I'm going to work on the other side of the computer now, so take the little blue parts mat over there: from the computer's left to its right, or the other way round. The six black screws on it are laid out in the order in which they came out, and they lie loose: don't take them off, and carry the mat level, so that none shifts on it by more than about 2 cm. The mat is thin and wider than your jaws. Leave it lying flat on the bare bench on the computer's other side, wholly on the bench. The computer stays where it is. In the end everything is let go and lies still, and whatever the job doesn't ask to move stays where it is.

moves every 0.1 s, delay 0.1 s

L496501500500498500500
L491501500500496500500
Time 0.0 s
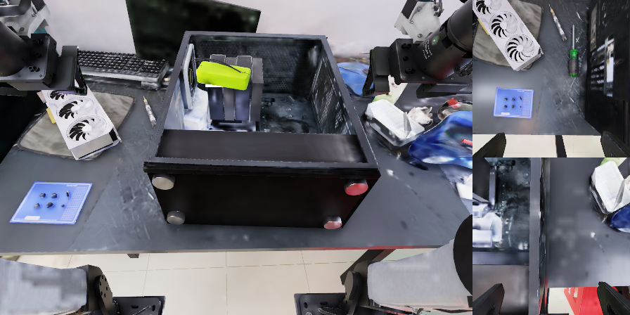C550 R567567344500589545600501500092 L427565340497588547600501504092

L480504500498489498500
L469507500496482496500
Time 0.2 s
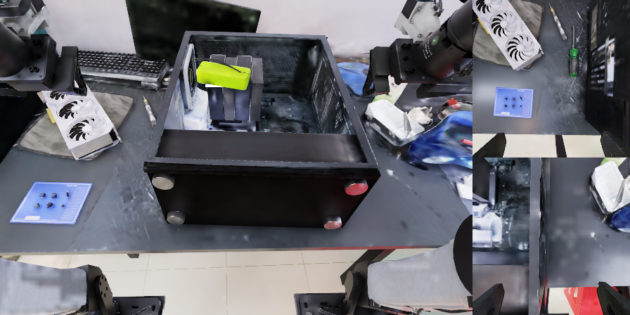C550 R567567344500589545600501500092 L426566339496588547600501507092

L461514501492472493500
L458516500490465490500
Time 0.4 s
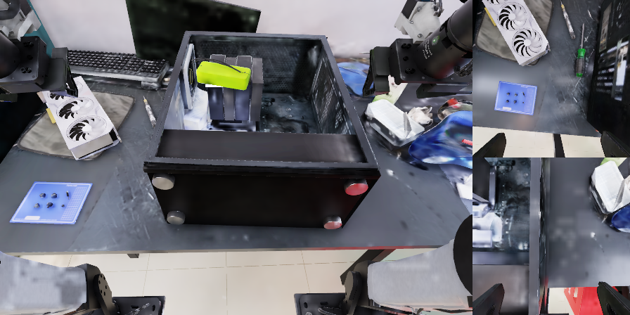C550 R567567344500589545600501500092 L420569339494591541598498519092

L455521501488457489500
L452525501488452489500
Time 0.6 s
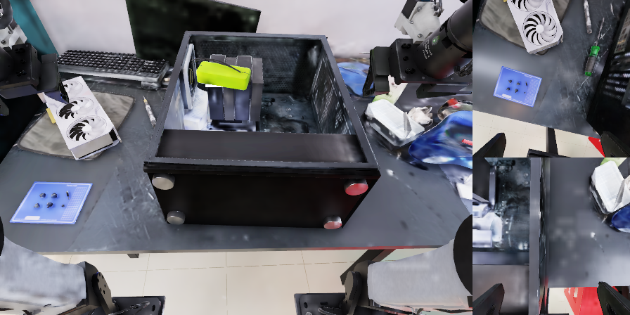C550 R567567344500589545600501500092 L413574339493595531592495538092

L454535501486449490500
L457542500485448492500
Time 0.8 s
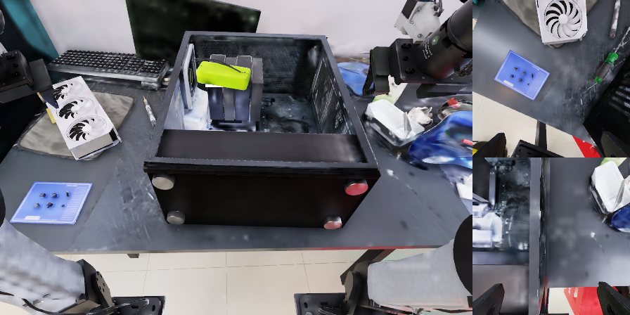C550 R567567344500589545600501500092 L406581339493598519580494560092

L462549500483447494500
L465556499481446496500
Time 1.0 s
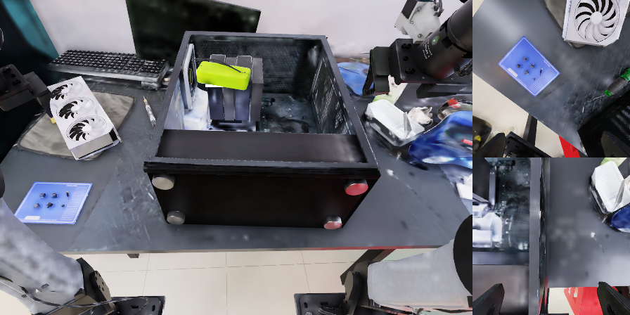C550 R567567344500589545600501500092 L401590339494600507562498579092

L470563498480447499500
L474569497479449501500
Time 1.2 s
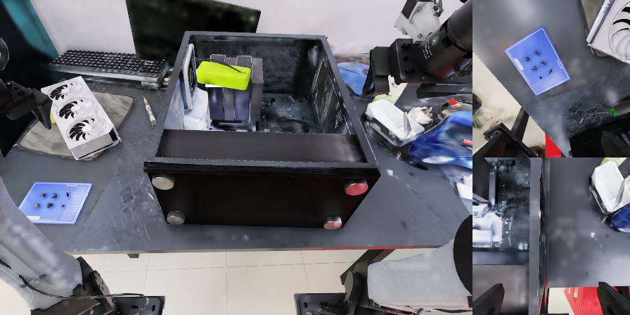C550 R567567344500589545600501500092 L397600339497600493540507591092

L481568496483461503500
L484566496489471504500
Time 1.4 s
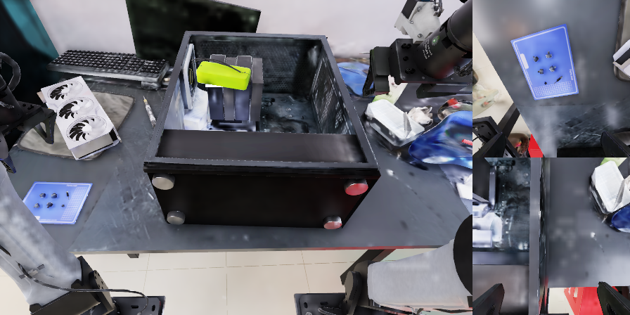C550 R567567344500589545600501500092 L395609339499599484524515596092

L489553495494483504500
L492544494496489503500
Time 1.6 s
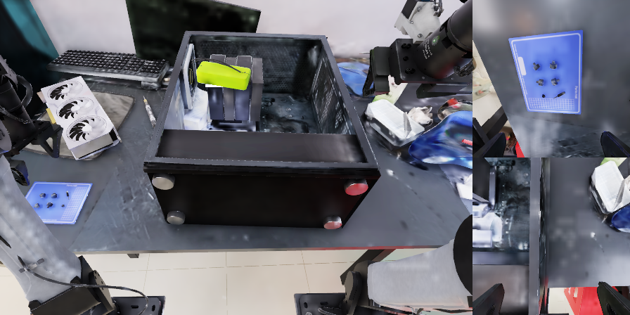C550 R567567344500589545600501500092 L393620339500598479512520597092

L494530495497494502500
L495522495497496501500
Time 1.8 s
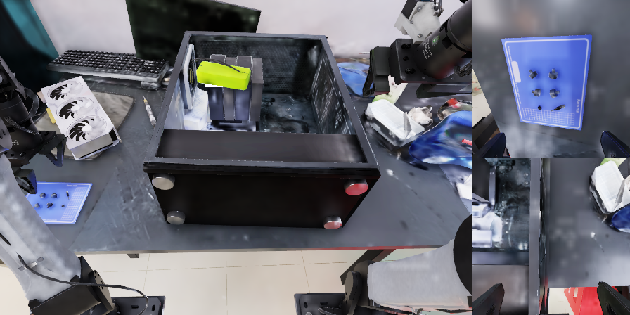C550 R567567344500589545600501500092 L393628339500598478507522597092

L494512496498497501500
L494507497
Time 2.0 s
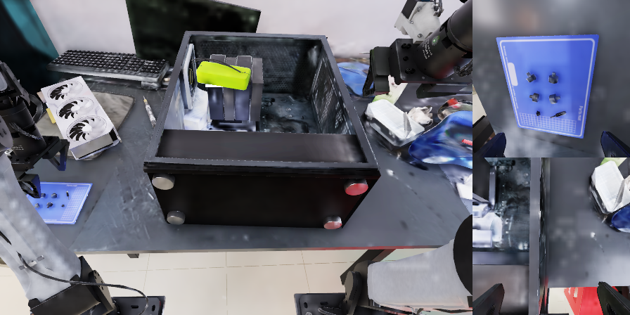C550 R567567344500589545600501500092 L393629339501597477506523597092

L494505498
L495505498
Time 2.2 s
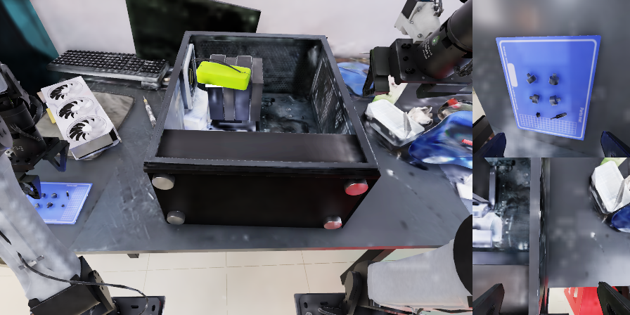C550 R567567344500589545600501500092 L393630338501597477506523597092

L495505498
L496504498
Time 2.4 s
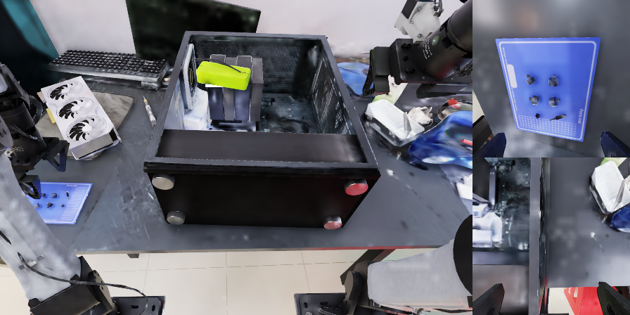C550 R567567344500589545600501500092 L392630338500597477505523597092

L497502498
L498501499
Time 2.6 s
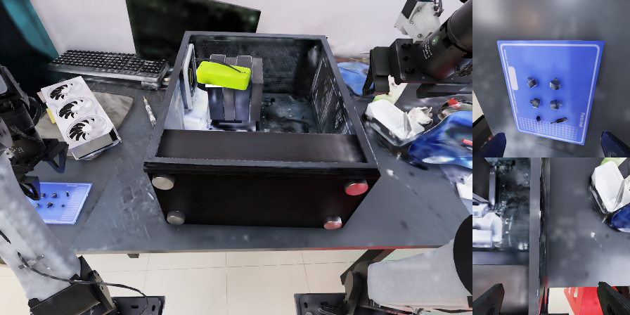C550 R567567344500589545600501500092 L392631338500597476504524597092

hold
hold
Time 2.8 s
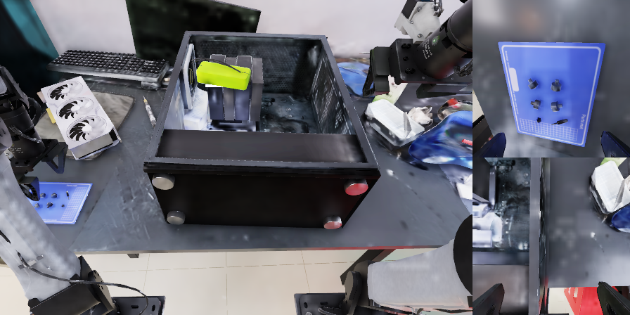C550 R567567344500589545600501500092 L391631338500597476504524597092

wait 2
L501506502
L502513503
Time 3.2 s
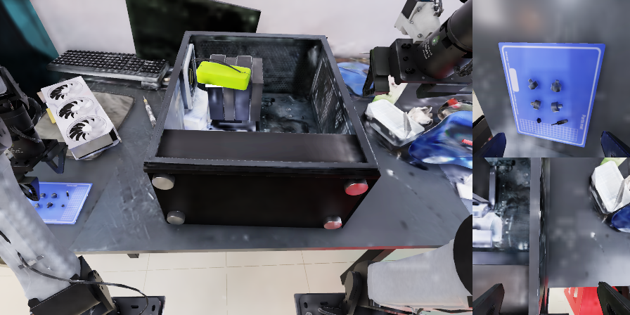C550 R567567344500589545600501500092 L391631338500597477504523597092

L503518503
L505519502
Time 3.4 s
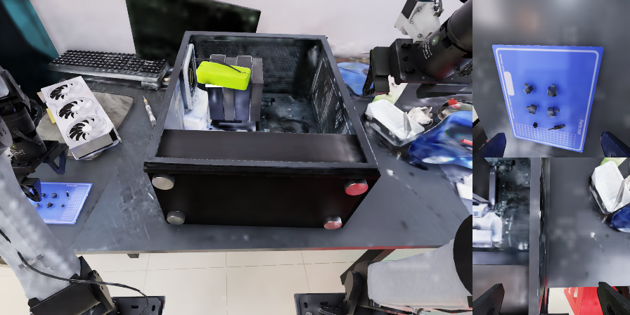C550 R567567344500589545600501500092 L391635338500597477503523597092

L505516502
L504513502
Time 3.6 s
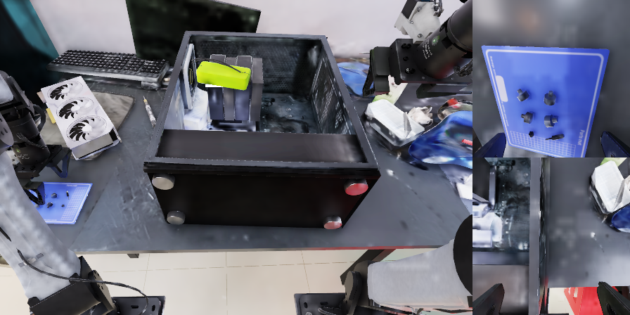C550 R567567344500589545600501500092 L391638338500597476503524597092

L503509496
L503506490
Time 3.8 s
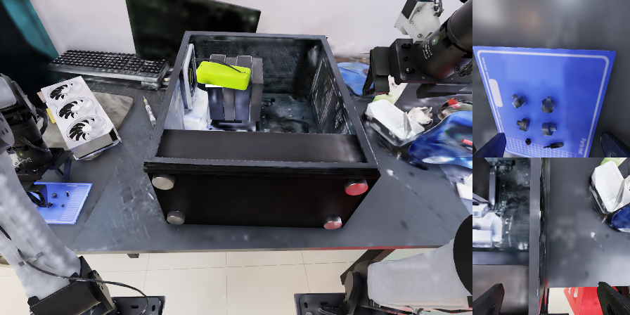C550 R567567344500589545600501500092 L391639338500597477503523597092

L504504486
L504503481
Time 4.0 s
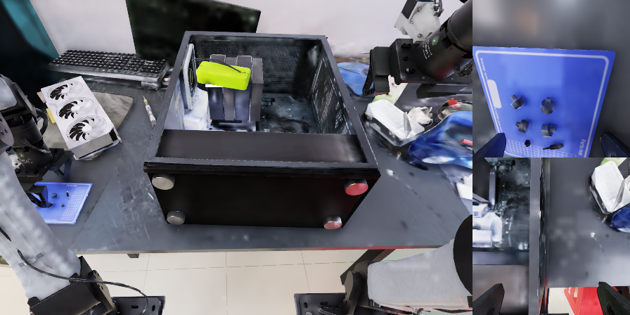C550 R567567344500589545600501500092 L391639338498598479502521598092

L503501474498501499500
L503501467497502499500
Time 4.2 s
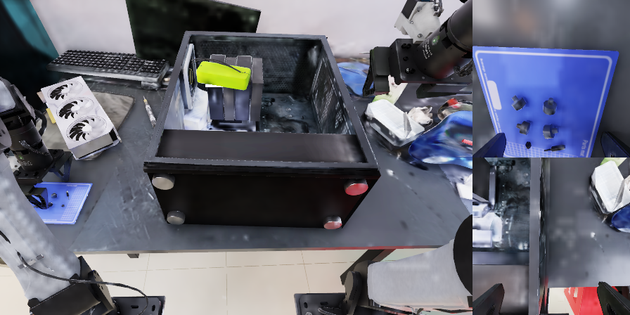C550 R567567344500589545600501500092 L391639336499598480502520598092

L503500465496502499500
L502498464496503499500
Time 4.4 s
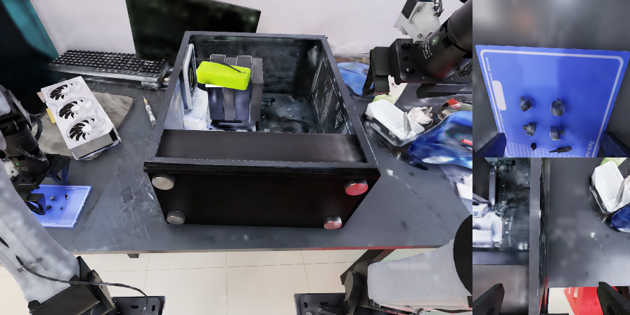C550 R567567344500589545600501500092 L391640332499598481501519598092

L501497465496503499500
L500496465496503500500
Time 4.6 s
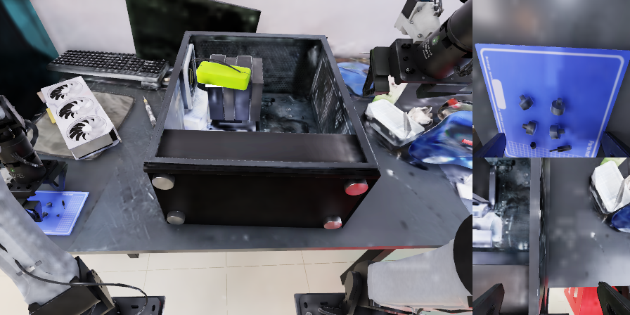C550 R567567344500589545600501500092 L391639327500598480501520598092

L500497467497503500500
L500499468498503500500
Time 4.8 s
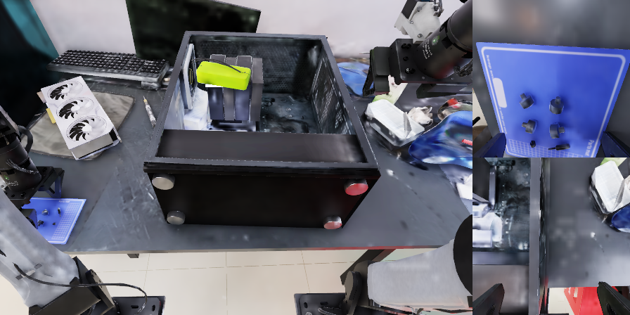C550 R567567344500589545600501500092 L391639323500598479501521598092

L500499469498503500500
L500497470497503500500
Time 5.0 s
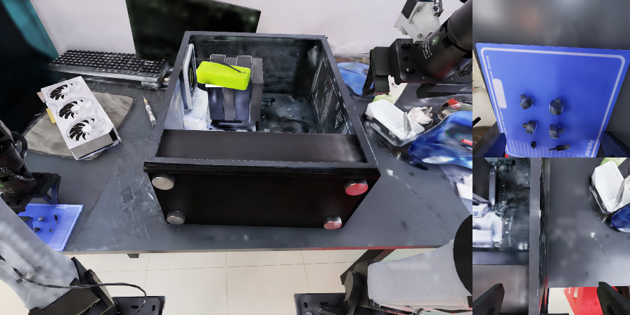C550 R567567344500589545600501500092 L391639319500598480501520598092

L501498476497503500500
L500499479497503501500
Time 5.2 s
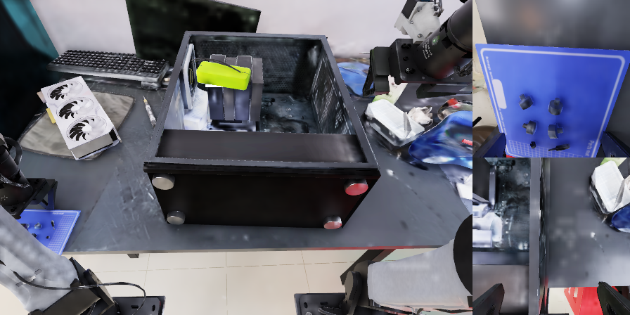C550 R567567344500589545600501500092 L391639315501598479501521598092

L501499481498503501500
L501497480497503501500
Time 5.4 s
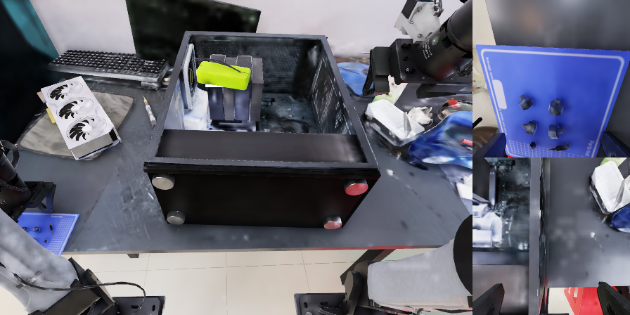C550 R567567344500589545600501500092 L391639314500598480502520598092

L501495482497503500500
L501493490497503500500
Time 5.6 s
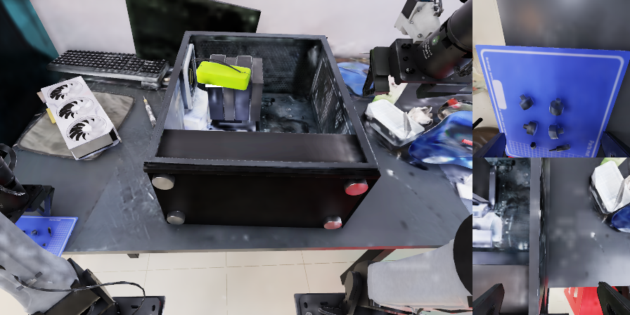C550 R567567344500589545600501500092 L391639312500598479502521598092

L501493497498502500500
L501494501
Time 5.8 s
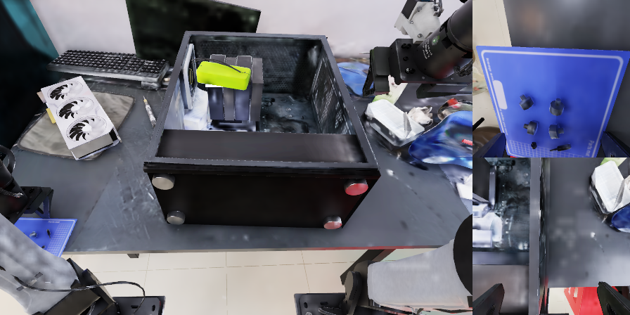C550 R567567344500589545600501500092 L391639311501598478502522598092

L500496506
L500497506
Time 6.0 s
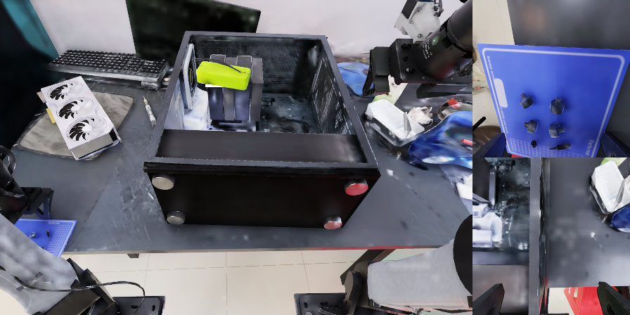C550 R567567344500589545600501500092 L391639311501597478502522597092

L499497505
L499497505
L499497505
L499498505
L500500500500500500500
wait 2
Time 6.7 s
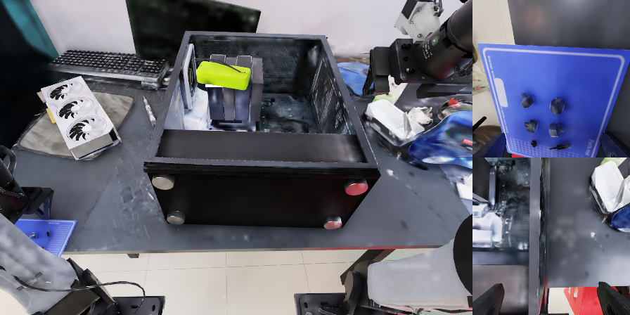C550 R567567344500589545600501500092 L391639311501597477502523597092

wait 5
L501498505500502500500
L501497509500503500500
L500483510500503500500
L500470510
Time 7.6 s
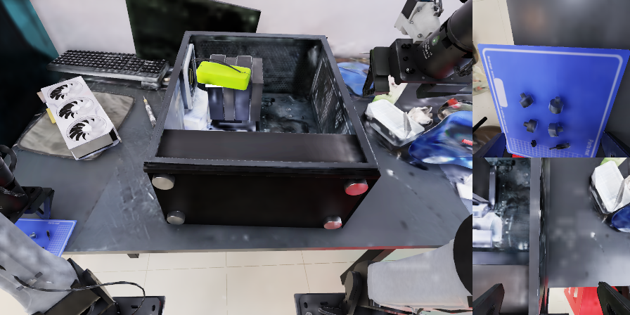C550 R567567344500589545600501500092 L392638311502597475504525597092

L496463500513493496500
L493462491525483493500
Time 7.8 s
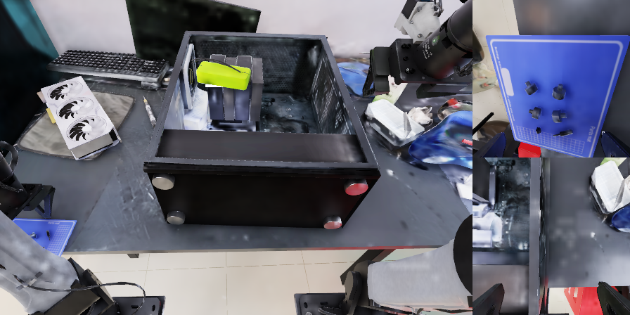C550 R567567344500589545600501500092 L393635311505597475504525597092

L494468483539475491495
L499477482547473491495
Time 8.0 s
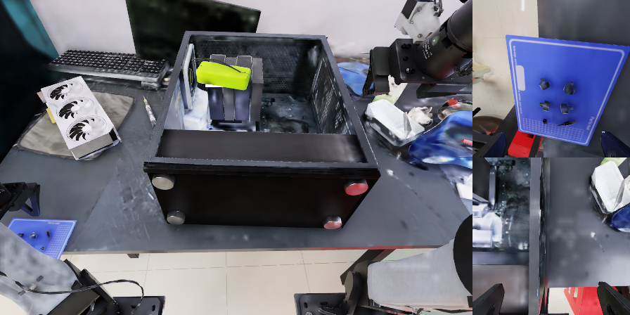C550 R567567344500589545600501500092 L390629305510599492488509599090

L505488484552475496492
L505490489555476502494
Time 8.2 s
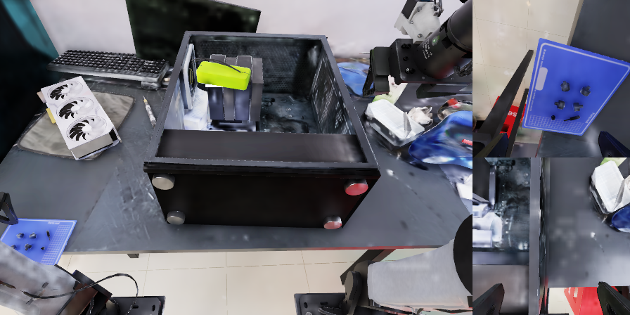C550 R567567344500589545600501500092 L389629299512598517469488594085

L503489491555477511492
L499487492554477519494
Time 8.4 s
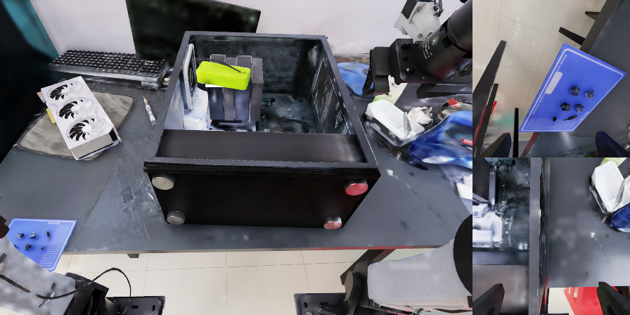C550 R567567344500589545600501500092 L389630295506593536457470585081

L496487492551480529491
L493487491547482536494
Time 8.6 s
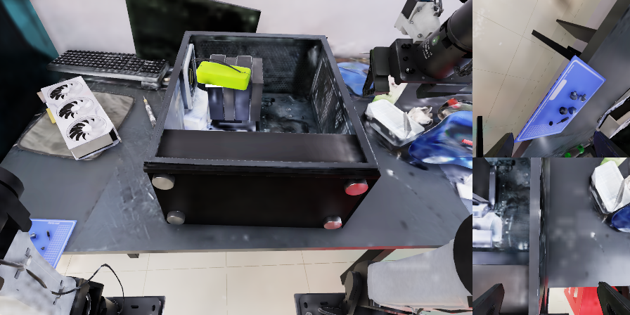C550 R567567344500589545600501500092 L388633290483577561447441561074

L492486493541487539493
L492486495536492540495
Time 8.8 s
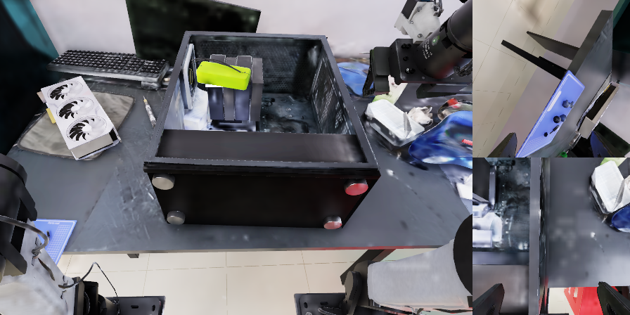C550 R567567344500589545600501500092 L386634286461559570455421542069

L494488498530498537500
L497489499527501535500
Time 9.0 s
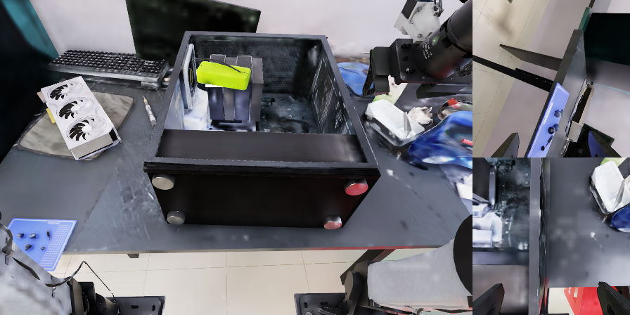C550 R567567344500589545600501500092 L383636284448541575469409528067

L497498500521503530500
L498507500517504525500
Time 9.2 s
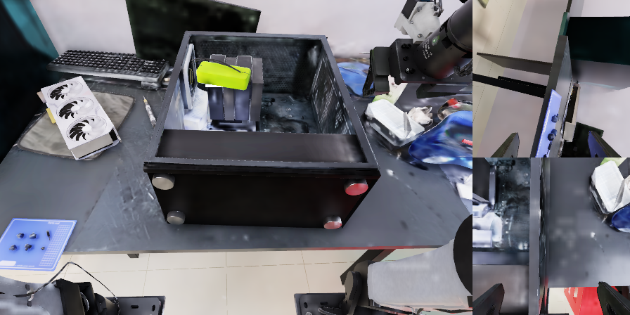C550 R567567344500589545600501500092 L382638283443526578483403520067

L504507513513508517500
L503504521507512515500
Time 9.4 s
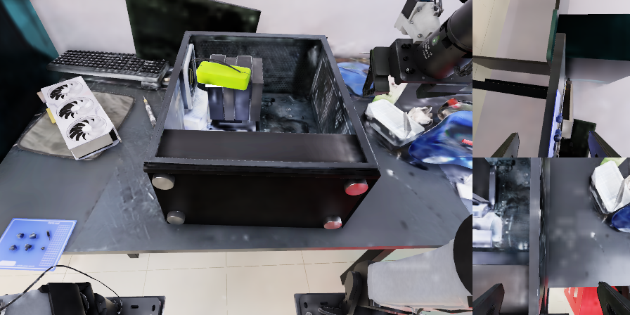C550 R567567344500589545600501500092 L383643285444518581487402512067

L503496523504513513500
L506493524504512509500
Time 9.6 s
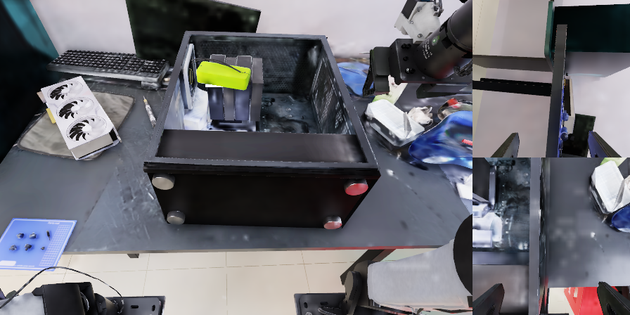C550 R567567344500589545600501500092 L384645289450515585492401512067

L506490520504511508500
L510490521505510504500
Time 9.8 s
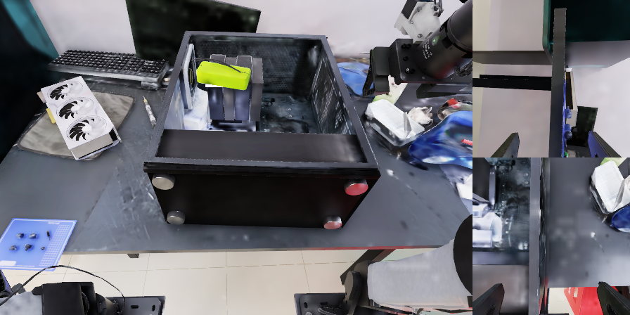C550 R567567344500589545600501500092 L385645292454514588497401514067

L511490519506509503484
L510490517506508503484
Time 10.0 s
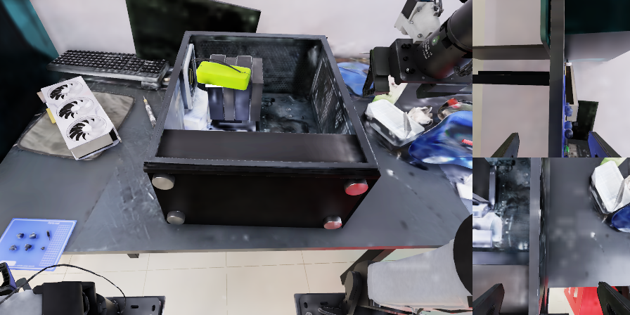C550 R567567344500589545600501500092 L386645295458514590498401514059

L507490511506506502481
L505490507505504501488
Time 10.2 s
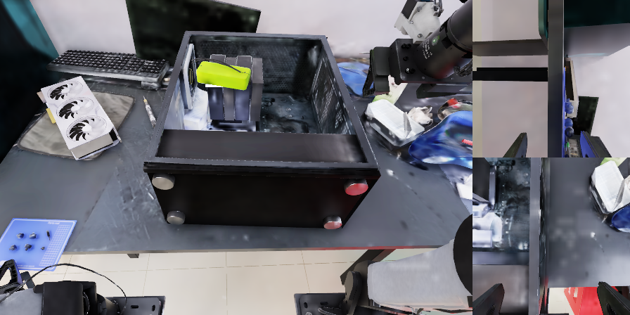C550 R567567344500589545600501500092 L387645297461513591499401514046

L503490504505502502494
L502490503505502503500
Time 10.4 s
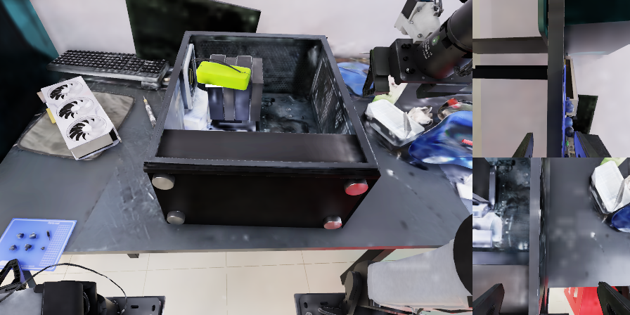C550 R567567344500589545600501500092 L387645297462513591497401513040

L502490503504502503500
L502490503504502503500
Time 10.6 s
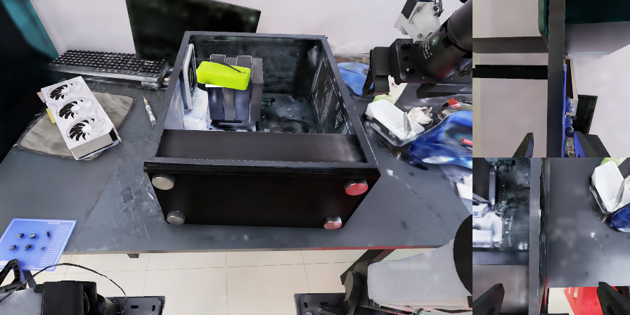C550 R567567344500589545600501500092 L387644297462512592498401512040

L502491502504501503500
L501493501503501503500
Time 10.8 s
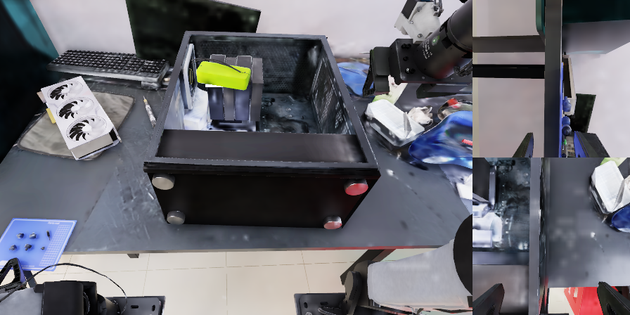C550 R567567344500589545600501500092 L388643298462510592499401511040

L500495500
L499497500
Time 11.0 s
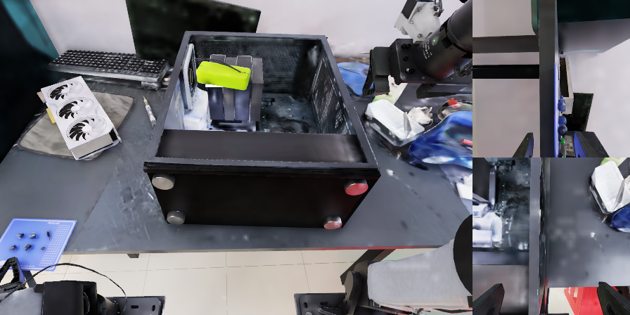C550 R567567344500589545600501500092 L388642298463508592500400509040

hold
hold
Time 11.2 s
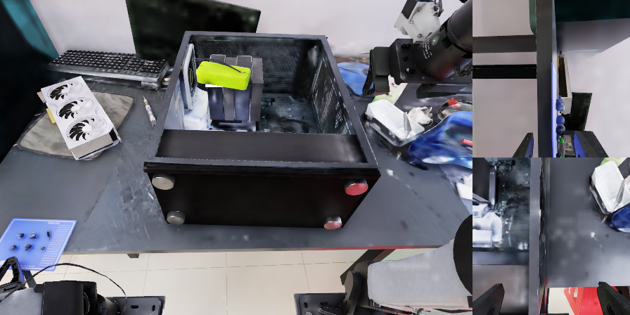C550 R567567344500589545600501500092 L388642298463508592500400508040

hold
L499500500499500500481
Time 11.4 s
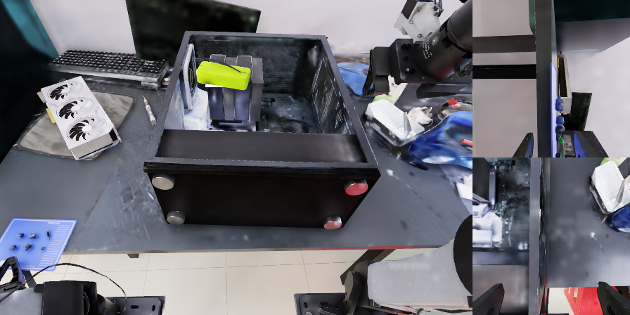C550 R567567344500589545600501500092 L387642298463508592501400509040

L499499501499500500481
L499500501499501500480
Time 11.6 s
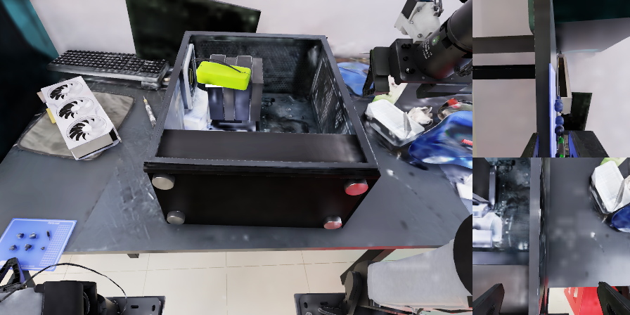C550 R567567344500589545600501500092 L387642298463508593502400509022

L499500501500501499488
L499500501500500499491
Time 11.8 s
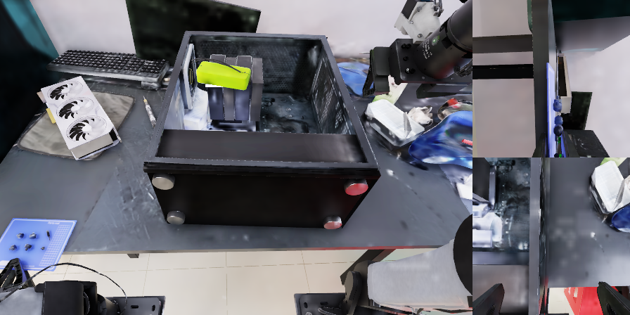C550 R567567344500589545600501500092 L388642298464508593501400509010

hold
L499500500499500500493
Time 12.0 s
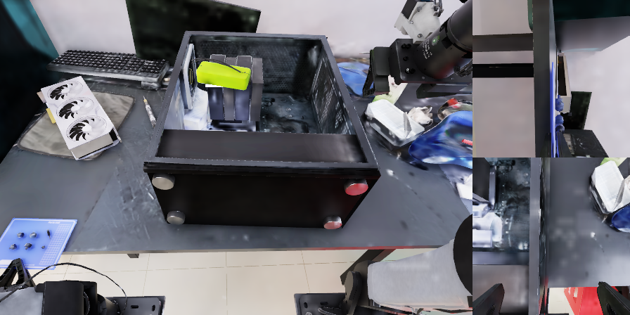C550 R567567344500589545600501500092 L388641298464508593502400509004

L499500500500500498496
L499500500
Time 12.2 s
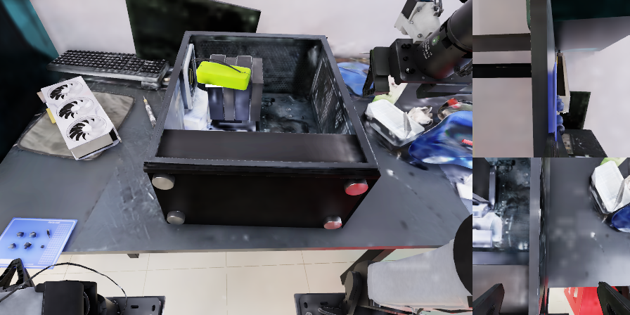C550 R567567344500589545600501500092 L388641299464507593501400508002

L499499500
L499492499
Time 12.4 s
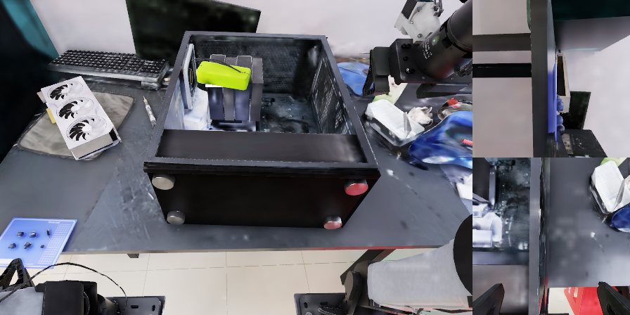C550 R567567344500589545600501500092 L388641299464508593500400508002

L500486499
L499480499
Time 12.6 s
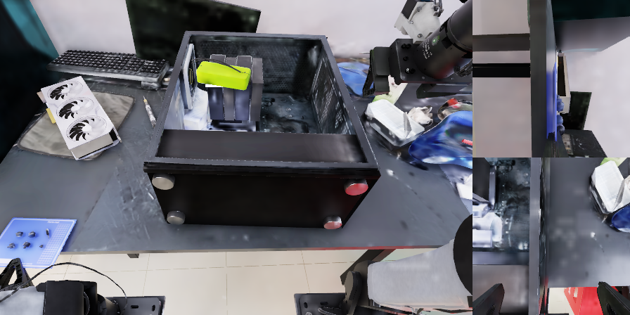C550 R567567344500589545600501500092 L387639299464509593499400509002

L499478500
L500481500
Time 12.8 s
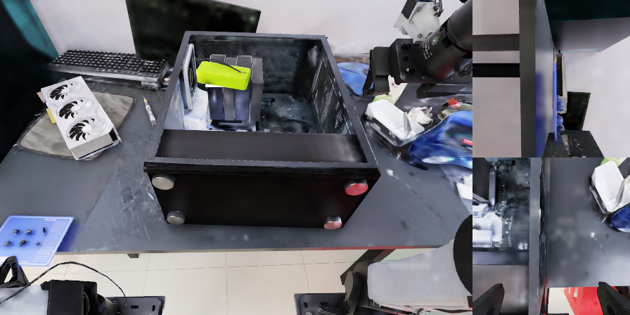C550 R567567344500589545600501500092 L387636298464509593501401510002

L501486500
L502493500
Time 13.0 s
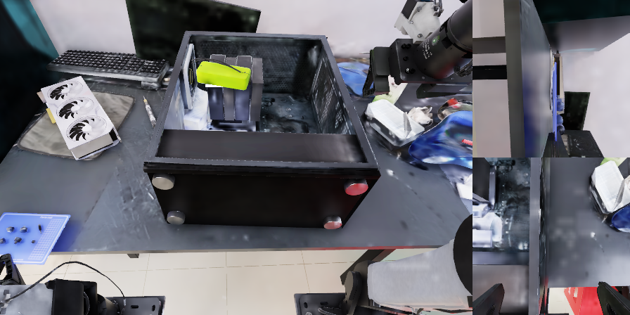C550 R567567344500589545600501500092 L387633298464509593501401510002

L501497500
L499498499
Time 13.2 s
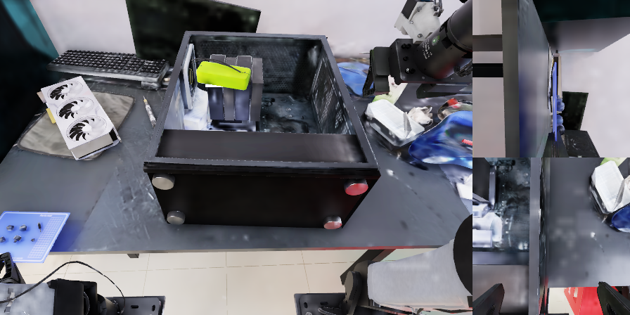C550 R567567344500589545600501500092 L388633299464509593498400509002

L498498499500500503498
L497497499500500504498
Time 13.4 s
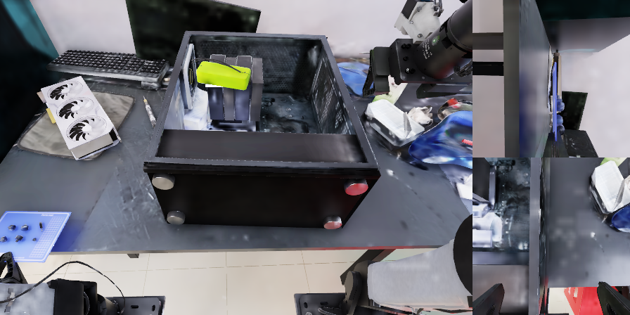C550 R567567344500589545600501500092 L388633299464509593498400509002

L497497499500500503498
L497497499
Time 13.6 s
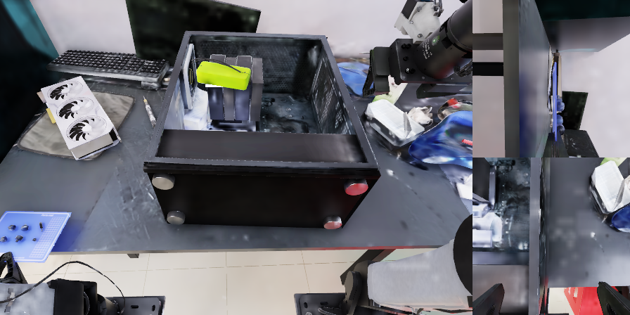C550 R567567344500589545600501500092 L388633299464509593500400510002

L499498499
hold
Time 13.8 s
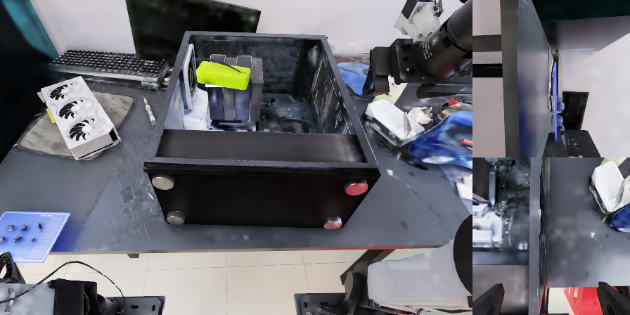C550 R567567344500589545600501500092 L388632299464509593500400510002

hold
L499498499
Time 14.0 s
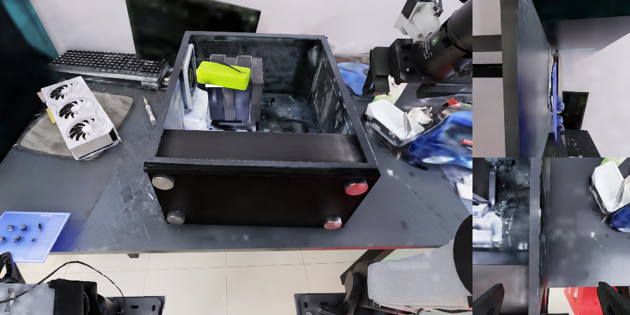C550 R567567344500589545600501500092 L388633299464509593499400510002

L498498499
L498498499
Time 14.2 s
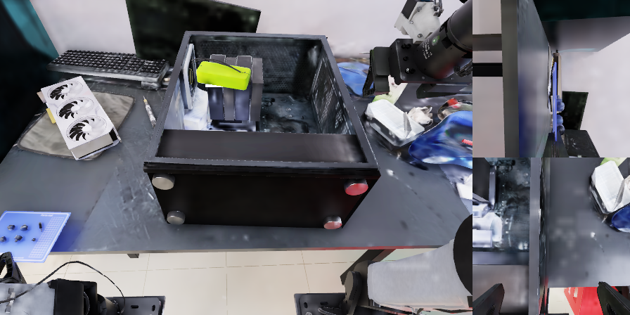C550 R567567344500589545600501500092 L388632299464509593500400510002

hold
hold
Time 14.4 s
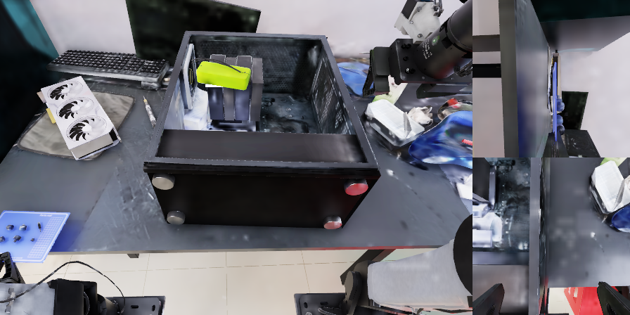C550 R567567344500589545600501500092 L388632299464509593501400509002

hold
hold
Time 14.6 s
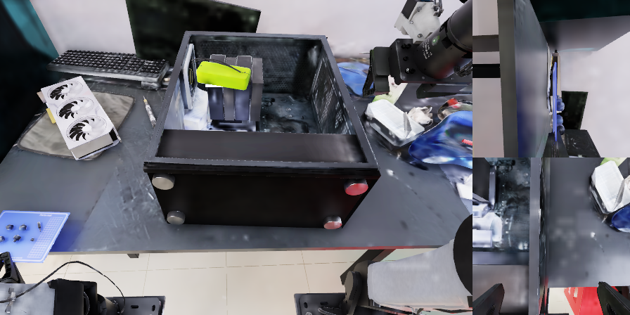C550 R567567344500589545600501500092 L387632299464508593501400509002

L500497500
L500494500
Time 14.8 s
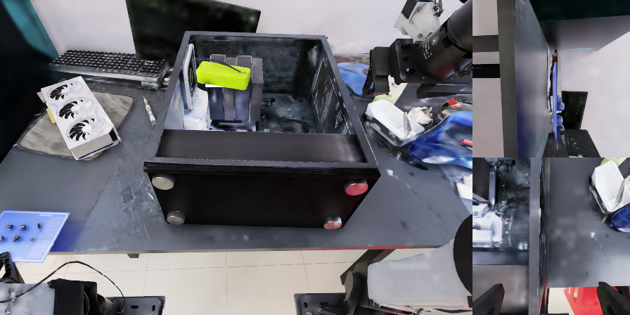C550 R567567344500589545600501500092 L387632299464508593501400509002

L500485500
L500477500
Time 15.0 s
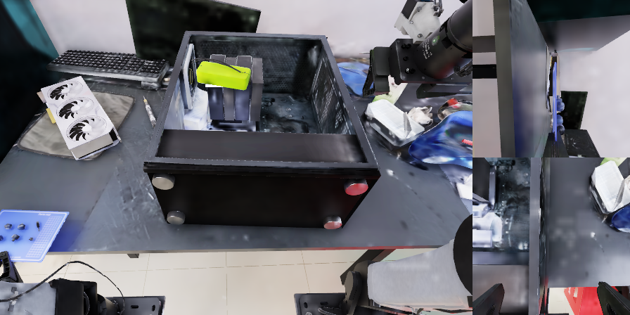C550 R567567344500589545600501500092 L387630299464508593501400509002

L500464500
L500455500
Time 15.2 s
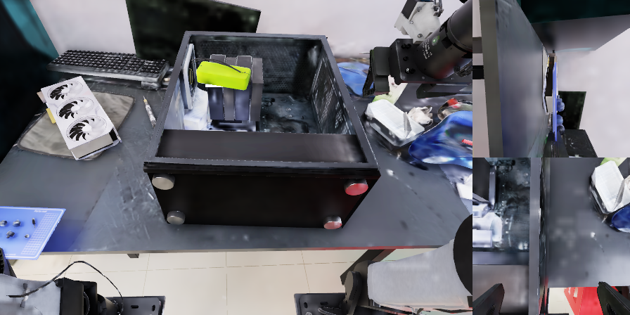C550 R567567344500589545600501500092 L388624299464508593501400509002

R496499498 L498443501
R492497496501499500500 L496435503501501500498
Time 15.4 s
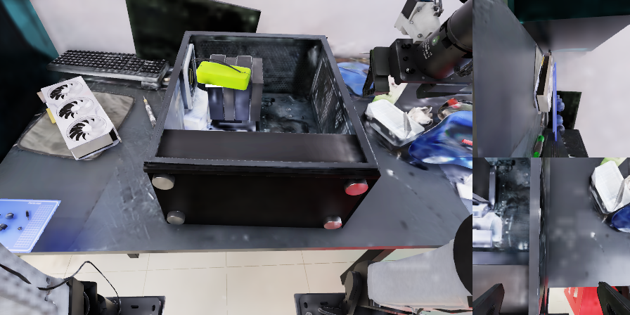C550 R566567344500589545600501500092 L388615299463508593501400509002

R483494493506502503500 L500430512502505498498
R476491488511506506500 L505430521504510494498
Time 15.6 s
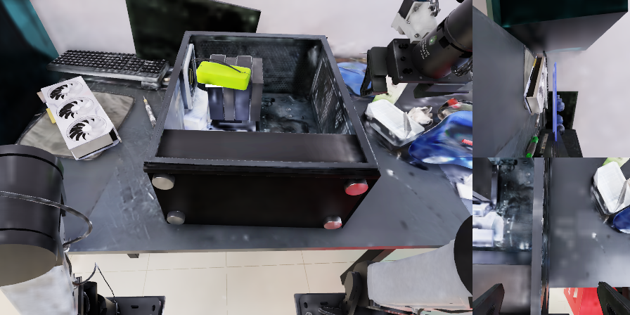C550 R564568344498589546600501501092 L388603300465507593508401511002

R470487484519514513500 L515435532505516490498
R469485482523520519500 L521440538505520487498
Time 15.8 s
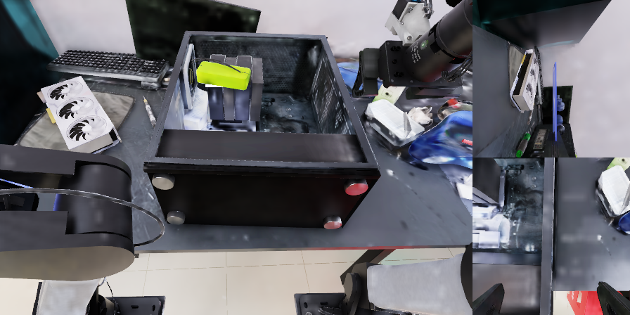C550 R560567343497586552600503500092 L389593304471506596510401509002

R467486480524523528493 L530448543504524486498
R466489480523523535493 L535453545503526487498
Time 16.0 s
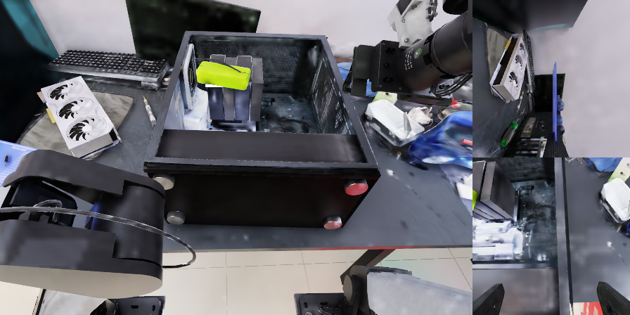C550 R553563340493573568598516493089 L396581313489504599510401505002

R465492480520521543493 L542459546501527487498
R466494481518518548500 L545462545500526484498
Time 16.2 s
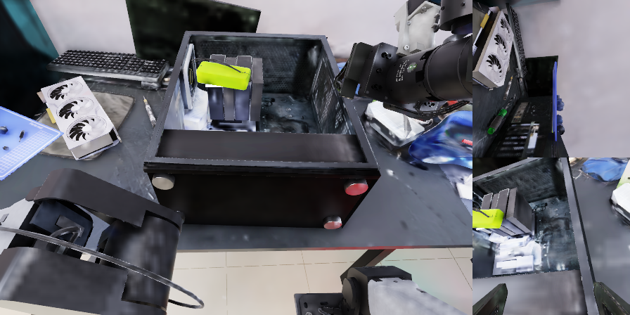C550 R548561338488563577595530491085 L402575319503503600513401503002

R468495482513513552495 L546466546498522483498
R469497483510509554500 L544469547496518482498
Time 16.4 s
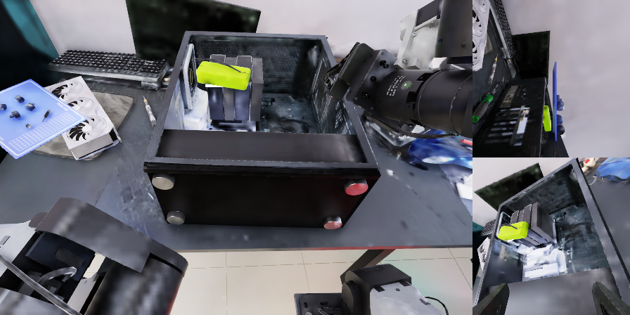C550 R539558334476544587580559492081 L415567328528502596511401498002

R470498485506504555495 L540473551496510486498
R470500485503501555500 L536474554498503493498
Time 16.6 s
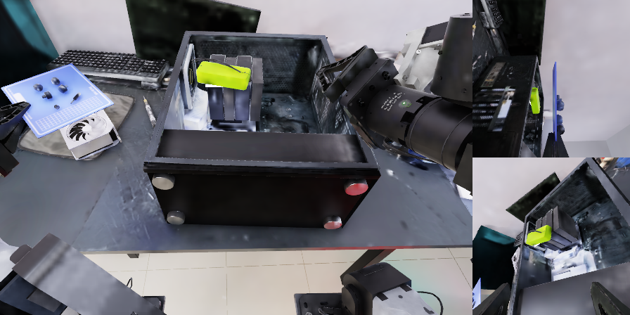C550 R535557332468531589566575497079 L424564333540502591505400500002

R471502488498497553495 L537481554499496495498
R472504490496494551500 L537488554499492496498
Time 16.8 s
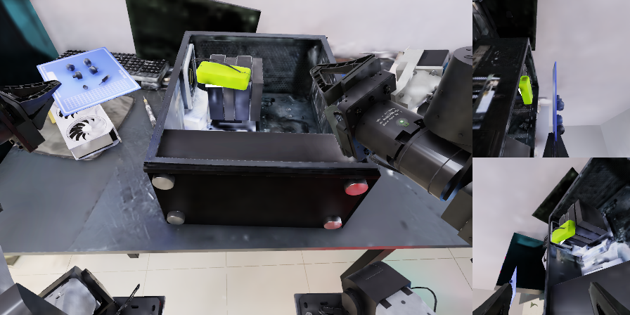C550 R527555329456512589536593505075 L438559342552501585503400499002

R471504496494492539500 L540494548499489496498
R467505499492490528500 L542495543499488497498
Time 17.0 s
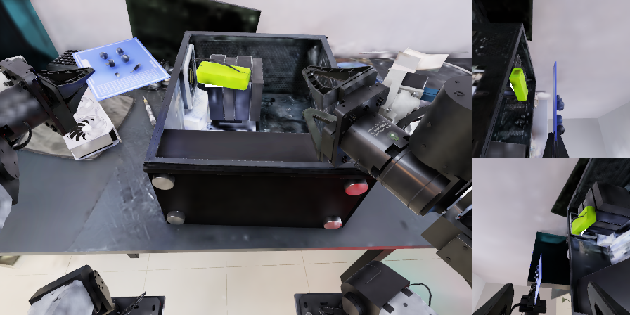C550 R524555328451503587518598507073 L446559346556501583502400500002

R473505506493493515500 L545495533500487497498
R479508510494496507500 L548493525501487498498
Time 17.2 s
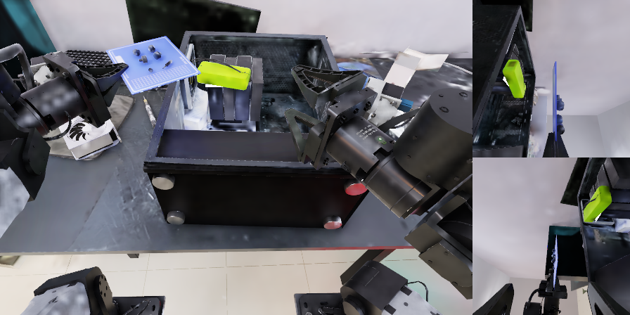C550 R517554328444498583502600504073 L462560351559503581502400502002

R485507512496499503500 L547492516501487498498
R488505511 L544492510501487498498
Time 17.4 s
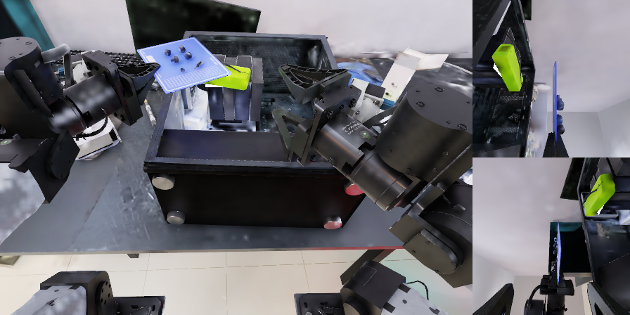C550 R514555330443498582500600502073 L474561351561503579502400503002

R490504511 L533490506502487498498
R491503511 L524489504502486498498
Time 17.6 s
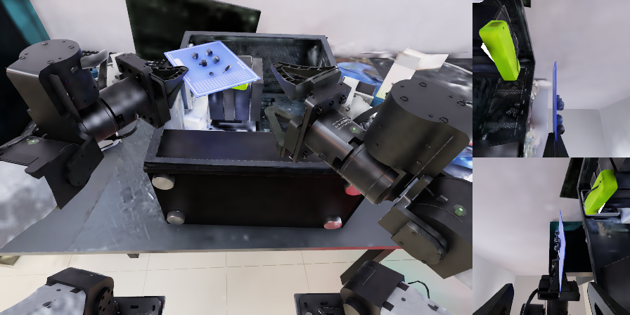C550 R512556332443499582500600501073 L485561349563504578503400503002

R491502512 L511489506502486498498
R491501512 L503489508502487498498
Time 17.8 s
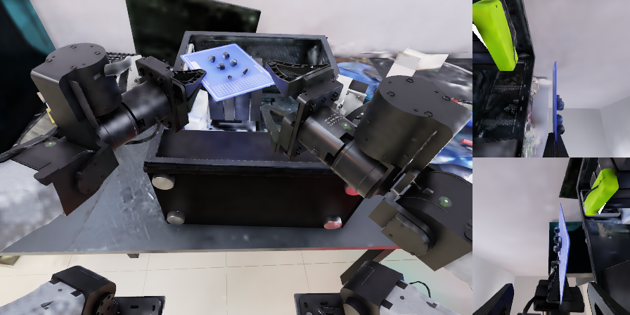C550 R511557334443499582500600501073 L490561347562504578503400503002

R491499512 L494490511502488498498
R492497512 L492490511502489498498
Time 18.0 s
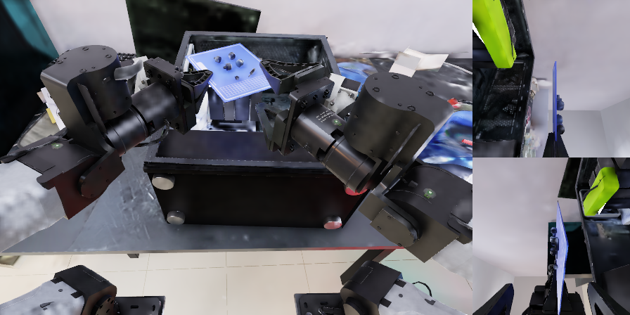C550 R509558337443501582501600500073 L490561347560504580503400503002

R493494510501500502485 L492490511502491498498
R494492509502500502485 L493490510502492498498
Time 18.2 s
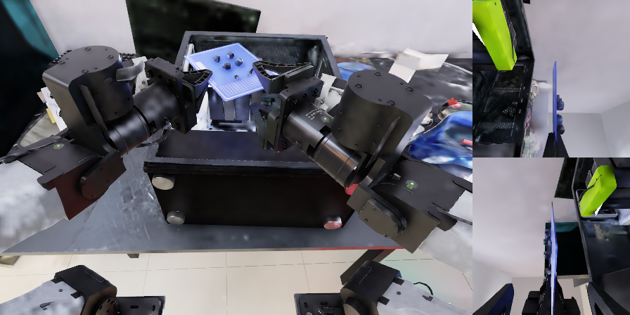C550 R507560339443503582502600498065 L490561348558504581503400503002

R496489504502500502475 L494490509502493498498
R499489502502500502482 L494490509502493498498
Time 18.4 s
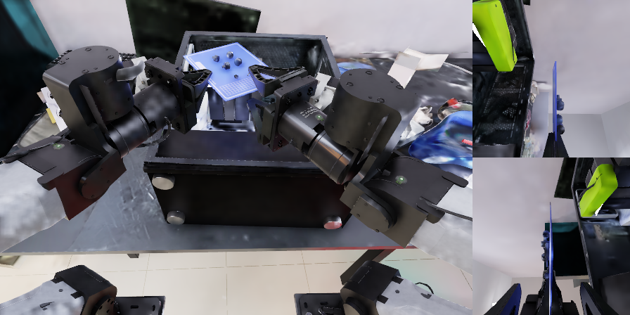C550 R506561340443503582502600498049 L490561348557504582503400502002

R500486500502500503492 L494492507502494498498
R501486500503500503500 L495495505501496498498
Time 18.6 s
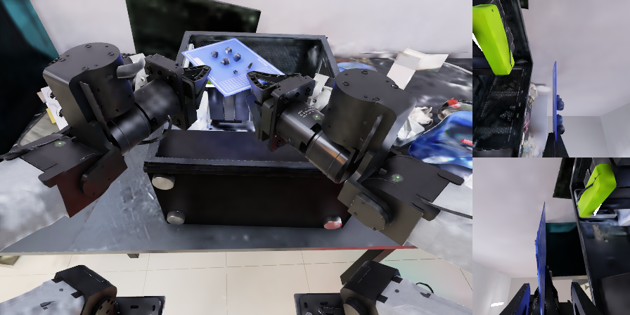C550 R506561340443503582502600498041 L489559349555502583502400501002

R500486499503500503500 L497498503
R500486499503500502500
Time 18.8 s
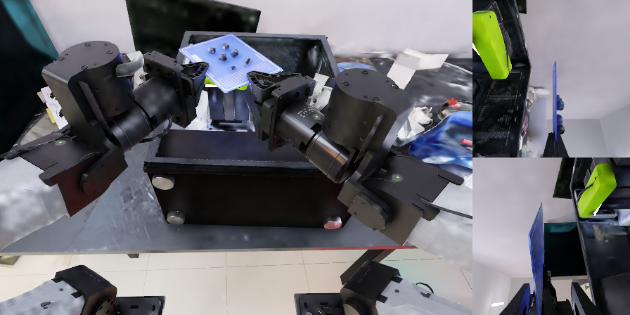C550 R506560340443502582502600498041 L488559350554501584502400501002

R501488500
R501490500
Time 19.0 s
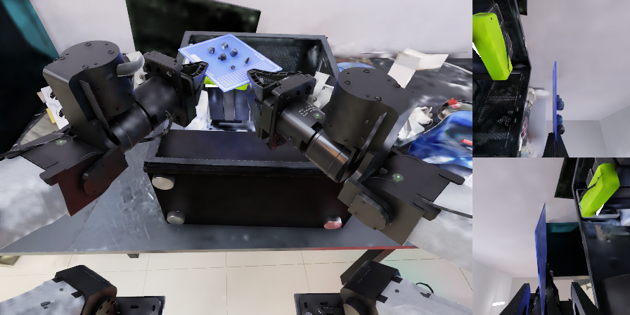C550 R506559340443501582501600499041 L488559350553501585501400501002

R500495500
R500497500
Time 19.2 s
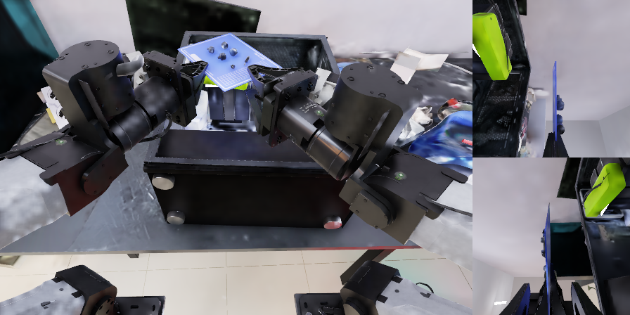C550 R506558340443500582500600500041 L488559350553501585501400501002

R501498500
hold
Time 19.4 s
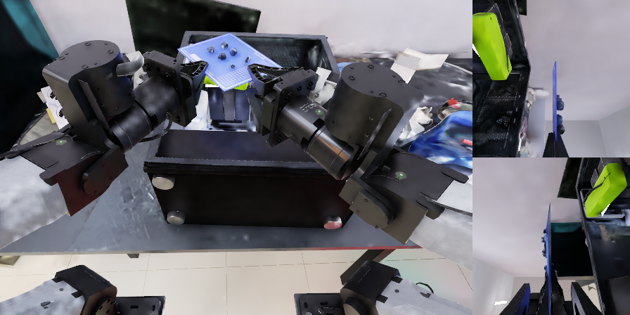C550 R506557340443500582500600500041 L488558350553501585501400501002

hold
hold
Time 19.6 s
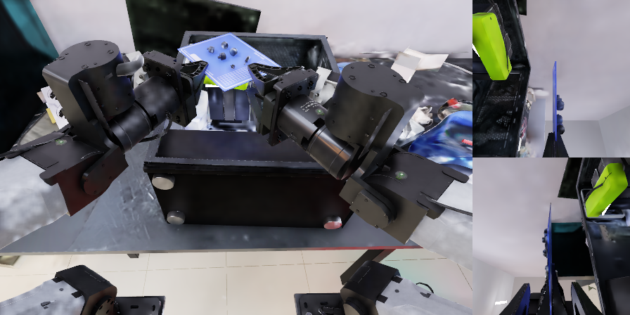C550 R506557340443500582500600500041 L488558350553501585501400501002

R499500502500500500491
R497500504500500500491
R496500506500500500486
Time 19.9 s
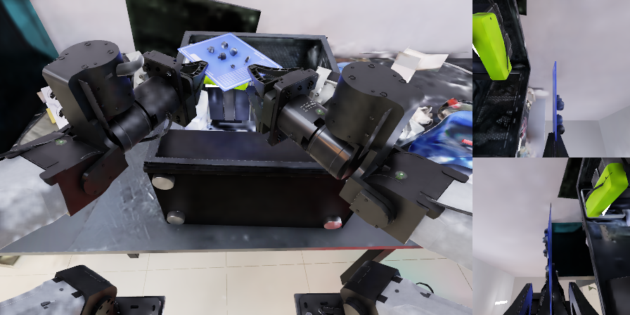C550 R505557340443500582500600500033 L488558350553501585501400501002

R496501506499500500490
R497501505499500500483
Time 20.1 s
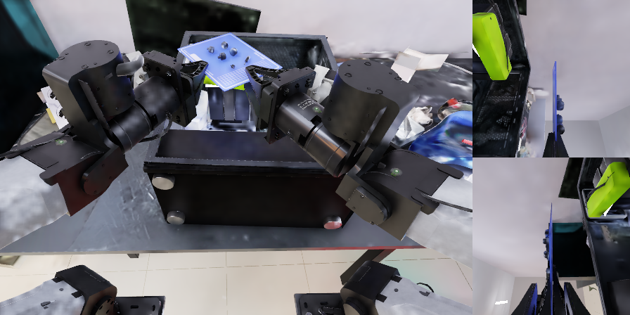C550 R505557341443500582500600500023 L488558350553501585501400501002

R497500504500500500487
R498500503500500500490
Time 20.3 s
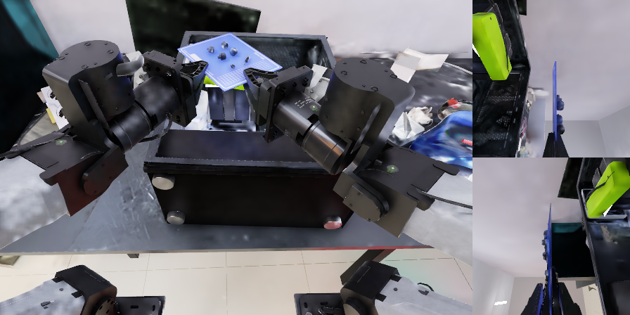C550 R504557342443500582500600500011 L488558350553501585501400501002

R499500503
R499500502500500500494
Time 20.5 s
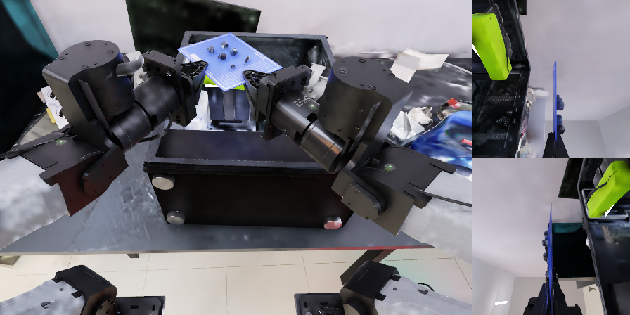C550 R504557342443500582500600500003 L488558350553501585501400501002

hold
hold
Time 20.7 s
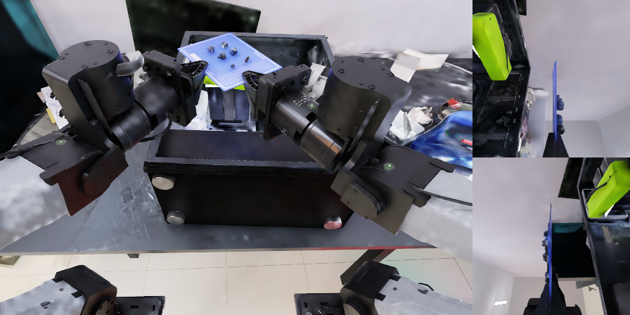C550 R504557342443500582500600500002 L488558350553501585501400501002

hold
L501501500500500500514
L500501499500500500514
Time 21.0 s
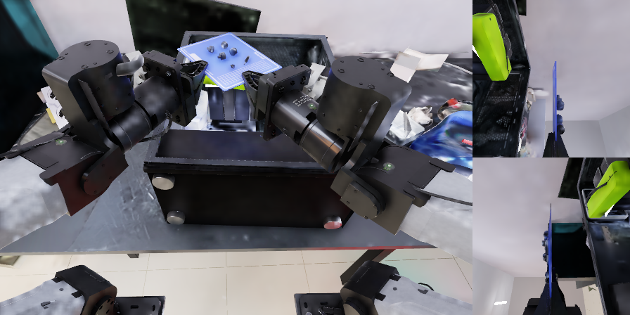C550 R504557343443500582500600500002 L488558350553500585501400500005

R504500503 L498502497499500500528
R509498505 L497503495499500501519
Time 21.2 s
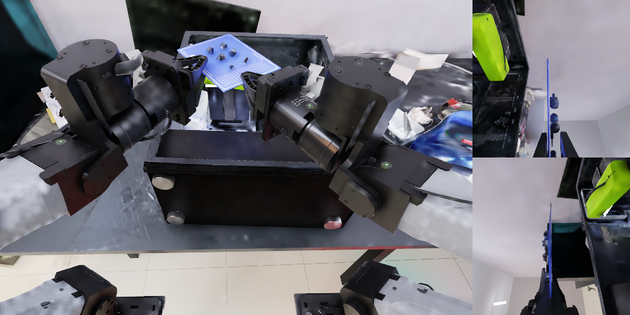C550 R504558343444501583501600500002 L488558350553500585500400500025

R518497511 L493503489499500501510
R524497514 L490504483
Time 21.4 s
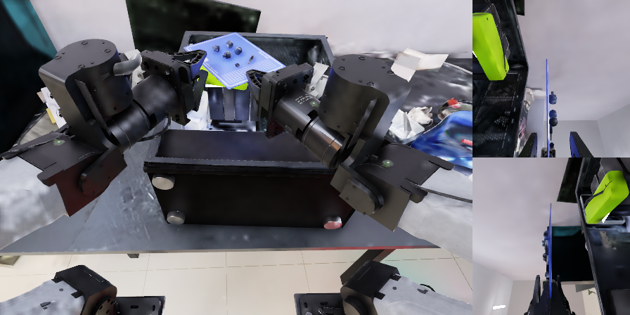C550 R508558346446501584501600500002 L488557349553500585500400500034

R536498516500495501499 L486506477
R543498516500493501499 L484511473
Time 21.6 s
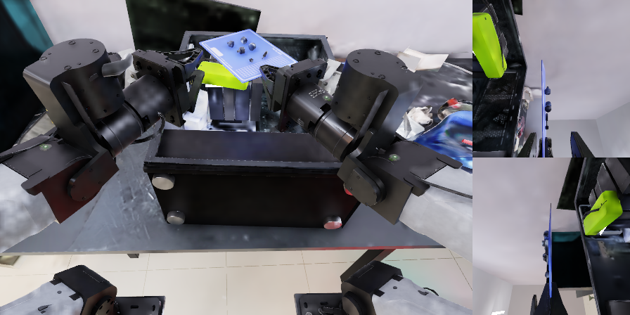C550 R516558351450501587500600499002 L486554345553497584499400498034

R549498509500490500499 L485518476497500502505
R550498502500487500499 L486522481496499503505
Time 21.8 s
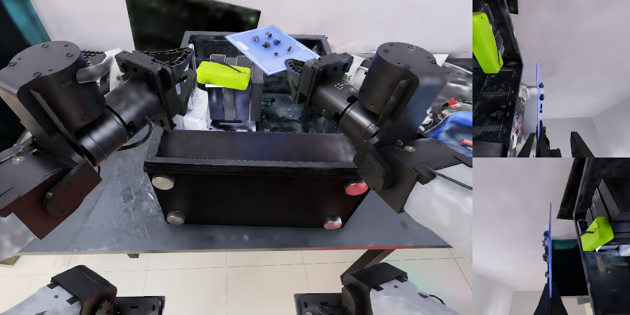C550 R528558356453501588500600499002 L483552339554495584498400496037

R551496490500485500499 L490524489495499503500
R551497481500484500499 L492524494495499503500
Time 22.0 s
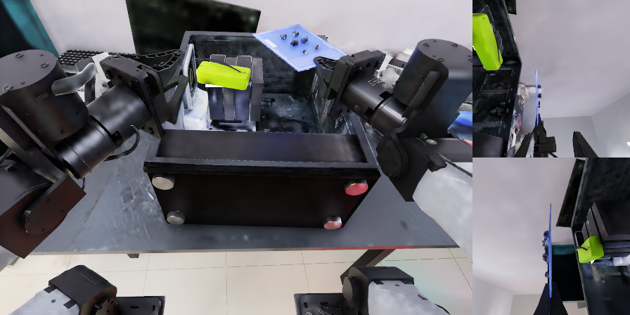C550 R542558357454501589499600498002 L481551336554494584497400494039

R550499469500484500499 L496526499494499503500
R548502462500485500499 L498526502494499503500
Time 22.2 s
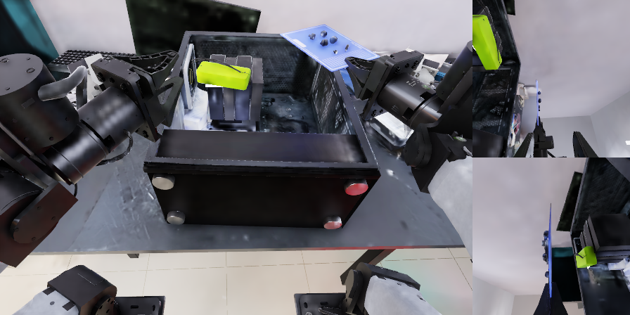C550 R555558355454501589499600499002 L480551335554494584497400495039

R546509459499490500499 L499525503494499503500
R546517459498495500499 L499525503495499504500
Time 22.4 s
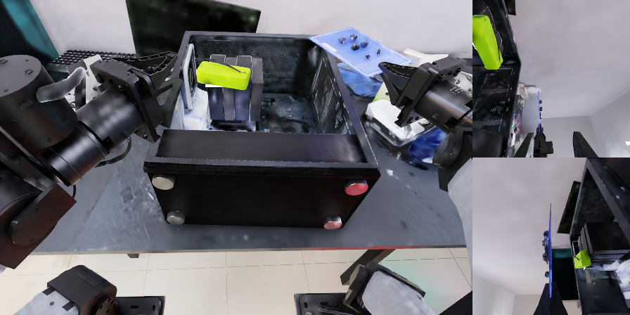C550 R567558349455500589499600499002 L480551335554494584497400495039

R547526461497503500499 L499525503495499504500
R549534464498509499499 L499525503495499504500
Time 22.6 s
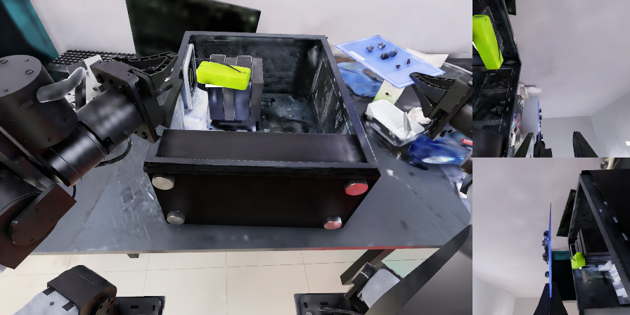C550 R578560343460501591497600497002 L480553335554495584498400496039

R548542465499514497499 L499519503496499503500
R548549466498517497499 L499510502
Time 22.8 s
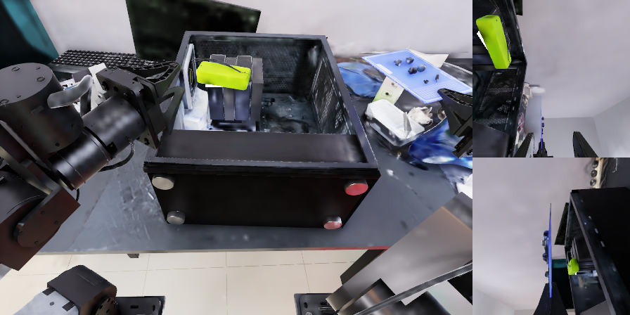C550 R589565337470503595497600496002 L480556335554499584499400499039

R542559467498517496499 L499504501
R538562468500516491499 L499503500
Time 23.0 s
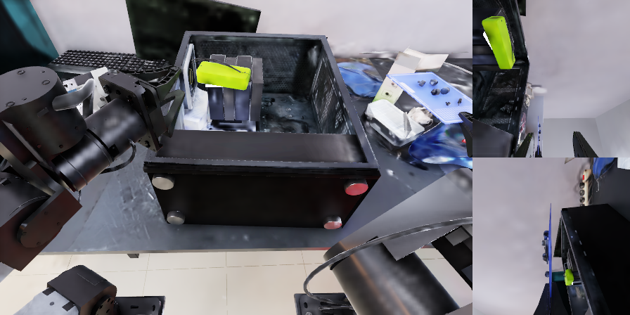C550 R598573332483506598492599493002 L480557336553499585500400499039

R525570472500511490499
R514577476499507492499
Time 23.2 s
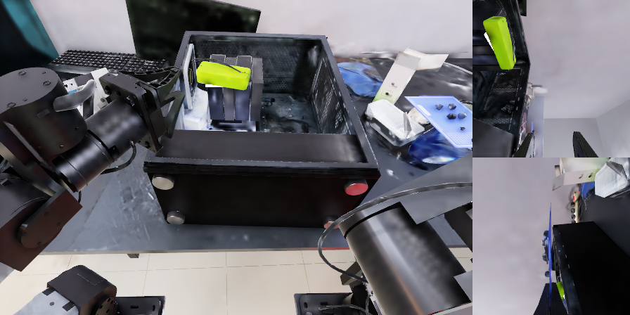C550 R606584326493508600494599492002 L480557335553500585500400499039

R501582484500502492499
R493582490501498489499
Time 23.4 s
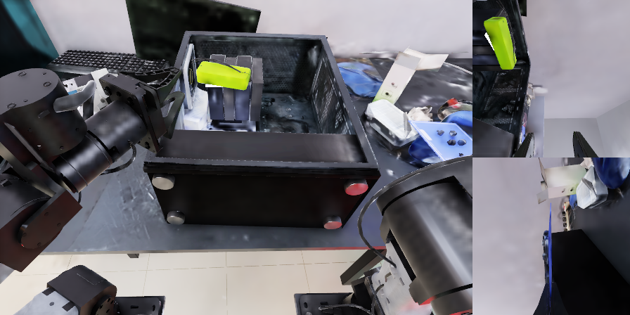C550 R608594324497510599492599490002 L480557335553500585500400499039

R487578496502496490499
R485574498503496491499
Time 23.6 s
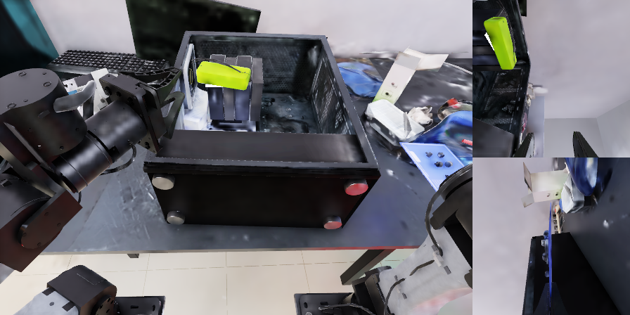C550 R609609322497511599494599489002 L480557335553500585500400499039

R484560498503497493499
R482549498503497499499
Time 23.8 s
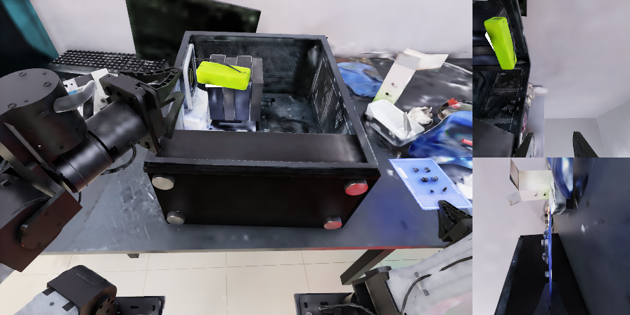C550 R609624322496512599501599488002 L480557335553500585500400499039

R483531499503498500499
R486519499504498499499
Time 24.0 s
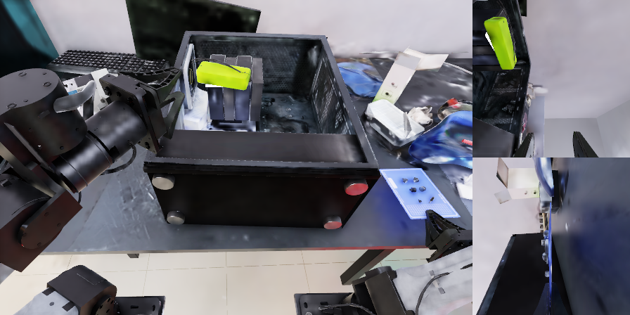C550 R608630322495512599501599488002 L480557335553500585500400499039

R487507499504499500499
R486502499504499503499
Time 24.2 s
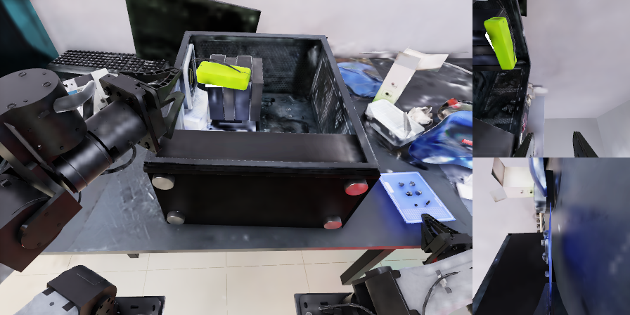C550 R608634322495512599504599488002 L480557335553500585500400499039

R486498499504499504499
R484499499503499507499
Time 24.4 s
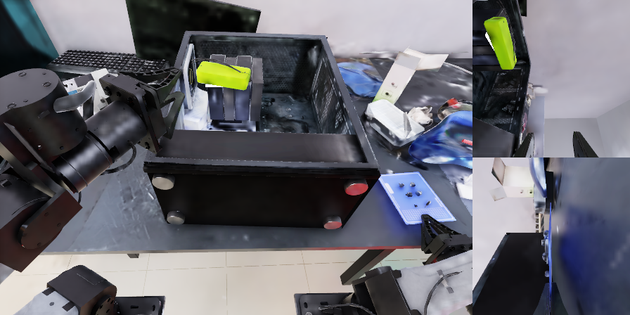C550 R609633322496512599507599488002 L480557335553500585500400499039

R484499499503499507499
R484499499503499507499
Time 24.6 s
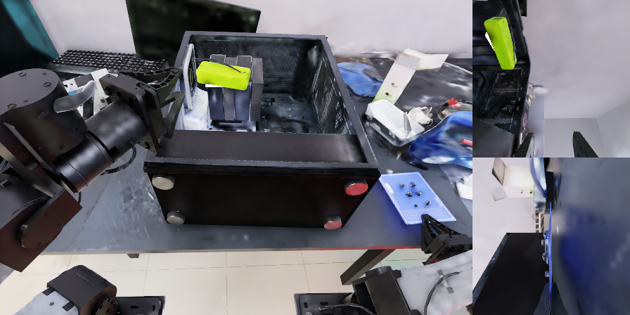C550 R608634322496512599505599488002 L480557335553500585500400499039

R488498499503499505499
R493497500503499503499
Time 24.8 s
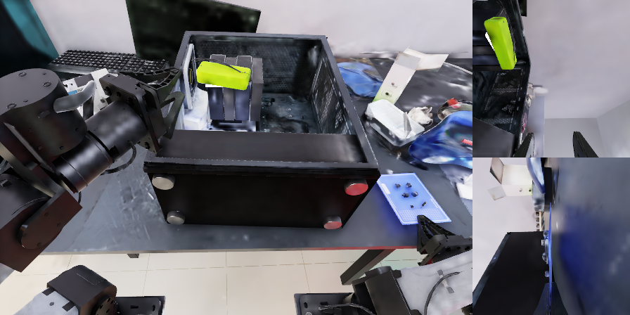C550 R606634322495511599502599489002 L480557335553500585500400499039

R496497500
R497498500
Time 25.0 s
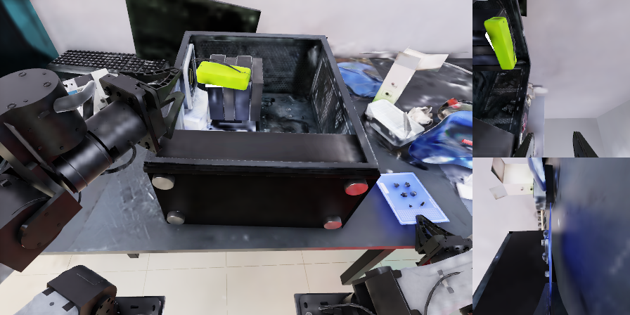C550 R605633322495510599501600490002 L480557335553500585500400499039

hold
hold
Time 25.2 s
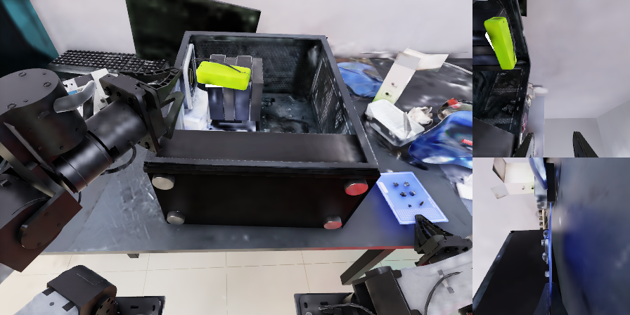C550 R605633322494509599501600491002 L480557335553500585500400499039

hold
hold
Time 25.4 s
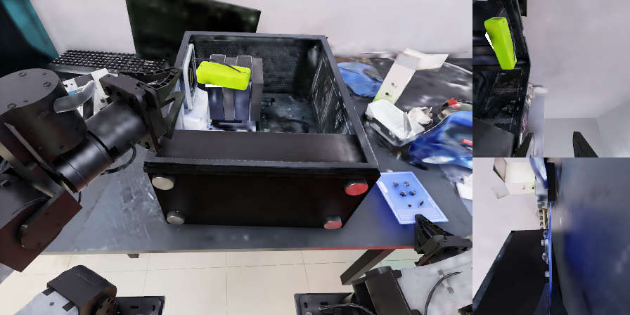C550 R605633322494509599501600491002 L480557335553500585500400499039

R500503500
R500506500
R500507500
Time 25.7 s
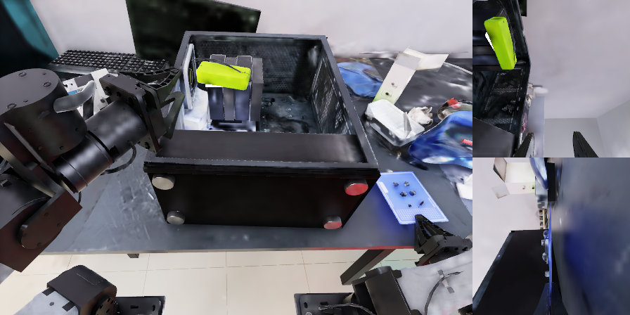C550 R605634322494509599501600491002 L480557335553500585500400499039

R500507500
R501508500
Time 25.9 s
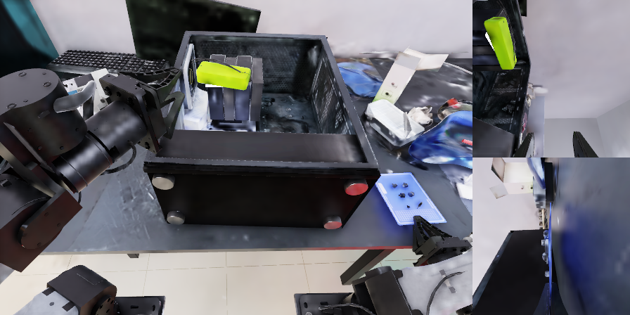C550 R605635322494509599501600491002 L480557335553500585500400499039

R501507500
R501507500
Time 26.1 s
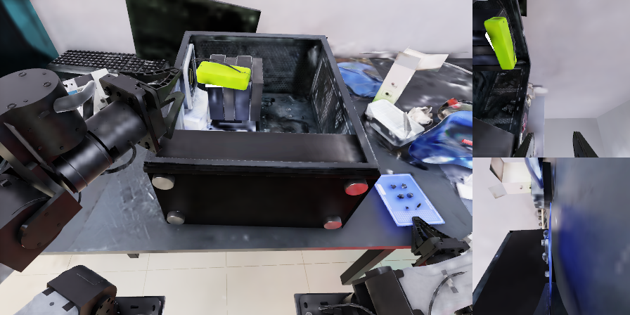C550 R604636322494509599500600491002 L480557335553500585500400499039

R502506500
R503507500
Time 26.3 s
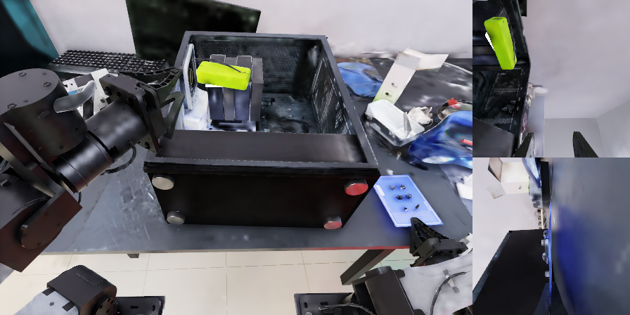C550 R604637322494509599499600491002 L480557335553500585500400499039

R503506500
R504508501
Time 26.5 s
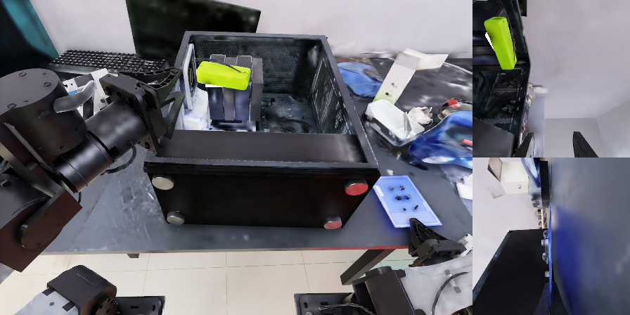C550 R604637322494507600500600493002 L480557335553500585500400499039

R500500500500500500499
R500500500500500500499
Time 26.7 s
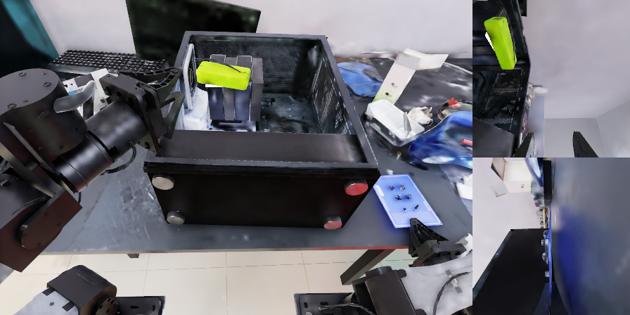C550 R604637322494506600502600494002 L480557335553500585500400499039

hold
hold
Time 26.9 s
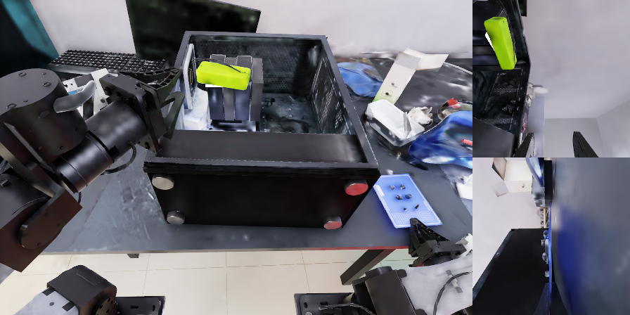C550 R604637322494506600501600495002 L480557335553500585500400499039

R500502500496500500514
R500503500493500500506
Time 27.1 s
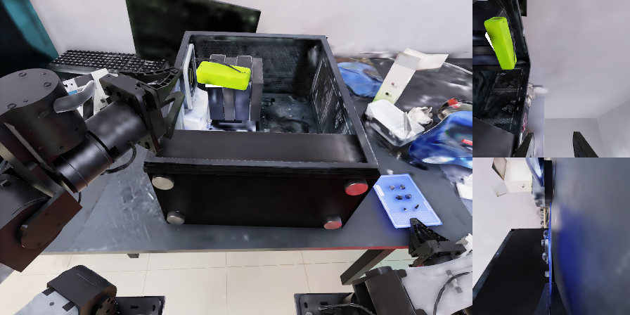C550 R604636322493504600499600496005 L480557335553500585500400499039

R502504501488500497507
R505508502483500492500
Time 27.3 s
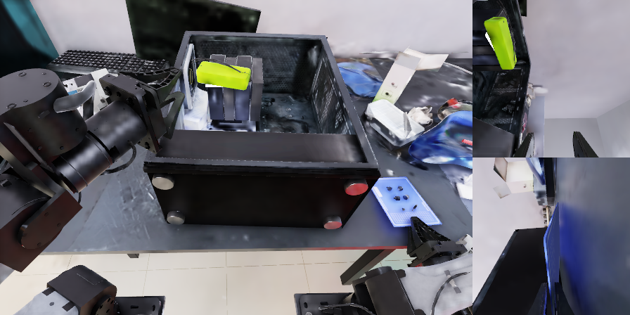C550 R602636321493506600492600494008 L480557335553500585500400499039

R509506503482500489512
R508506503482499489509
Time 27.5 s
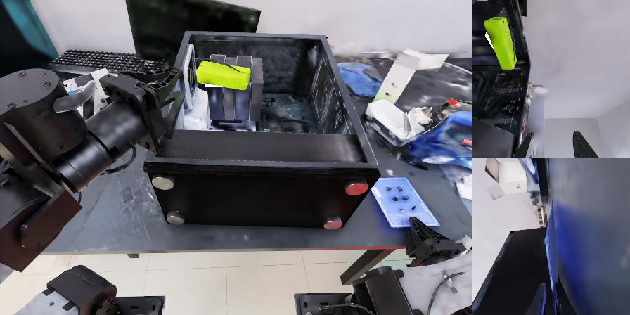C550 R603636322494514599496599486016 L480557335553500585500400499039

R506505502482499493508
R505505502482500494500
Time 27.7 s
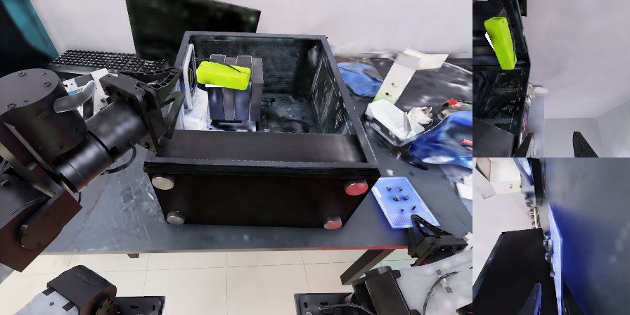C550 R602636322493521598496598479022 L480557335553500585500400499039

R507504500484500492500
R507504497486500494500
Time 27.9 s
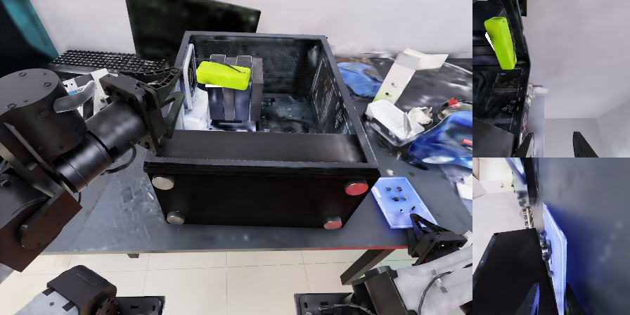C550 R603636322493527596500596473024 L480557335553500585500400499039

R505505493489500496500
R508504491491499493500
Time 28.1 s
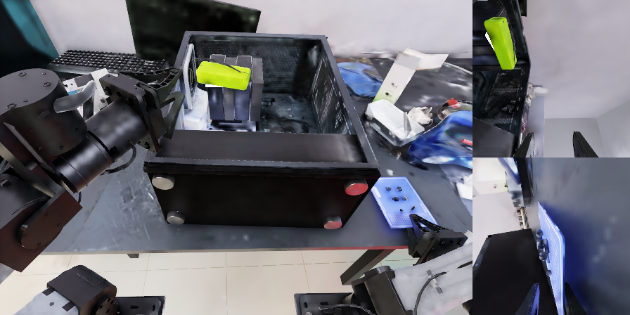C550 R601637321492532594494594468024 L480557335553500585500400499039

R513501489493499489500
R516499487493499487500
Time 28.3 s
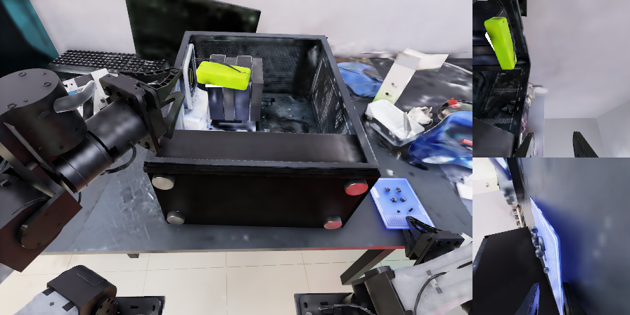C550 R600638320491534594492593465024 L480557335553500585500400499039

R516499485494502487500
R515498484495504487500
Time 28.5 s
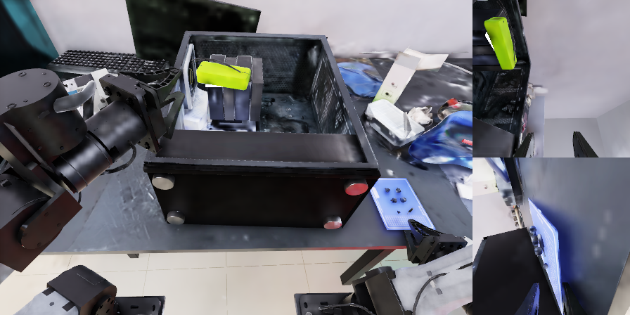C550 R601638318493535593493593464024 L480557335553500585500400499039

R513496481496506489500
R508495479496508492500
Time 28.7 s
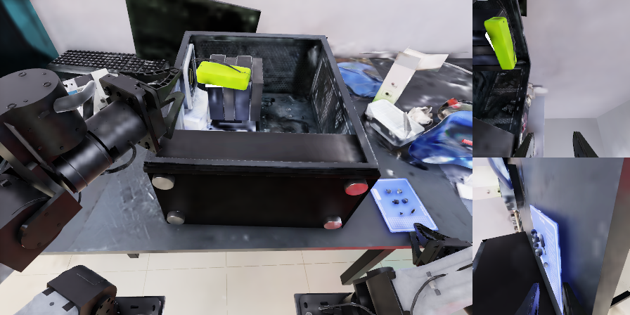C550 R604637315499536593495593464024 L480557335553500585500400499039

R505491478496509493507
R503487478496509494507
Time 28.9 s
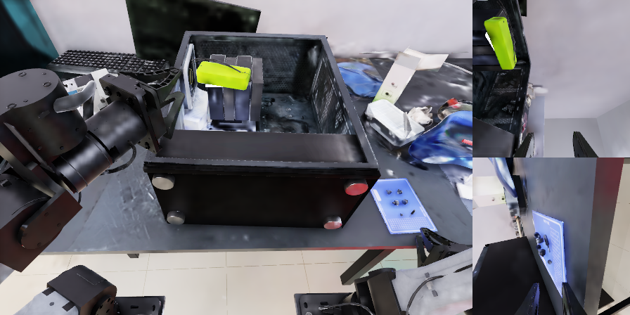C550 R604635311505536593493593464027 L480557335553500585500400499039

R504482481496507494507
R504480483495506493500
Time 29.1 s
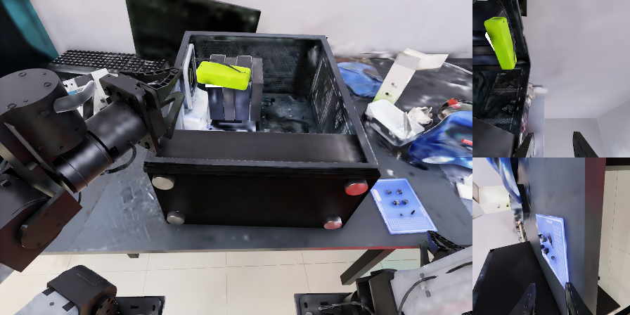C550 R605632308511536593490593465032 L480557335553500585500400499039

R504481487495503493500
R505482490495502493500
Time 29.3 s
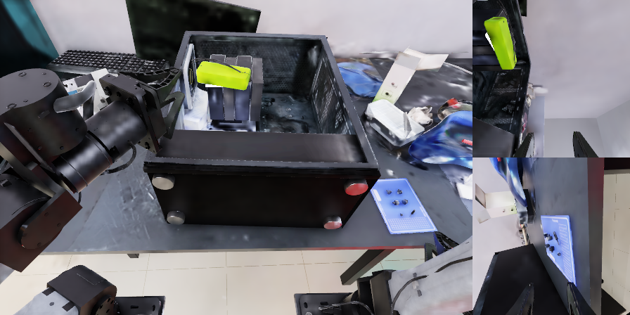C550 R604628306514536592488593466034 L480557335553500585500400499039

R506490493495500493500
R509494494494499492500
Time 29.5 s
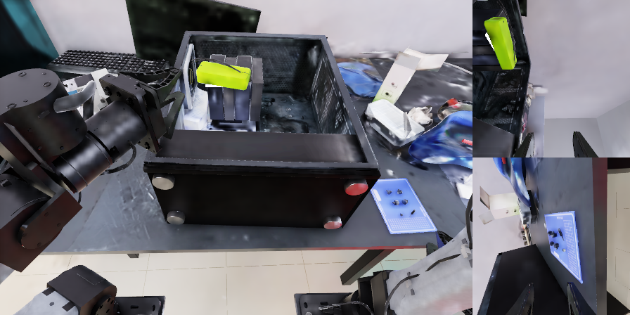C550 R603626306515536592488593466034 L480557335553500585500400499039

R509498495494499493500
R509498496495499493500
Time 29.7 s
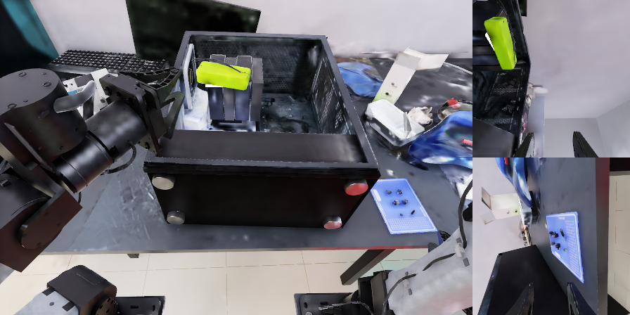C550 R603626306515536592488593466034 L480557335553500585500400499039

R508499496495499494500
R508499496495499494500
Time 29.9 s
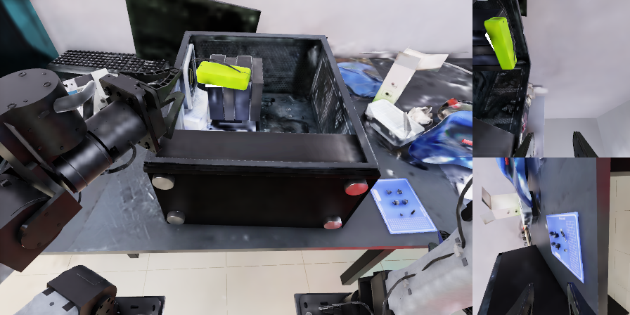C550 R604626306515536592489593466034 L480557335553500585500400499039

R507499496495499495500
R504500497497499496500
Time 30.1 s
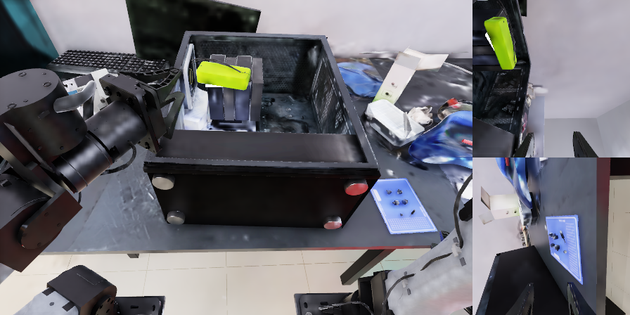C550 R605625305516537591491593464034 L480557335553500585500400499039

R502501498
hold
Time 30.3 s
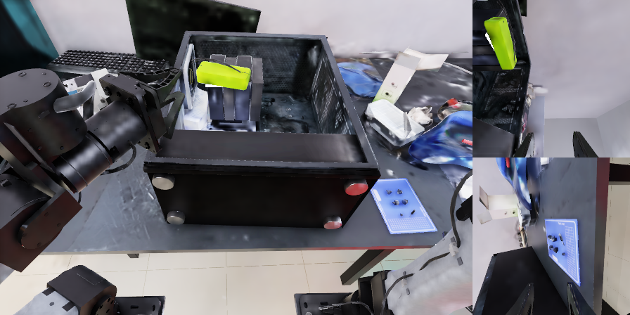C550 R606625305517539591494592462034 L480557335553500585500400499039

hold
hold
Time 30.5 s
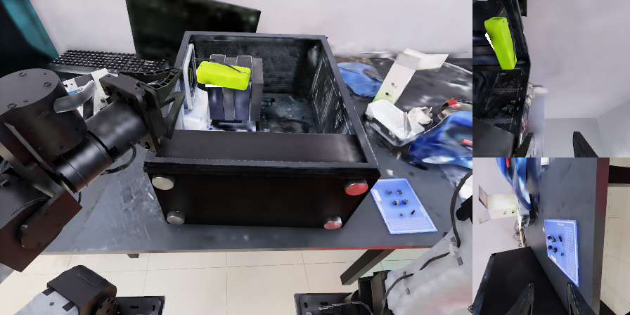C550 R606625304517539591495592461034 L480557335553500585500400499039

hold
hold
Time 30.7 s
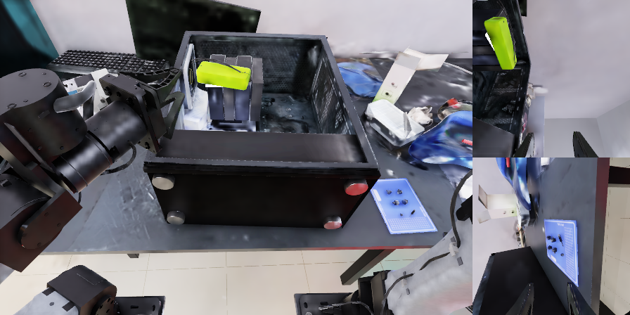C550 R606625304517539591495592461034 L480557335553500585500400499039

hold
hold
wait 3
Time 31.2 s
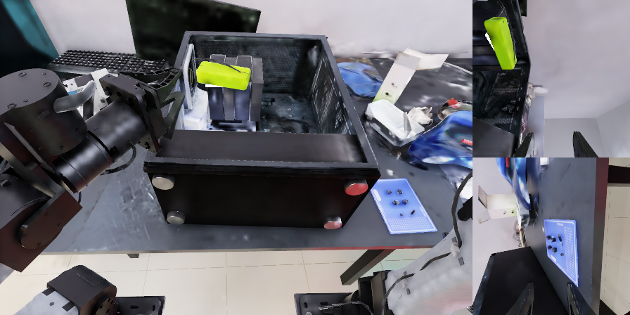C550 R606626304516539591495592461034 L480557335553500585500400499039

hold
hold
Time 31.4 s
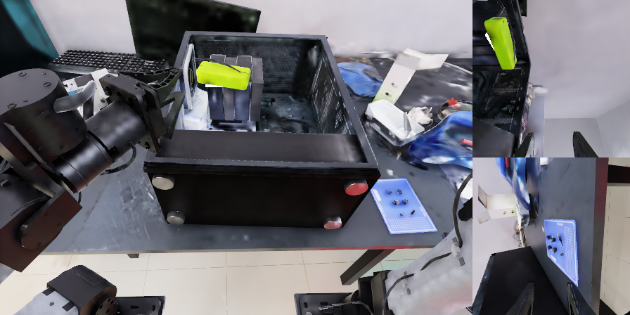C550 R606626304516539591495592462034 L480557335553500585500400499039

hold
hold
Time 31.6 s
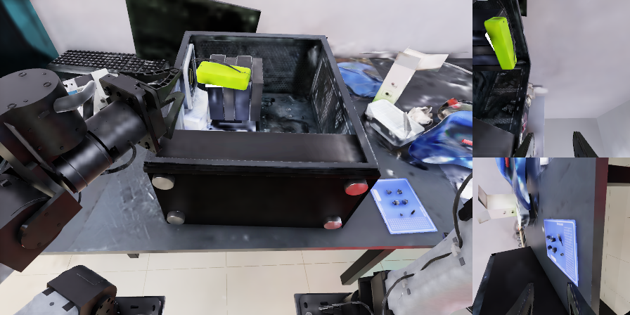C550 R606626304516539591495592462034 L480557335553500585500400499039

hold
hold
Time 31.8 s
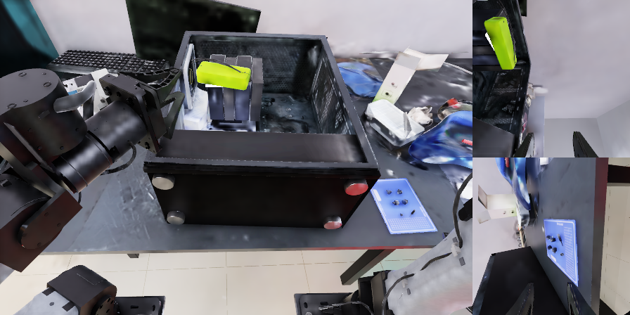C550 R606626304516539591495592462034 L480557335553500585500400499039

done
